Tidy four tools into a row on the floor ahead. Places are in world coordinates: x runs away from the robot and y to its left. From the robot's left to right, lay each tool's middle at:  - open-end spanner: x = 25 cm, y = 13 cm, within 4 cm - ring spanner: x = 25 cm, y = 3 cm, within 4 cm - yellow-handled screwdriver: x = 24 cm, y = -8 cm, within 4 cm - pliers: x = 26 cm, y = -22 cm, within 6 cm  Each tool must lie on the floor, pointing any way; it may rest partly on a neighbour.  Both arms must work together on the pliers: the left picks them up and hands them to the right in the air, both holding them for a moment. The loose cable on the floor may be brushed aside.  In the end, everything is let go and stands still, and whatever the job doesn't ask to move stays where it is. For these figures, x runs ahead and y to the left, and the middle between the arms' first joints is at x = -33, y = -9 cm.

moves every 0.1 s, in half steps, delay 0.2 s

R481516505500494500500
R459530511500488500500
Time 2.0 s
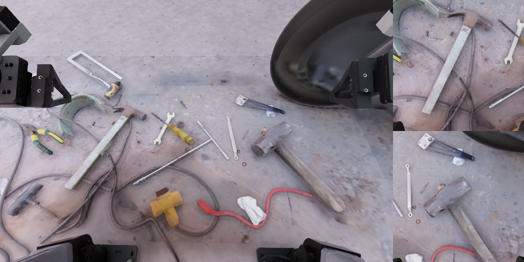C559 R571555304499588547600502498093 L424560305500591541600499502092

R439542516502482501495
R433536520507480499495
R436530524512482498494 L483516504503492499500
R435530528513484499500 L467532508503482499500
R436532530513484499495 L452546513504474500491
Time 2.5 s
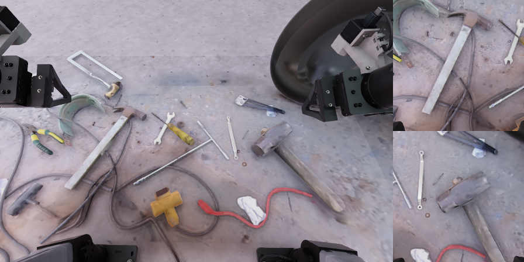C559 R561565305493591542599503511087 L424560305500591541600499502092

R436532530513484499500 L441542517513468501491
R435530532515484500500 L438534520518466503490
R435530532514484502500 L435530521520464504494
R434530534514484502494 L436526526522464505492
R434532536513484501494 L433528527521464506495
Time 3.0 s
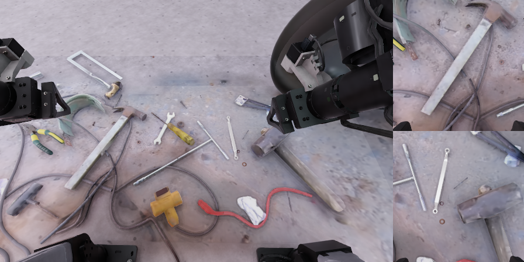C559 R547576308487591540596503526082 L416574306496593537598497518080

R431538537510484502494 L433530527521462506492
R430544539508484501500 L431528526521462506494
R431546537508484501500 L430528528520462508492
R429544536508482501500 L428530529520462508495
R427544535509482504495 L426534528519462508493
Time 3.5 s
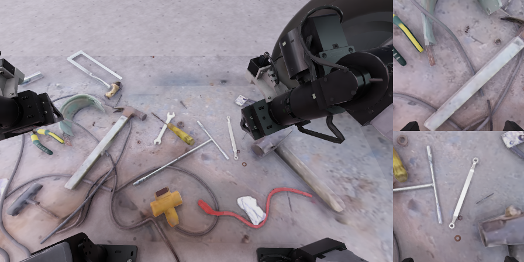C559 R533585312480590540592502540074 L406585308487591539592497539068

R425544536509482504495 L423540529517462507495
R424546534507480503494 L423544529514460508492
R422544533507478503500 L425546530514460508494
R422546533507478503495 L424544527514460508492
R423548531507476503500 L420544526514460508495
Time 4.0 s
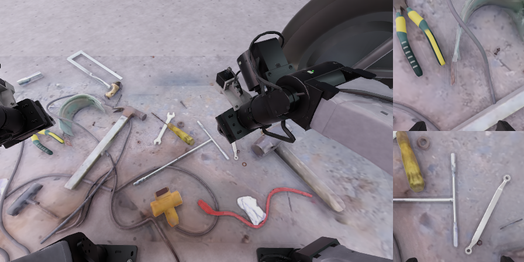C559 R520596316475590537586502552067 L395595311476589540581496558056

R420548528507476503500 L420544526513460510492
R420546526507474505500 L423542525513462510494
R438528520507480505500 L442526520511470509500
R444520521509482506494 L446520517511472509495
R446514521508484507494 L449516514511474509495
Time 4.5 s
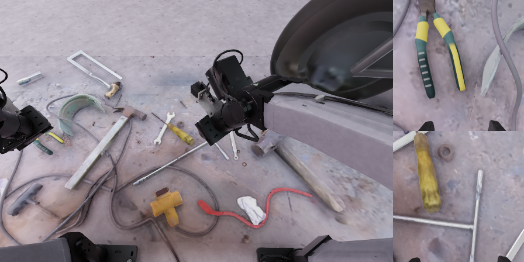C559 R507607320472590533578501562063 L384607315466587536567495574045

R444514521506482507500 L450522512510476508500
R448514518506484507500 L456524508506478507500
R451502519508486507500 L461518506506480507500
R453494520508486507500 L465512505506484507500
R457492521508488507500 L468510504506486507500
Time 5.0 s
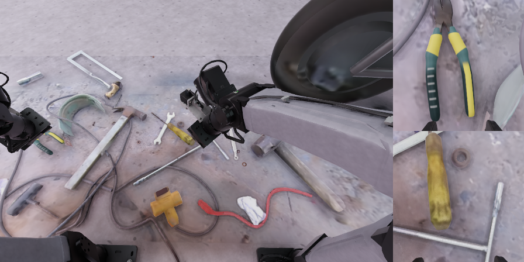C559 R501614321470590531574501568058 L378612317460585534558494582040

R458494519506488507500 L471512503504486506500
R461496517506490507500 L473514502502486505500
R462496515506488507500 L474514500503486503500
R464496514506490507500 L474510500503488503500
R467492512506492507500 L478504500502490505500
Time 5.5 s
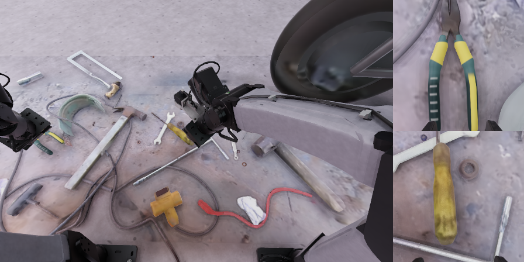C559 R498615322468590531571501571058 L375614318457584533553494585040

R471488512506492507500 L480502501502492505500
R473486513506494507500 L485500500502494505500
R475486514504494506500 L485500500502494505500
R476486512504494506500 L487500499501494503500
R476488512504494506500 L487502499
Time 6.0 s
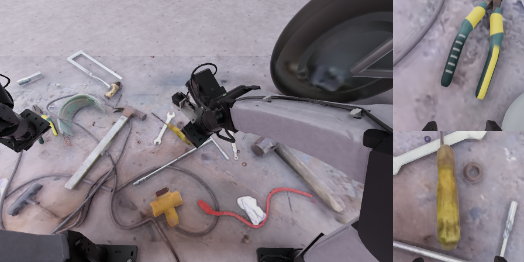C559 R496616323468589531570501572058 L373615318456584532551493586040

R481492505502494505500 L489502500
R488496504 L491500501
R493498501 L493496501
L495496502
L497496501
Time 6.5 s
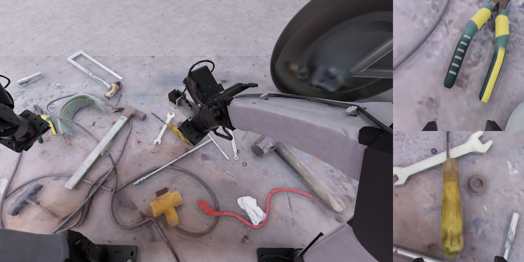C559 R494615324465588531568501574058 L372616318454583531549494587040

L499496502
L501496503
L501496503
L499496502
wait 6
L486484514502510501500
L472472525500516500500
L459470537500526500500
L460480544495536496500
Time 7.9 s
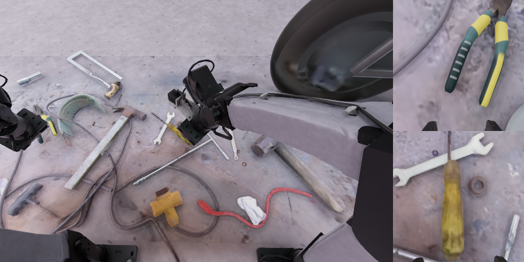C559 R493615324464588531567502574058 L370614319453582533549493587040

L467508543491542494500
L471526544490546492500
R487516506 L477548540490546492500
R474532511 L479560541493546491500
R464550514 L484568539495542491500
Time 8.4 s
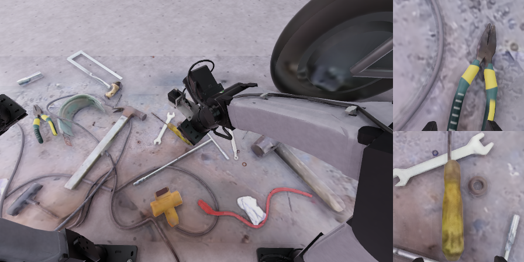C559 R493615324464588531567501574058 L356609328455580540561494579040

R466560514 L486568540499540493500
R480552513 L502562527502530496500
R490542513504504502500 L513556516504524500500
R499522513506506502500 L519536512506518500500
R506522507502506501500 L521544506503514497500
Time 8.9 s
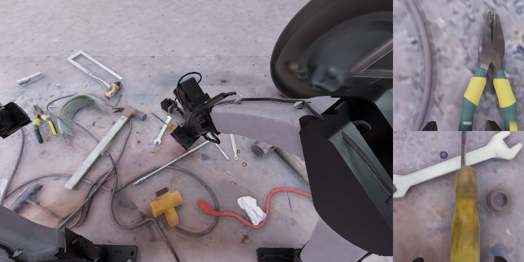C559 R487625325464589529565502576058 L350621332465584543573495569040

R512528498 L519550506502512496500
R516534493497506497500 L517548505502510494500
R517536490495506496500 L521550502500510494500
R517538490495506496500 L521544502500510494500
R517538490495506496500 L521542502500510494500
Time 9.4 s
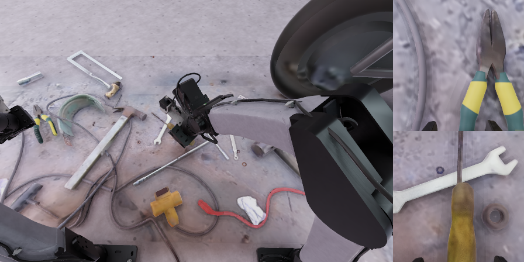C559 R485626328461586532565501576058 L350625333465582545575496566040

R517540490493506495500 L522542500500510494500
R518540488493506495500 L522544498500510494500
R517540490495506496500 L522546498500510494500
R518538488495504496500 L522546498500508494500
R518540488495504496500 L522546500500508494500
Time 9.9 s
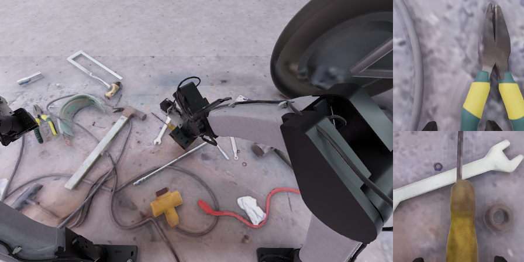C559 R485628328461586532565501576058 L350628333465582545575496566040

R517534490495504496500 L522538500500508494500
R518530488495504496500 L522532500500508494500
R518526488493504495500 L522528498500508494500
R518524488493504495500 L522528498499508493500
R518524488494504493500 L523528496499508493500
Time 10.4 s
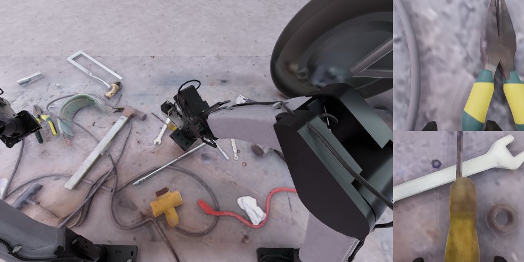C559 R485631328461586532565501576058 L349631333464581546575496566040

R518524488494504493500 L522526498499508493500
R518524488493504495500 L515518500500506496500
R515518491495504496500 L511512500500504496500
R511512494497504497500 L512512498
R513512494497504497500 L510512496
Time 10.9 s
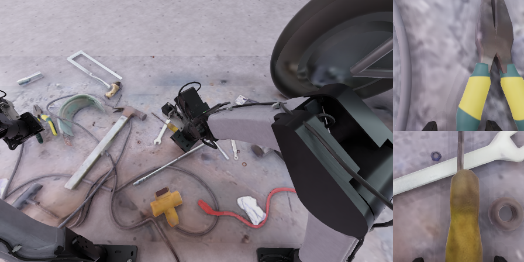C559 R485632327462587531565502576058 L351633333467582547576494564040

R512512492495504496500 L509512495
R512512492495502496500 L507512494
R512512492495502496500 L507510494
R508510497495502496460 L504510500497500497460
R502506501495502496460 L498508506497500497460
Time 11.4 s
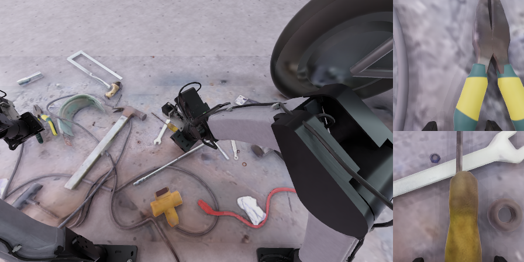C559 R485632327461586532566502575058 L351633334467581548577494564040

R502506501496502494463 L497508503495500496482
R504506502496502494474 L492506499494498498483
R506508502496502494474 L492508499496498498483
R506508502496502494474 L493508501
R506484502496502494490 L495484502
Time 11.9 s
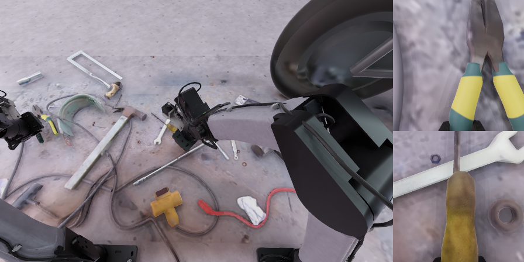C559 R485632327461586532566502575027 L352633334469582549578492563018

R506460502496502494490 L495462502
R506434502 L494436500
R503410503 L494410500
R497386507 L493386501
R494364510509500506490 L495364502
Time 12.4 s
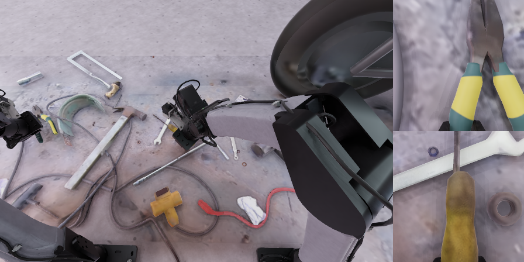C559 R486631326465589528567503574027 L352632334470583547578492563018

R495350524511504509490 L495342502505500509490
R495372524513504510490 L491350505508500512490
R496404516511502509490 L483358515514500519490
R504410517508506507490 L477338525521502523490
R502418516508504507490 L471340529522502526490
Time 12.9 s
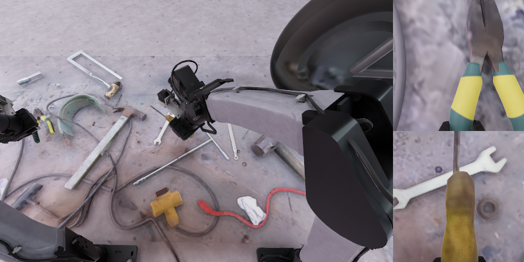C559 R486619328467590528568502574027 L356628330478590538577492563018

R498416521511504509490 L466344530524500527490
R499426519513502510490 L462350534527500528490
R498434514511502509490 L462356534527500528490
R496432516513502510490 L462358536527500528490
R495432517515502510490 L463358539529500529490
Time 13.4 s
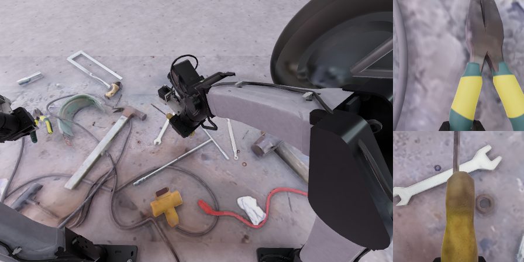C559 R487616328468591526569503573027 L357626329481591536577492563018

R494434519515502510490 L463364537527500528490
R505440541511512509490 L477360525524502525490
R517460559507522505490 L490370513516504519490
R532488571502530501490 L504386500508508512490
R538516571495534496490 L517408490500510504490
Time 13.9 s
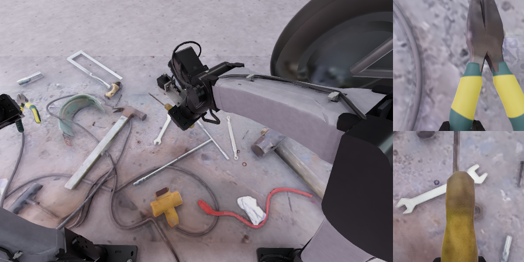C559 R487606332465587533571502571027 L353610333472585545579493561018

R539546570490534494490 L530422480496512500490
R536566566486534492490 L539428477494514500490
R537580563486534492490 L553444470494522500490
R535582564488534493490 L566456466495530502490
R533586563490532494490 L572494467496534505490
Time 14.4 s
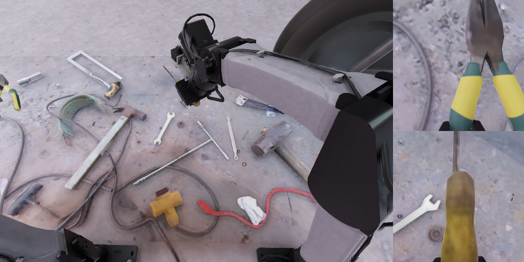C559 R493601347471585543584501554027 L354592332470583548582497557018

R530590560491530496490 L573530469494534504490
R521580539491522496490 L558548478494528500490
R514580534493518495490 L539550494498522499490
R506574533497514497490 L524538503504518502490
R504574534499512497490 L522530505505514504490
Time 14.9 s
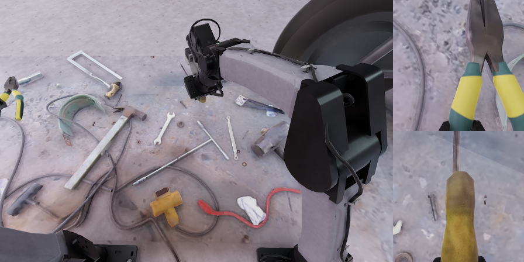C559 R500609357480587545593502537027 L365590324477584548591501542018

R506572533499512497490 L519518506507512505490
R506566533501510498490 L513506510509510504490
R502558531501510498490 L510500513509508504490
R501556529501508498490 L508500512508506501490
R499556528501506498490 L509504510506504500490
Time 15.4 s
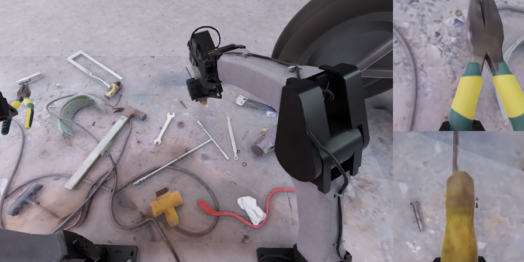C559 R502615361484588544595501531027 L367595323479585548593502536018

R501560524501506498490 L510506508506504500490
R502562522501506498490 L510506508506504500490
R501556520 L509504506
R500554517 L506500507
R498550514 L502498505
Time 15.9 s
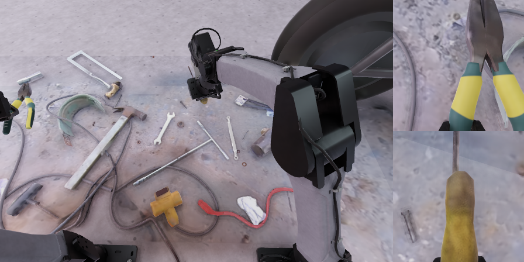C559 R502617363485588546596502527027 L368596324479584550594502535018

R497550512
R497550512
R497550512
R499544508
R498526504
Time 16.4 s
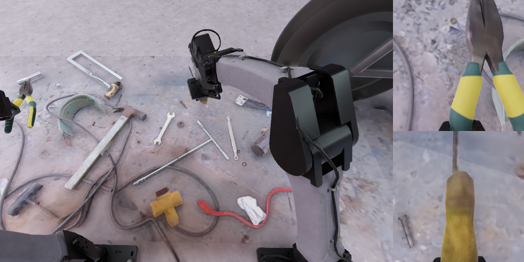C559 R502619364486587546596501527027 L368595325479583552594502534018

R498506504
hold
hold
R500500496
R500502496
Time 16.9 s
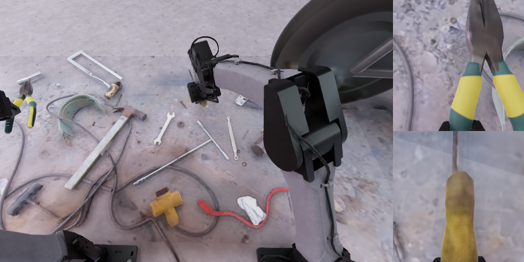C559 R502624365487588546597501526027 L368596325479583552594502534018

R500502496
R502502496
R500502496
R500502496
R502502496
R502502496
R500502496
R500502496
R502502496
R502502496
R502502496
R502502496
R500502496
R502520496
R501538498496498498490
R499544502 L506476500498502499490
R495544507 L513452501498506499490
R495544507 L537438504500518500490
R497542507 L556428512502530501490
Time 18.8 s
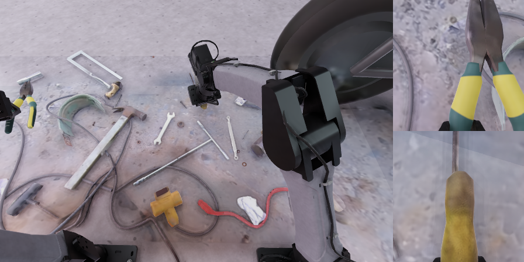C559 R503627364488589545597500526027 L369595324480583551594502534018

R495538511 L578442514504540502490
R494534510 L594460514503548499490
R494526510 L599478512502552496490
R495526507 L599488510500552496490
R496526505502498501523 L600494508500552496490
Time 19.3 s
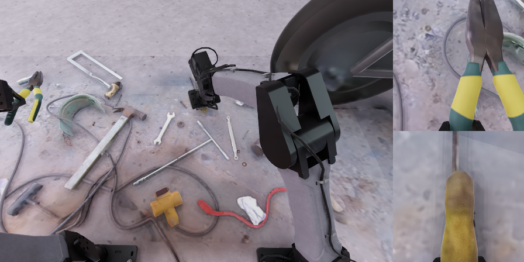C559 R503632364488589545597500526027 L379587327489583555599503516018

R498526504500498500523 L603496507500554496490
R498526504500498500519 L604498503498554495490
R498526499 L605502502498554495490
R499500497 L606504500497554492490
R500476496 L607502498497554492490
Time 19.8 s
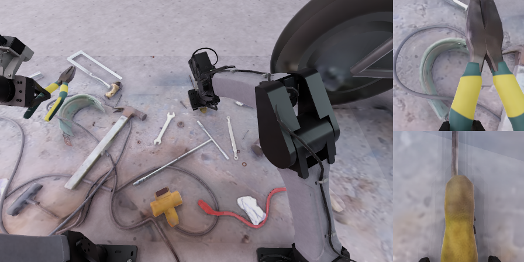C559 R502632366487587547597501526049 L396585330506583556599504485018

R500450494 L607500498497552492490
R500422494 L606498500495552491490
R499398497 L605496502495552491490
R499380497 L602496503496554490490
R510380480503486503500 L601500506496554490490
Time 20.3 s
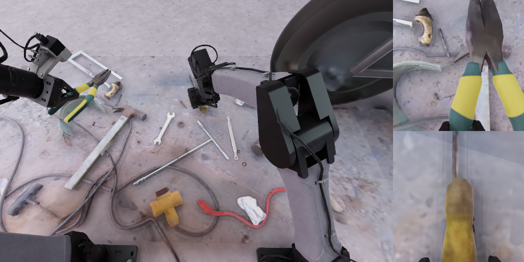C559 R502629366487588545597500526049 L414586332522583551589504455018

R519384464509474506500 L601510506491552490490
R528400447512460507500 L602518505487552488490
R531418446516452509500 L602520503485552490490
R523432453521446513500 L601518500485552490490
R514438460526442517500 L600518498485552490490
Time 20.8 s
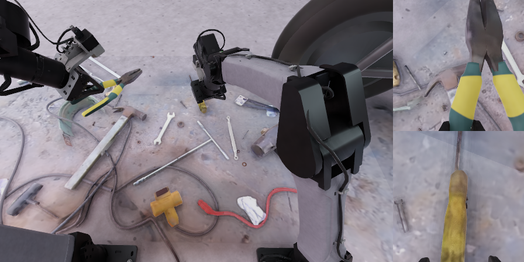C559 R506617360483588543593500535049 L432583336536583544570507429018

R509436463529440520505 L599522495483552489490
R506430464530438521505 L600528493481552488490
R504426463531438524505 L599536490480550490490
R503426460531438525500 L598542488479550489490
R504430454528436527500 L595548484478548491490
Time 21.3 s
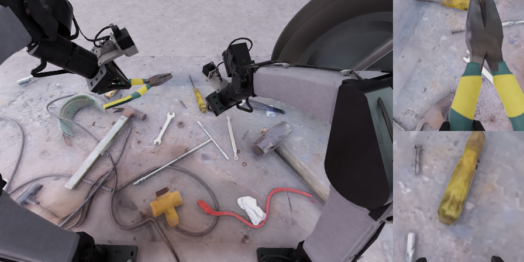C559 R515616349465585539579504561054 L450584340547583531544508411018

R504434452526436526500 L592552486478548491490
R505436446526436526500 L587560483478546491490
R503440439522436526500 L581562481478544491490
R496446446515450521500 L558552478475532492490
R495450444511454520500 L551548475475528492490
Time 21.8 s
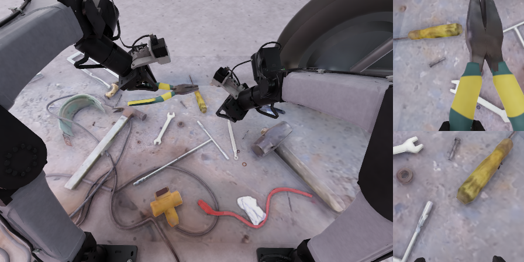C559 R520612343444576533556505583055 L467590344552584516516509402018

R495454442508458518500 L545544473475526492490
R499454444507460520500 L545544473475524492490
R501454449505466519500 L544546471473522493490
R496454455504470517505 L537544467473518493490
R492456460502474516505 L531540467471516492490
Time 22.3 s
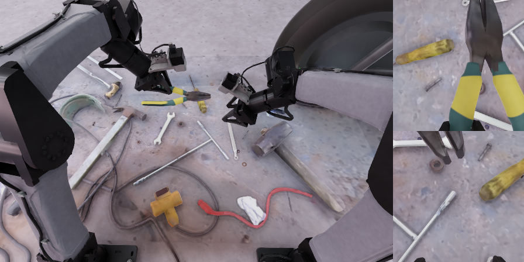C559 R523611337433570523536504593055 L475595346553584508499510401018

R493456465502478516500 L526536467471514492490
R494456472502480516500 L525536469471512492490
R496458472500482515500 L525538465470512494490
R495458474500482515500 L524538462470512494490
R495464474498484514500 L521536463470512494490
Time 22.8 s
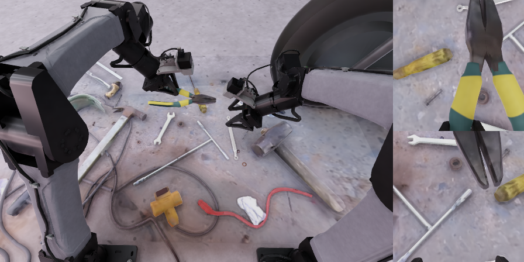C559 R524609333428567517525502597060 L480598347554584504492511401018

R494468478497488514500 L517534464470508494490
R492472482495492513500 L512530464470506494490
R491472485495494513500 L509530461470504494490
R491472485495496513500 L509530463470504494490
R490474487495496513500 L509530463468504494490
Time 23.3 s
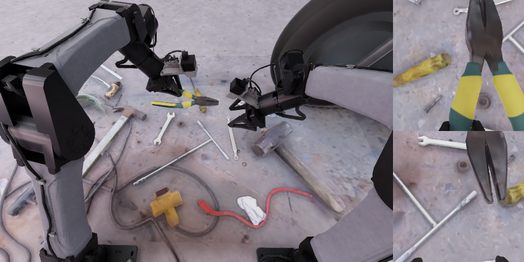C559 R525608332426566514519501598060 L482599347553584502488511401018

R492478488494496510500 L509530463468504494490
R494484489495498507500 L506528464471502497490
R497492490 L503518467477500499490
R499498493 L501504472483500500490
R500500496 L500498478487500499490
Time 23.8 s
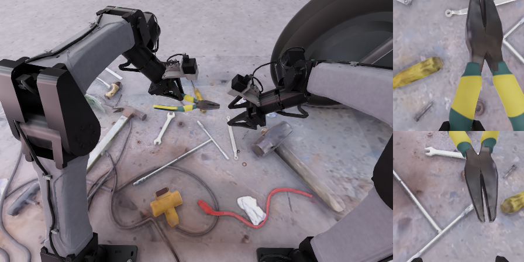C559 R524605331423563512517503598060 L483603346555583496486504401018

L500498485491500501490
L499500493
L499502497
L498504499
hold
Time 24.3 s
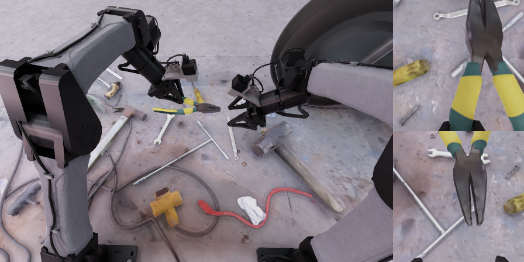C559 R523605330422562511517504598060 L483602343556582490486498401018

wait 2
R487502512500496500500
R473502524501492498500
R456502528501492498500
R443506524500494500500
R438510516
R442510520
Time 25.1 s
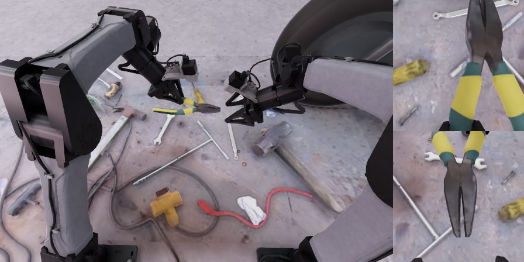C559 R520604332422562510515503599060 L483602342556582490486497401018

R457510526
R465510527
R469510528504502495500
R470510527504502495500
R472510527506502496500
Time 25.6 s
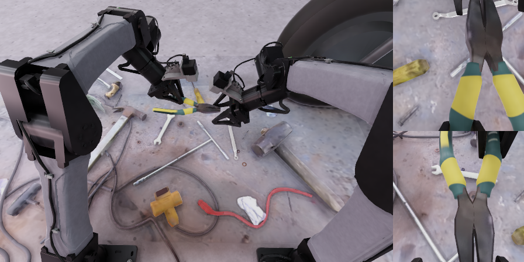C559 R511604332421561506513507599060 L483602342556582490486497401018

R478508528506502496500
R480508529506502496500
R478508528506502496500
R474508526507502499500
R477506525507502499500
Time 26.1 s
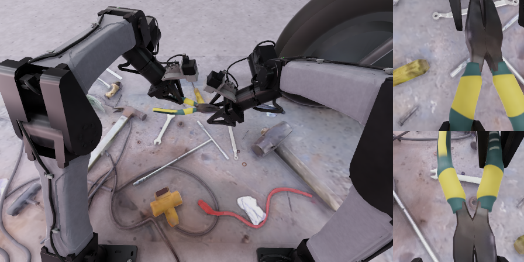C559 R508604332422562506513507599060 L483602342556582490486497401018

R483508526507502499500
R488508523506502496500
R491510522506500496500
R491510522506500496500
R489508521506500496460
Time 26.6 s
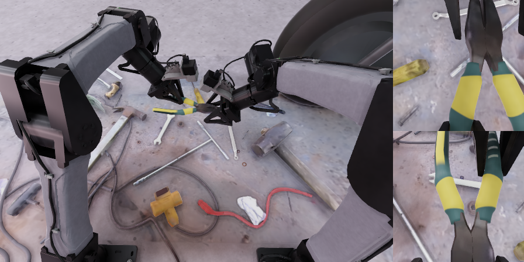C559 R506604333422562506514507599060 L483602342556582490486497401018

R491506518505500498460
R495502513504500500460
R494498504502500501470 L500498504
R495498502502500501470
R497498503502500501470
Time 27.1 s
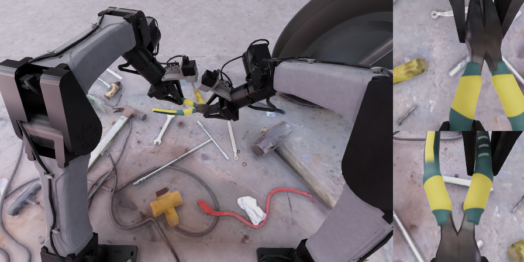C559 R505606335423563508514505599031 L483603342555583490486497401018

R497498503
R497498503
R497498501
hold
hold
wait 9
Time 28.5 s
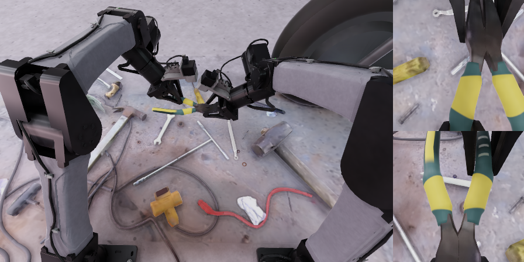C559 R505606336423563508514504599031 L482603343555583490486498401018

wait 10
L503500499501500498521
L503500499501500498521
L501502498501500498517
R504498502 L490508503
R522496500 L477492504504500502500
R538496498 L468474504502500496500
R552496495 L454456501501498492500
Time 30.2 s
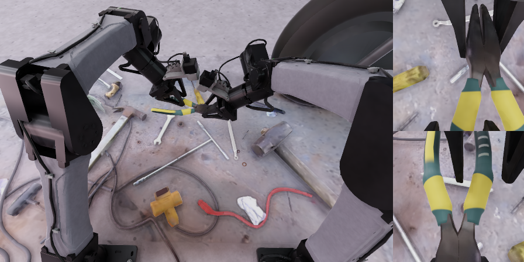C559 R504606335423564508514505599031 L485602342558580489486497401037

R565496490499500502490 L442444498500496489500
R562486495499512502490 L427454490496490490500
R552476500498522504490 L419456482495488491500
R536460508501534503490 L418460478499486493500
R523438529508544501490 L417460471500484496500
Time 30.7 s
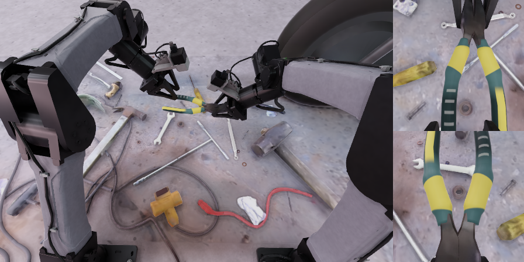C559 R513608336425565511519505598031 L478596344564576492490498400037

R520428547513552499490 L426462470502484496500
R520432558515556500490 L434466477505484498500
R520444558513558499490 L458486485506478500500
R518452557512560496490 L477504493507468505500
R519452560515560495490 L489516500508458507500
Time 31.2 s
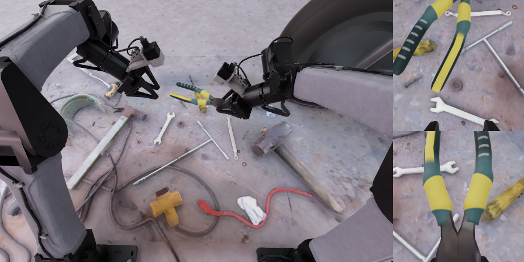C559 R517604339431566529544507590031 L465593340568574497503494400037

R521448565517562494490 L490518513511450511500
R526444569519562495490 L490520524514446514500
R530444570522564494490 L492524529515444517500
R532446571524564495490 L489528532514440519500
R533446572525566493490 L485528537514438519500
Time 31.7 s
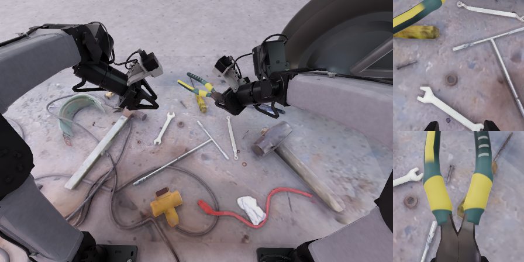C559 R517604345447571545570507571031 L465598335566575511527490404037

R535454573525566493490 L482524540514436519500
R536462575525568493490 L479522541514436519500
R538472582526570493490 L477520540515434517500
R538486587525570493490 L477518540517434518500
R539496589525570493490 L475518540517432518500
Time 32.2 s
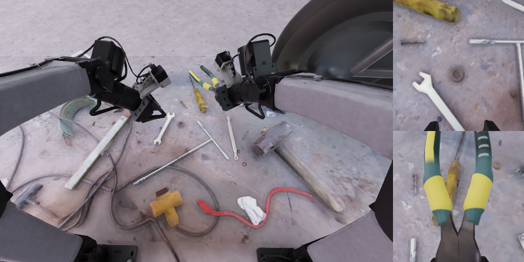C559 R519605349468574559589503545031 L468607333554580526556490418037

R540496592527572492490 L475514541517432518500
R539488589529568492490 L473508541517436516500
R537480584531560493490 L471500540518442514500
R536472575531552493490 L467494538518450514500
R537464569531546493490 L468488537519456512500
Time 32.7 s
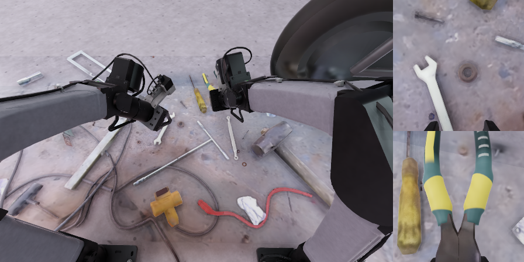C559 R520617356492578562599498515031 L470616332537585537579492439037

R534462566531540493490 L469486535519464512500
R530460560529536492490 L470488531517468511500
R529460557529532492490 L472488527517472511500
R528460554527530492490 L472490525517474511500
R528462553527530492490 L473494524515476510500
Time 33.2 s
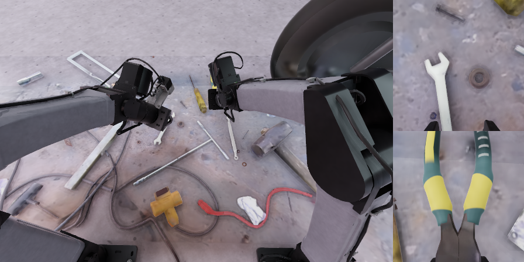C559 R522622359504577564600496499031 L470617333528586543589494454037

R528464553526530489490 L472494525515476510500
R529460546525526491490 L472492525517480511500
R528456544525522491490 L472492525517484511500
R527452539523518490490 L471492523515486510500
R527452539523518490490 L473490524515488510500
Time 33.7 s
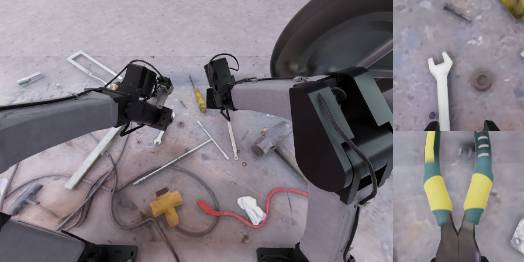C559 R522624362509576564600496491031 L471618333524586545592495461037

R527452539523516490490 L473490524515488510500
R527452539524516488490 L473490524515488510500
R524456536522516489490 L477490521513490510500
R524466527517514490490 L481488516511492509500
R521480517512510492490 L487488512509494506500
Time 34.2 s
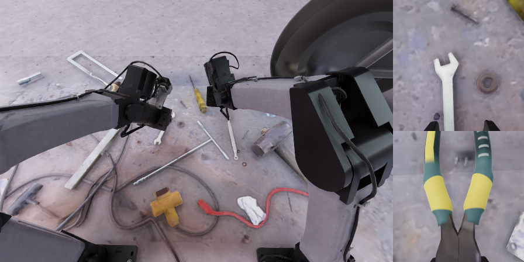C559 R522621364511573567599495488031 L469618334521586547593497463037

R517494505505508493490 L491490507506496502500
R513502499502504494490 L495490502
R508504497 L497492501
R506506496 L500494500
R504508495
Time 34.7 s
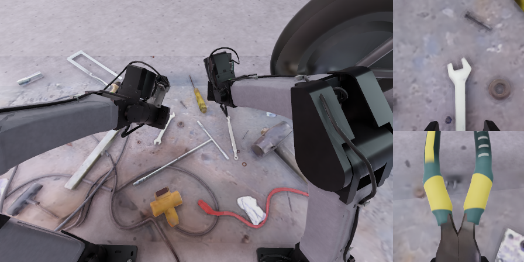C559 R524617367517568572598493483031 L467618336517584552594502466037

R502510494
R502510494
R502510494
R502510494
R500508494
R499504497
hold
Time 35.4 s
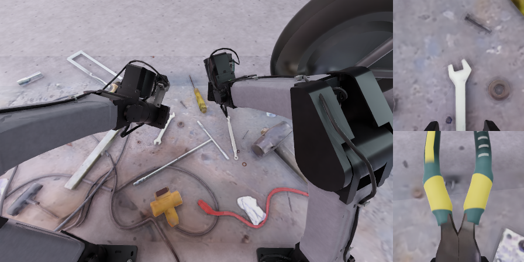C559 R525618367518568572598493482031 L467617336517584552594502466037

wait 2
L505520509
L507540520
L509560525499498502500
L508582529
L505584519
L503574514
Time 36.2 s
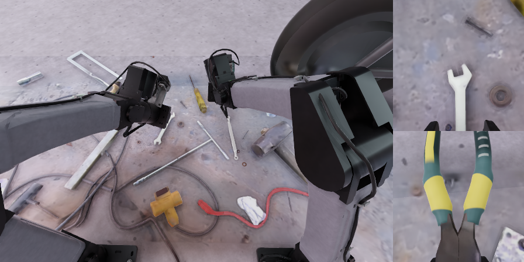C559 R525618366518568571598492483031 L468620338517583552594502467037

R498518495 L501560509
R497536492 L501552507
R497554490 L500550504
R499566491 L497550501
R498556495 L496552498
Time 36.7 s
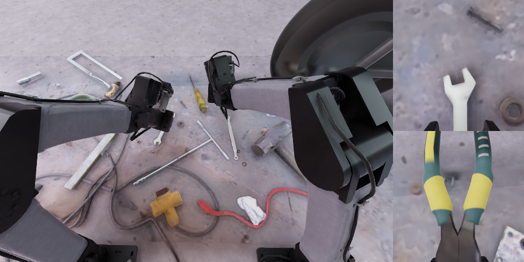C559 R525620366518568571598492483031 L469628340517583553594501467037

R496540500 L496554498
R493522506505500504490 L496548498
R493514506505500504490 L497542497
R494516504 L497536497495498502463
R496520500 L495536496495498502463
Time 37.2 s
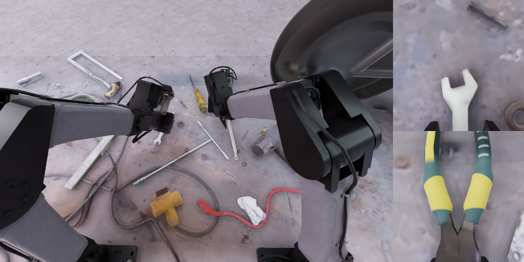C559 R525631365518569570598491483031 L469631340518583553594501467037

R499520497 L495536496494498504485
R500520494 L496538494494498504488
R501520492497500501524 L496536494494498504488
R502520490496500500524 L495536491494500504488
R502522490496500500521 L494512487491500505490
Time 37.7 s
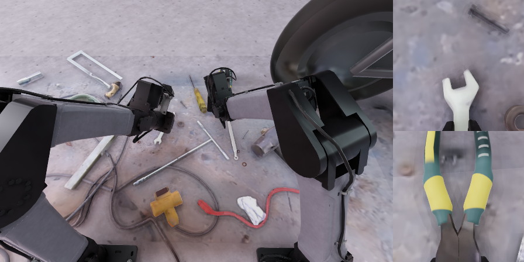C559 R525631366517567572598493483032 L469631341518582555595501467013

R505530483490500498500 L494488487491500505490
R506510479489500495500 L494460487490500504490
R505484483489500495500 L494432487490500504490
R504454484491500496500 L494406489492498503490
R503426486493500497500 L496384498
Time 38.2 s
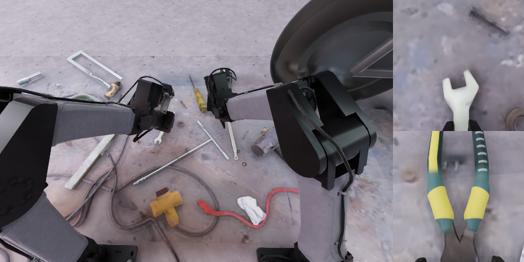C559 R524631367517566574598495483054 L469631341517583553595501468013

R503398488494500498500 L494388526502490501490
R500374496 L489404543502482501490
R501380477501498503500 L480438559499472502490
R505400450498494504500 L476468566495466502490
R509434424495490502500 L469498572490462503490
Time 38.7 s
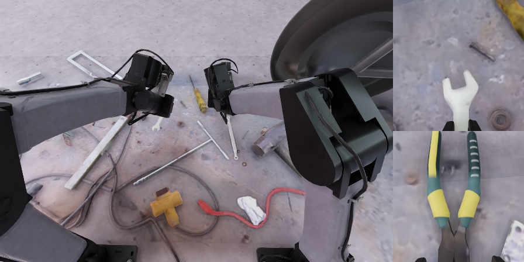C559 R525622366517568572598493483054 L470614346516582555596501471013

R510466407490488503500 L460514572488458504490
R508484402488486502494 L455508573490456503490
R502484406492484503494 L454498576495456502490
R497476410496482505494 L447494573497456503490
R496470414500482506500 L438496568495456502490
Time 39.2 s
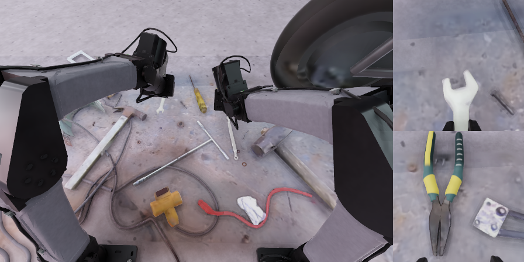C559 R529615352514569571599494486050 L468613362504583555600500492013

R494466420501482509500 L427510557494456504490
R493468422503482510500 L418522547492458503490
R492472423503482510500 L417536540492460503490
R494478424501482507500 L421542535492462503490
R491480449502484505500 L441530523494472504490
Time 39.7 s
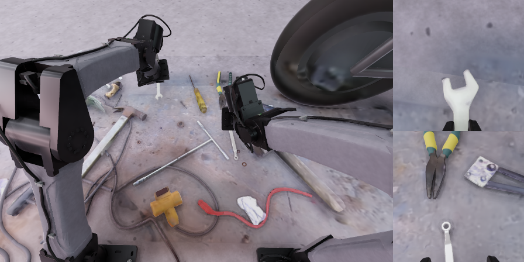C559 R531614335507572569600496493046 L459613377492583556599498517013

R490482455502486505494 L451526519496476505490
R491488458502486505494 L458520518496480505490
R493490454500488504500 L461518523498480504490
R490488461502488505500 L458520519497482503490
R488486471502490505500 L459520511496482505490
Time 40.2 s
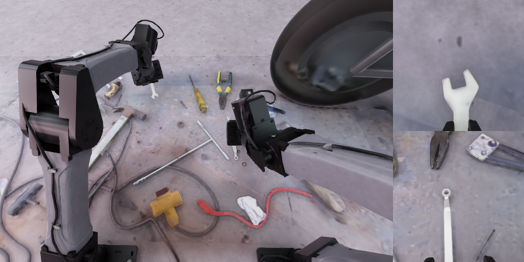C559 R533615324502573568600498499041 L451620383484583553595498532013

R489490474502490505500 L464516509496486505490
R492490477502490505500 L469512507496488505490
R491490479502490505500 L471510508496488505490
R490488481503492503500 L469512507496488505490
R490488483505492504500 L469514507496488505490
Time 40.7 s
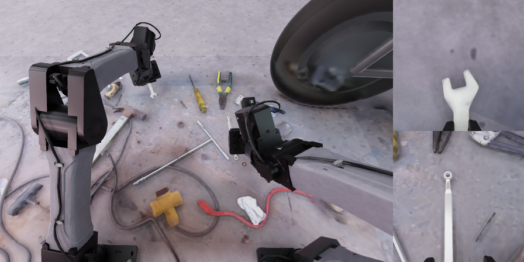C559 R533616319499574568600499502041 L448623386481583552592498538013

R491488485505492504500 L471514503493490506490
R491486490505494504500 L474510500493492506490
R489482495505494504500 L477504497495494507490
R488480497505494504500 L481502494496494505490
R489480495503494503500 L481502494496494505490
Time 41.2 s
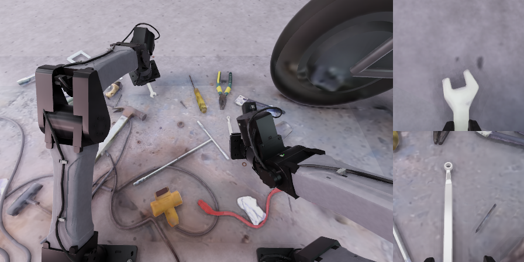C559 R533617316498574567600499503041 L446625388479583551591498542013

R489480495503494503500 L481502494496494505490
R491486496501494503500 L483502495496496505490
R495494496 L488502497
R498502495 L494502498
R500502496
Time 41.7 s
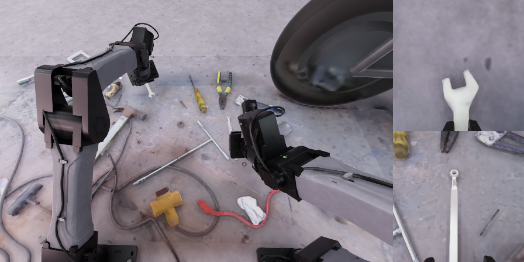C559 R532615317495572569600501505041 L444625387476584549590500544013

R502502496
hold
hold
L503498503
R499496502
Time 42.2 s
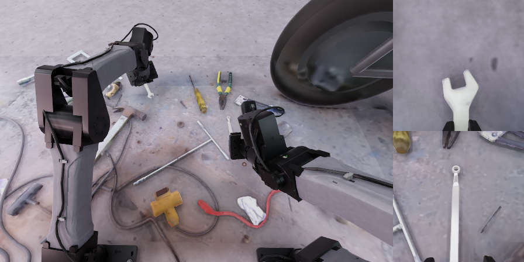C559 R532615316495573568600501506041 L443625387475584548590501544013

R498496504
R500496504
R498494504
R498496504
R498494504
R498496504
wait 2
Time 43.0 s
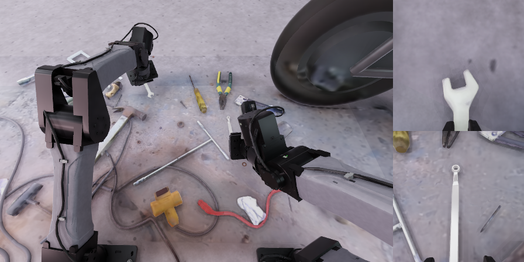C559 R532615316495573568600501506041 L443625387475584549590501544013

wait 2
R498514516 L503520493
R494530530 L505538487500502500490
R491546544502502501500 L503550486
R488554551 L503544493
R488548545507502503500 L501524507507502499490
R493542538509502504500 L504530502
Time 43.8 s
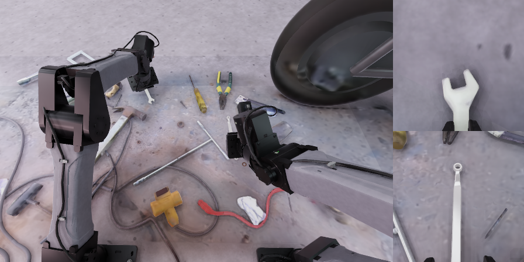C559 R531620318496575566600500506041 L443631385475585546590502544013

R497530529511502505500 L503536497
R501528520509502504500 L504544495
R504528510506502502500 L504544495
R510532502 L504544491
R512538496 L505544489496504498523
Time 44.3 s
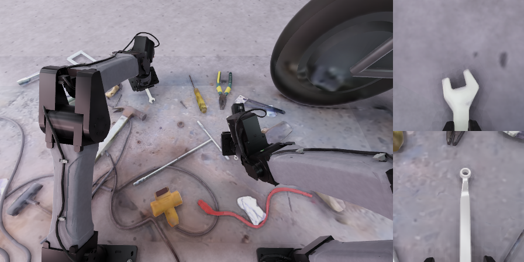C559 R528626324495573569600501506041 L443631386475583550590501544013

R514540493 L505544489494502498523
R515542491 L505544487494502498518
R515542491 L506532491
R515536491 L505508489
R515532491 L503484486493504497500
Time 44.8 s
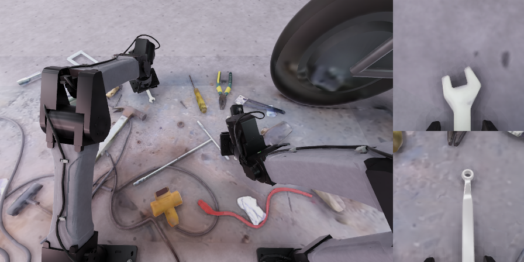C559 R528629325495572570600501506041 L443633387474582551590501544035

R515526491498502499460 L504458484493504497500
R515528491496502498460 L506430485493504497500
R515530489496502498484 L508404486493504497500
R516530487 L505378493
R513526488 L495372481501506498500
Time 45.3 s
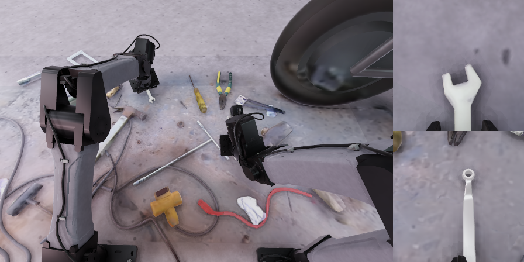C559 R528630325494571570600502506000 L443632386475584548590502544035

R514526486493500497500 L486378460499508497500
R512502486491500496500 L471386439497512497500
R511478483489500495500 L459386430499512497500
R509450482490500494500 L452392427502514496500
R508422486491500494500 L453400429502516496500
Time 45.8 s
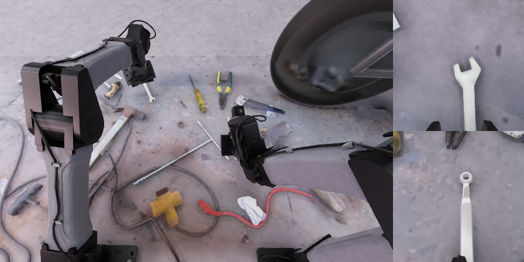C559 R528630325493569572600503506000 L441621381477586545591503541035

R500396500 L459406431502518496500
R496380509 L464408436504520495500
R491382511 L467410433504520495500
R487390510 L466410430503520497500
R471408523501496498500 L469412438505518498500
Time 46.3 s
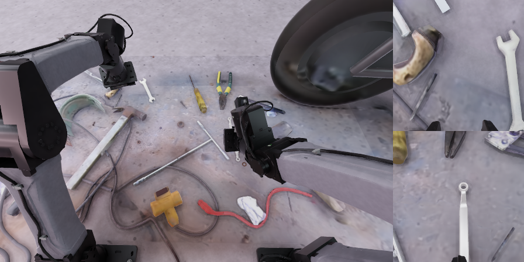C559 R529618324495573568600501506000 L431612367480589542594504535035

R456420534503494499500 L473420439503518497500
R443440546503492499500 L488434454503514497500
R430466551501490498500 L498446469503512497500
R427478552501488498500 L506454479503508497500
R426476554503488499500 L508458481503506497500
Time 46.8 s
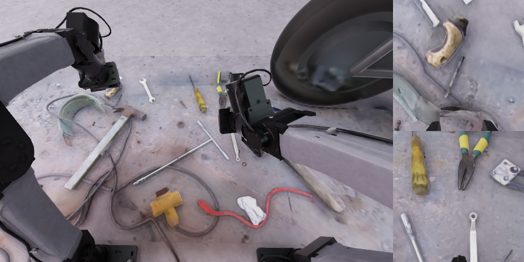C559 R524606331494573568600501508000 L424605359483589542596505528035

R425466558506488500500 L506456481505504498500
R419462560507488503500 L505456483506504496500
R418464559507486503500 L503458486505504498500
R417468557506486502500 L503464493505502498500
R417470555504486502500 L500480496
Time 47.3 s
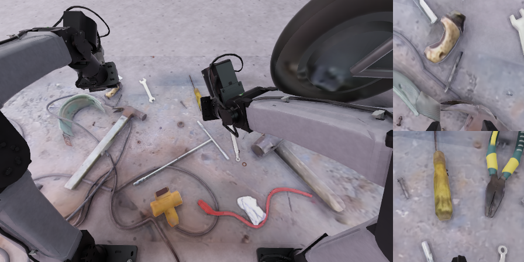C559 R512608343491574567599500514000 L424603357485589543597504526035

R415470554504486502500 L498494499
R416474552504486502500
R417480550504486502500 L497498503
R418490549504486502500 L498498504
R418498547502486501500 L500498504
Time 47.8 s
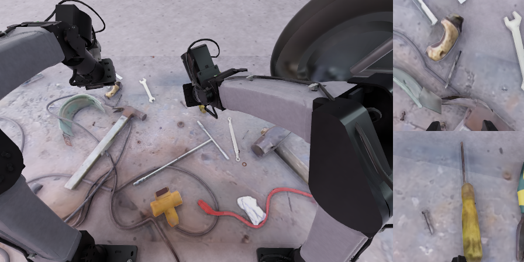C559 R499608356487573567598499520000 L424600356486589544597503525035

R419506545502486501500 L500498504
R420510543502486501500 L500498504
R421516539504486502500 L500498504
R425518536504486502500 L500498504
R442504522504488502500 L500498504
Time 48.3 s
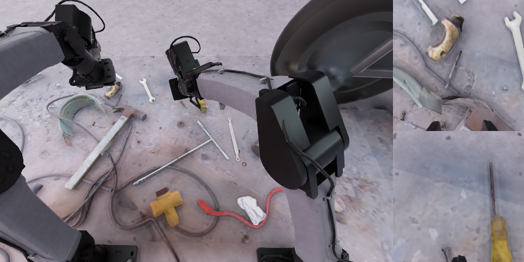C559 R487614367483574566596499526000 L424600356486589544597503525035

R445500519504490502500 L500498504
R448494518503490503500 L500498504
R444492521505490504500
R449496514503490503500
R454496507502492501500
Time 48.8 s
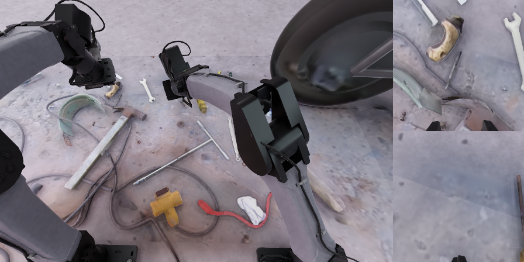C559 R480621374480574565595499530000 L424599356486589544597503525035

R457492504502492501500
R460488503503492503500
R460486503503494503500
R462486504503494503500
R461486506503494503500
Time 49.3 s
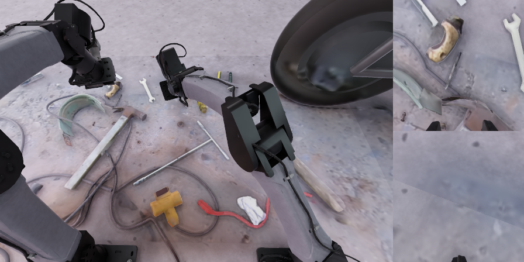C559 R477625376479574564595498533000 L424599356486589544597503525035

R463486500504494502500
R465482496504494502500
R468480494504494502500
R470476494503494503500
R472474495503496503500
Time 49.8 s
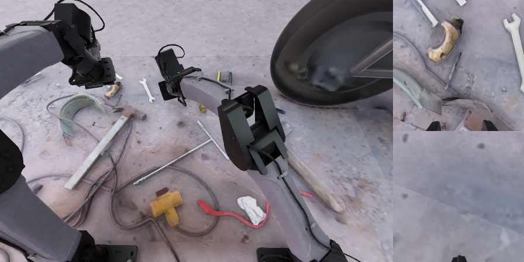C559 R475627378479574564594498533000 L424599356486588544597503525035

R472474495503496503500
R471474497505496504500
R476478497503496503500
R484490496
R494494500
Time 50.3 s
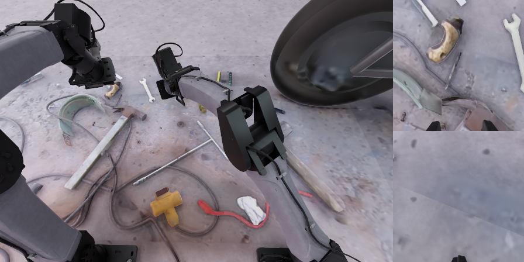C559 R473625378477573564594499535000 L424599356486588544597503525035

hold
R504504500
R504504502
R504502502
R504502502
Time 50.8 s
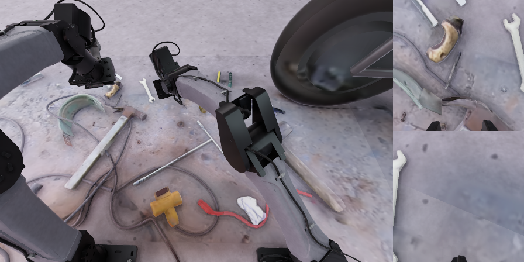C559 R471624377476573564593499536000 L424599356486588544597503525035

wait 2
R504476500
R505452498
R514432486500504500514
R525414476502504501506
R543416457502508501505
R556408447505510504500
R560408447510512506505
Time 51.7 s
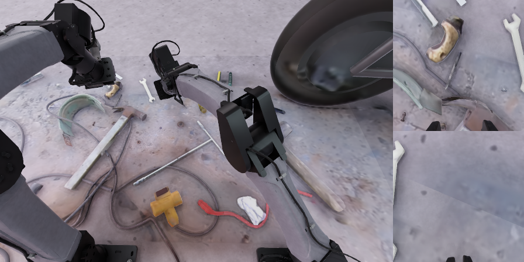C559 R473623374478576561593498536007 L424599356486588544597503525035

R559416457515514510500
R560426464518516509506
R563432467518518509500
R565432468518520509506
R566430466518520509500
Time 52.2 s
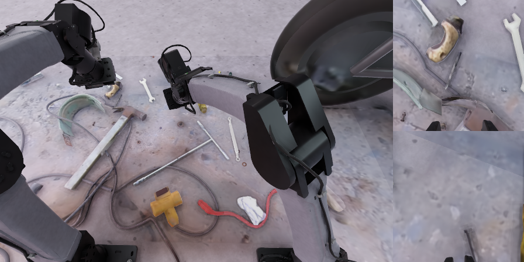C559 R484620359482580557594498534012 L424599356486589544597503525035

R566430466520518510506
R566432464518518509500
R569438463518518509506
R567442462516518509500
R568446461517518507506
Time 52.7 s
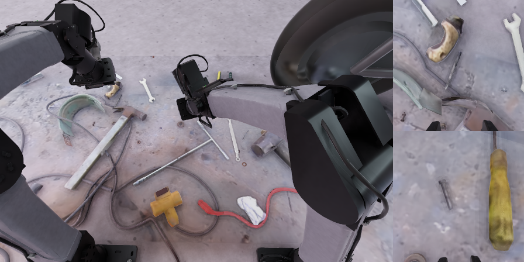C559 R496618347485581557596498527021 L424599356486589544597503525035

R569448459515518506500
R569452457515520506505
R569454457515520506500
R572458456515520506506
R573460454513518505500
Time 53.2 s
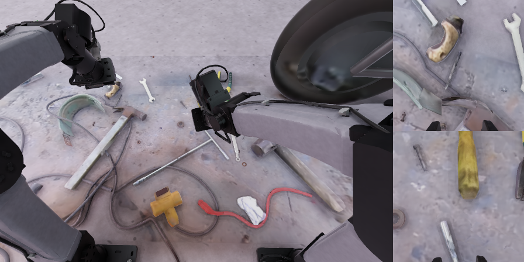C559 R508616335489581558598499521030 L424599356486589544597503525035

R573466454513518505505
R570472455513518505500
R551476471512514503500
R545482475512514503500
R541484480512512503500
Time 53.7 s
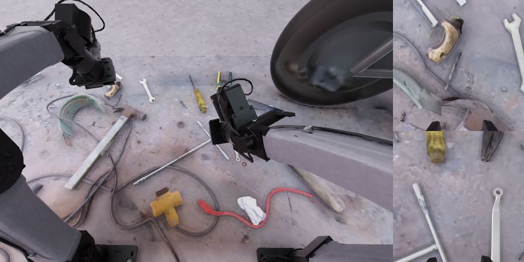C559 R520614323492581558599500514037 L424599356486589544597503525035

R545488475512514503500
R542482482512512503500
R532482489514512503500
R529482492514510503500
R526486493514510503500
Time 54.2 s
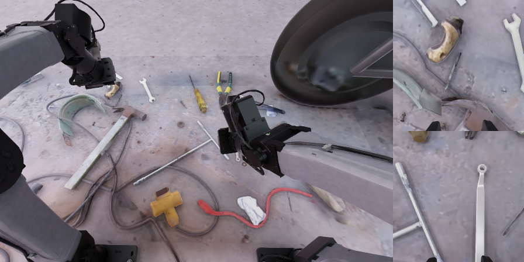C559 R525616317494581558599500511037 L424599356486589544597503525035

R526486495514510503500
R525484497514510503500
R525484497514510503500
R522482500514510503500
R518480503514508503500
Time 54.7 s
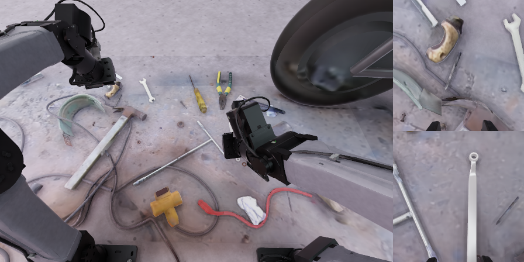C559 R528618315495582558600500510037 L424599356486589544597503525035

R515478506514508503500
R514476508514508503500
R513476505514508503500
R513478505514508503500
R510480506512506503500
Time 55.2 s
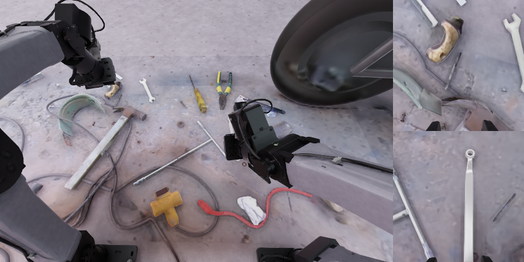C559 R529618314495581558600500509037 L424599356486589544597503525035

R508488507506504500500
R505496504
hold
hold
hold
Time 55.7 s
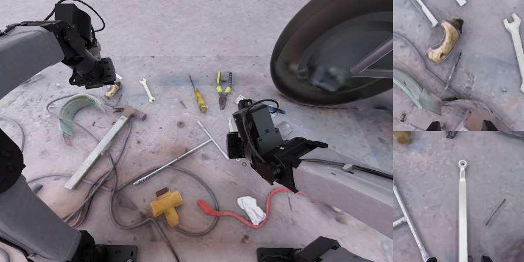C559 R530615315496578562600501506037 L424599356486589544597503525035

hold
R500518511
R502536522
R501556529
R499570528
R492550519
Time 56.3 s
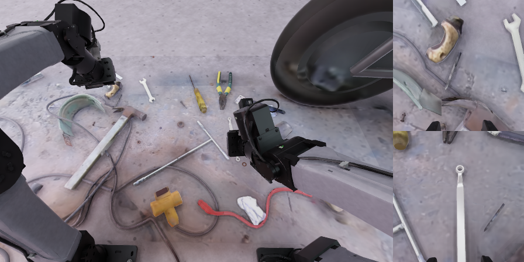C559 R531617317497577563600501504037 L424599356486589544597503525035

R488538513502494501500
R486532507501492503500
R488536502499492502500
R490536498496492500500
R490530498497492501500
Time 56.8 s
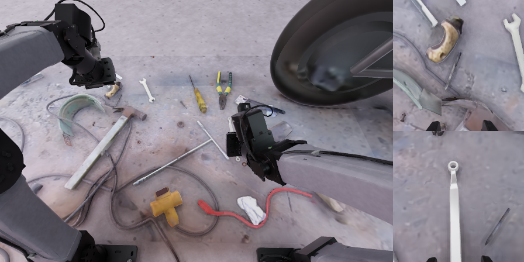C559 R532625320498577564600501502037 L424599356486589544597503525035

R490526498496492500500
R491528496496492500500
R491530496494492500500
R491532494494492500500
R492532493494492498500
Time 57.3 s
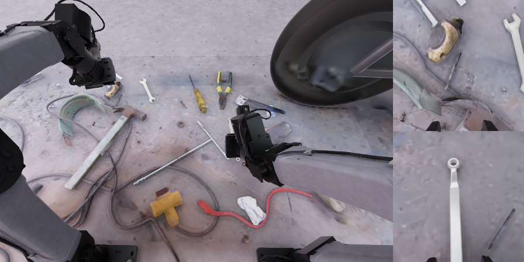C559 R532627320498576565600501502037 L424599356486589544597503525035

R492530493494492498500
R492530493494492500500
R491530494494492500500
R492532493494492500500
R492532493494492500500
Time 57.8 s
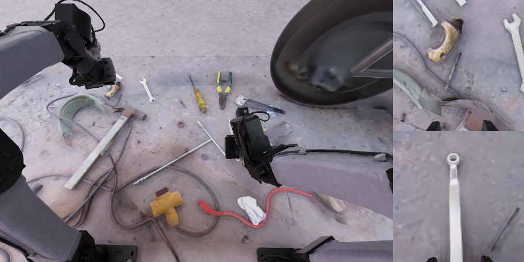C559 R532630321498576565600501502037 L424599356486589544597503525035

R493532491494492500500
R492528493494492500500
R492524493494492500500
R492520493494492500500
R492520493494492500500
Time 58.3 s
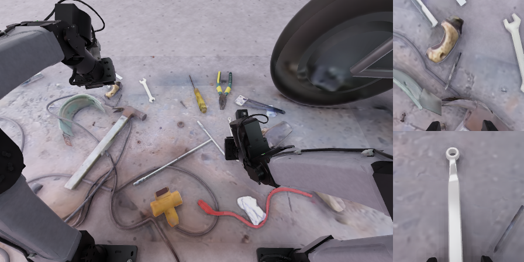C559 R532632321498576565600501502037 L424599356486589544597503525035

R493522491493492497500
R495520491493494497500
R498520488493494497500
R499520487493496497500
R499520487490496498500
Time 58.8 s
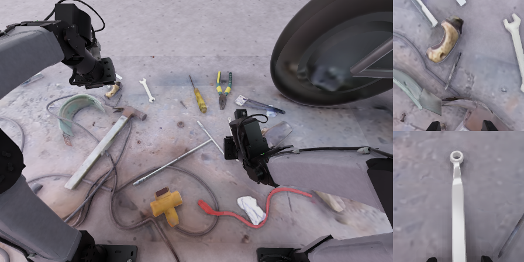C559 R531632321496575566600502503037 L424599356486589544597503525035

R502520486490496498500
R502520484491498496500
R502518484491498496500
R503518486491498496463
R505518489491498496463
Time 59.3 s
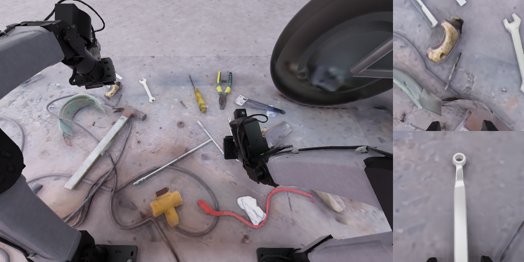C559 R531632322496575566600502504037 L424599356486589544597503525035

R507518488490500494486
R507518488491500494490
R507518488491500496490
R507518488491502496490
R507498488491502496490
R507476488491502496490
R506450490491502496490
R506426490493502497490
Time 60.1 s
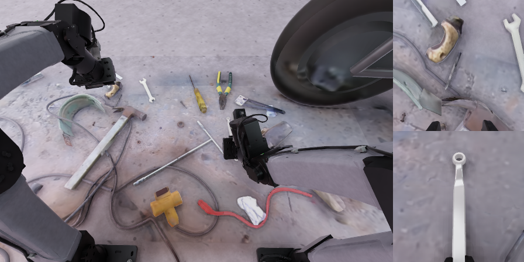C559 R530632322494575566600502506011 L424599356486589544597503525035

R503410497
R499398508
R497416512507502503490
R498440510507502503490
R499458508507502503490
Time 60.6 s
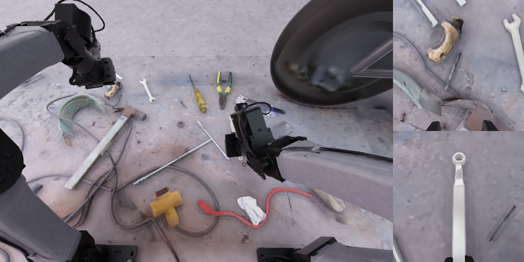C559 R531623319496580560600500506011 L424599356486589544597503525035

R497460514509502504490
R494454519511502505490
R494456521513502505490
R494464519511502505490
R498484510506502502490
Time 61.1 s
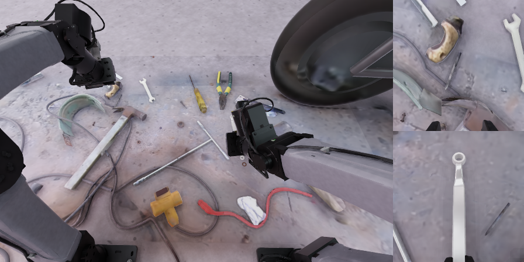C559 R531620319497580559600499506011 L424599356486589544597503525035

R500496504
hold
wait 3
R488484514503500499490
R474470526501498498490
R461460538501496498490
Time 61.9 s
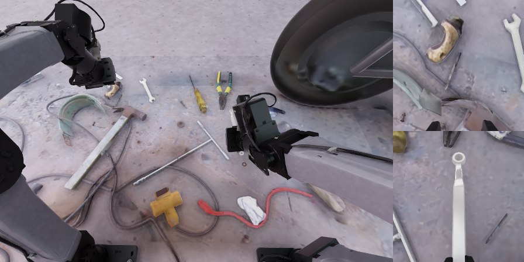C559 R530617321495578562600501506011 L424599356486589544597503525035

R453468537496494494490
R449488529490492492490
R448498526489490489490
R449506529489490489490
R446508532489490489490
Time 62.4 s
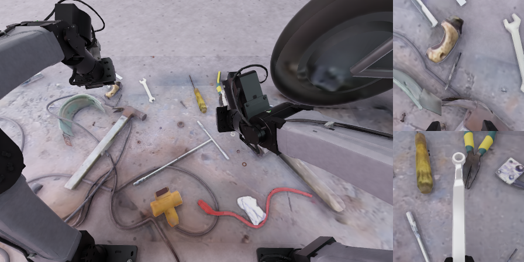C559 R522605331493575566600502509011 L424599356486589544597503525035

R443514535490490487490
R442518537492488488490
R442526537493488486490
R441530539493488486490
R439532540493486486490
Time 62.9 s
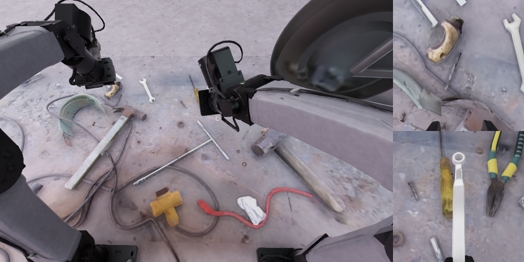C559 R510601342491575565599500514011 L424599356486589544597503525035

R437532539493486486490
R439536538493486486490
R439540538493486486490
R440550536493486484490
R438556535492486484490
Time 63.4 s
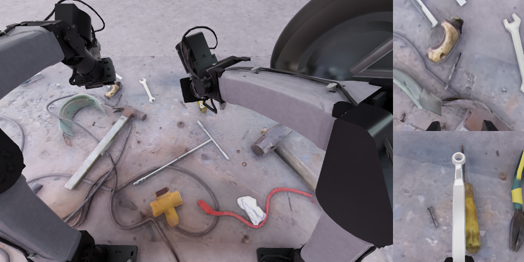C559 R498601353489575565598497520011 L424599356486589544597503525035

R439566534492486484490
R441570534491486485490
R444578531493486486490
R445582529493486486490
R444588527493486486490
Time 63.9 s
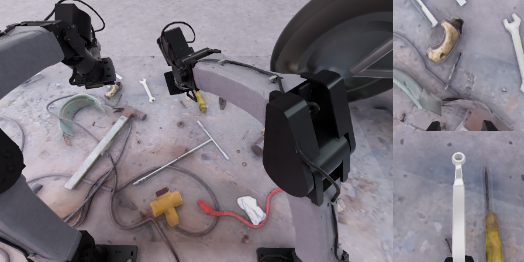C559 R486605364487575565596494526011 L424599356486589544597503525035

R442590526493486486490
R443592524493486486490
R446592521491486485490
R464600503490488487490
R483610484490490487490
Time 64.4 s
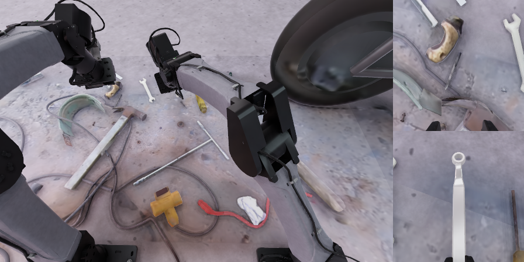C559 R476613374486574566595492530011 L424599356486589544597503525035

R495610474487492488490
R493602480492494493490
R485580490497494497490
R483576493499494497490
R484576491499494497490
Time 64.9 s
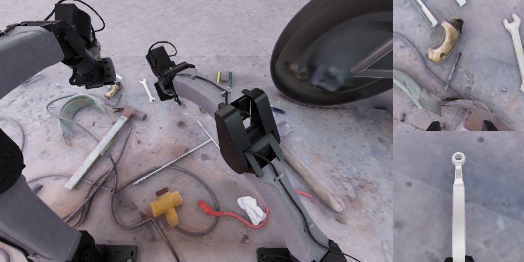C559 R475624374487577563594489533011 L424599356486589544597503525035

R487584490497494497490
R488582487495494496490
R488572487495494496490
R489564485495494496524
R488562487495494496524
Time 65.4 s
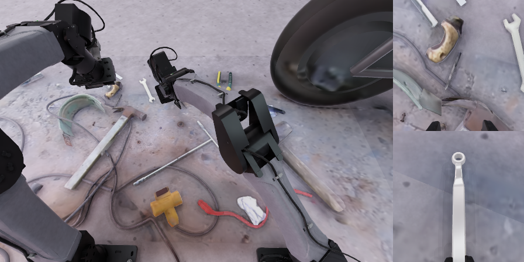C559 R474628375487576564594489532011 L424599356486589544597503525035

R489562485494494493518
R490564483494494493500
R492536482492494493500
R495494485493496495500
R500500500500500500500
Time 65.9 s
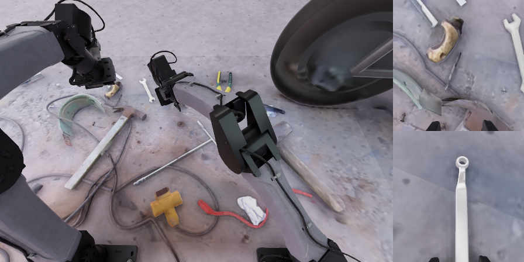C559 R473631375486575564594489533033 L424599356486589544597503525035

R500500500
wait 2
R500480500
R500460500
R501436498
R502412496
R506400485
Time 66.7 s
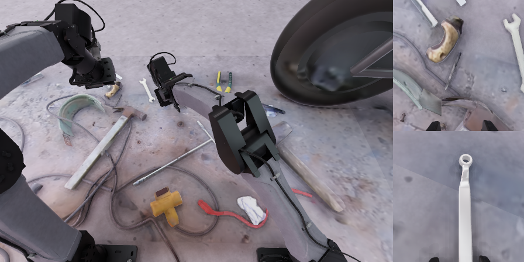C559 R473631375486576564594489533033 L424599356486589544597503525035

R512394470
R519388454
R521378444
R520378446505502504500
R520386450507502505500
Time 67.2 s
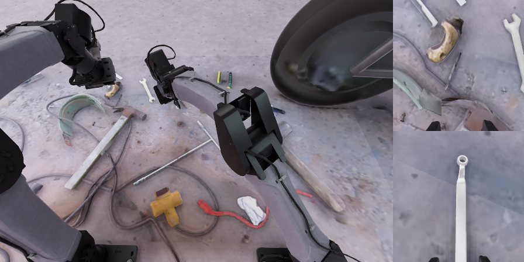C559 R474624371487577562593488534033 L424599356486589544597503525035

R517412468507504505500
R513432484507504505500
R508444497507506505500
R507448499507506505500
R507446499507506505500
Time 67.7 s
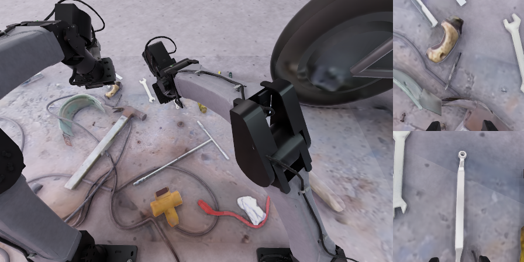C559 R476614364486577562592488536033 L424599356486589544597503525035

R507446499507506505500
R505450498507504505500
R505460498505502504500
R503480497
R502504496
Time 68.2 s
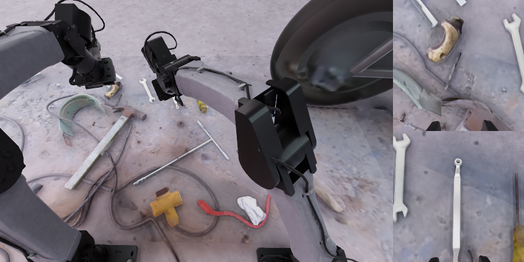C559 R477609364486575564593489534033 L424599356486589544597503525035

R502516496
R502518496
R502516496
R501516498
R501514498
R500512500
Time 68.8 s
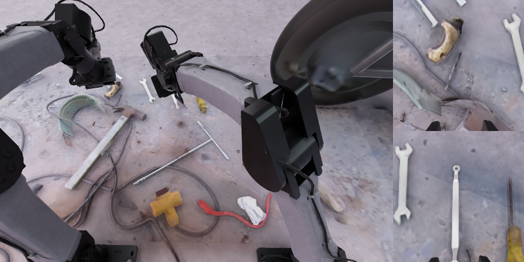C559 R477606364485574565594489533033 L424599356486589544597503525035

R500512500
R500510500
R500510500
R500510500
R500510500
R500510500
R500510500
R500510500
R500510500
R500510500
R500508500
R499504502
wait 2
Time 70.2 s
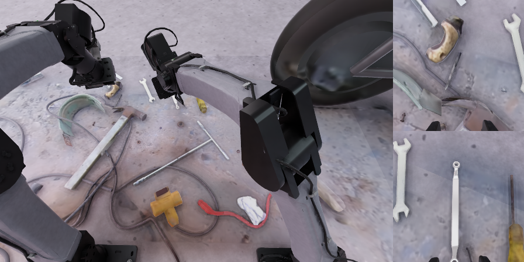C559 R477608364486575564594489534033 L424599356486589544597503525035

R499494502
R497494501
R497496501
R499494502
R499494502
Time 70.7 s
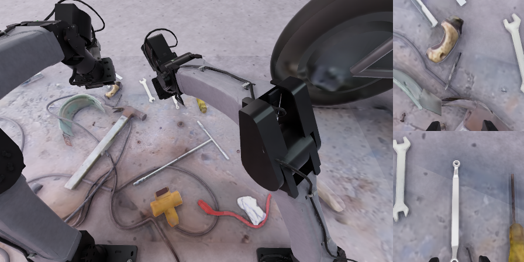C559 R477608363486575564594489534034 L424599356486589544597503525035

done
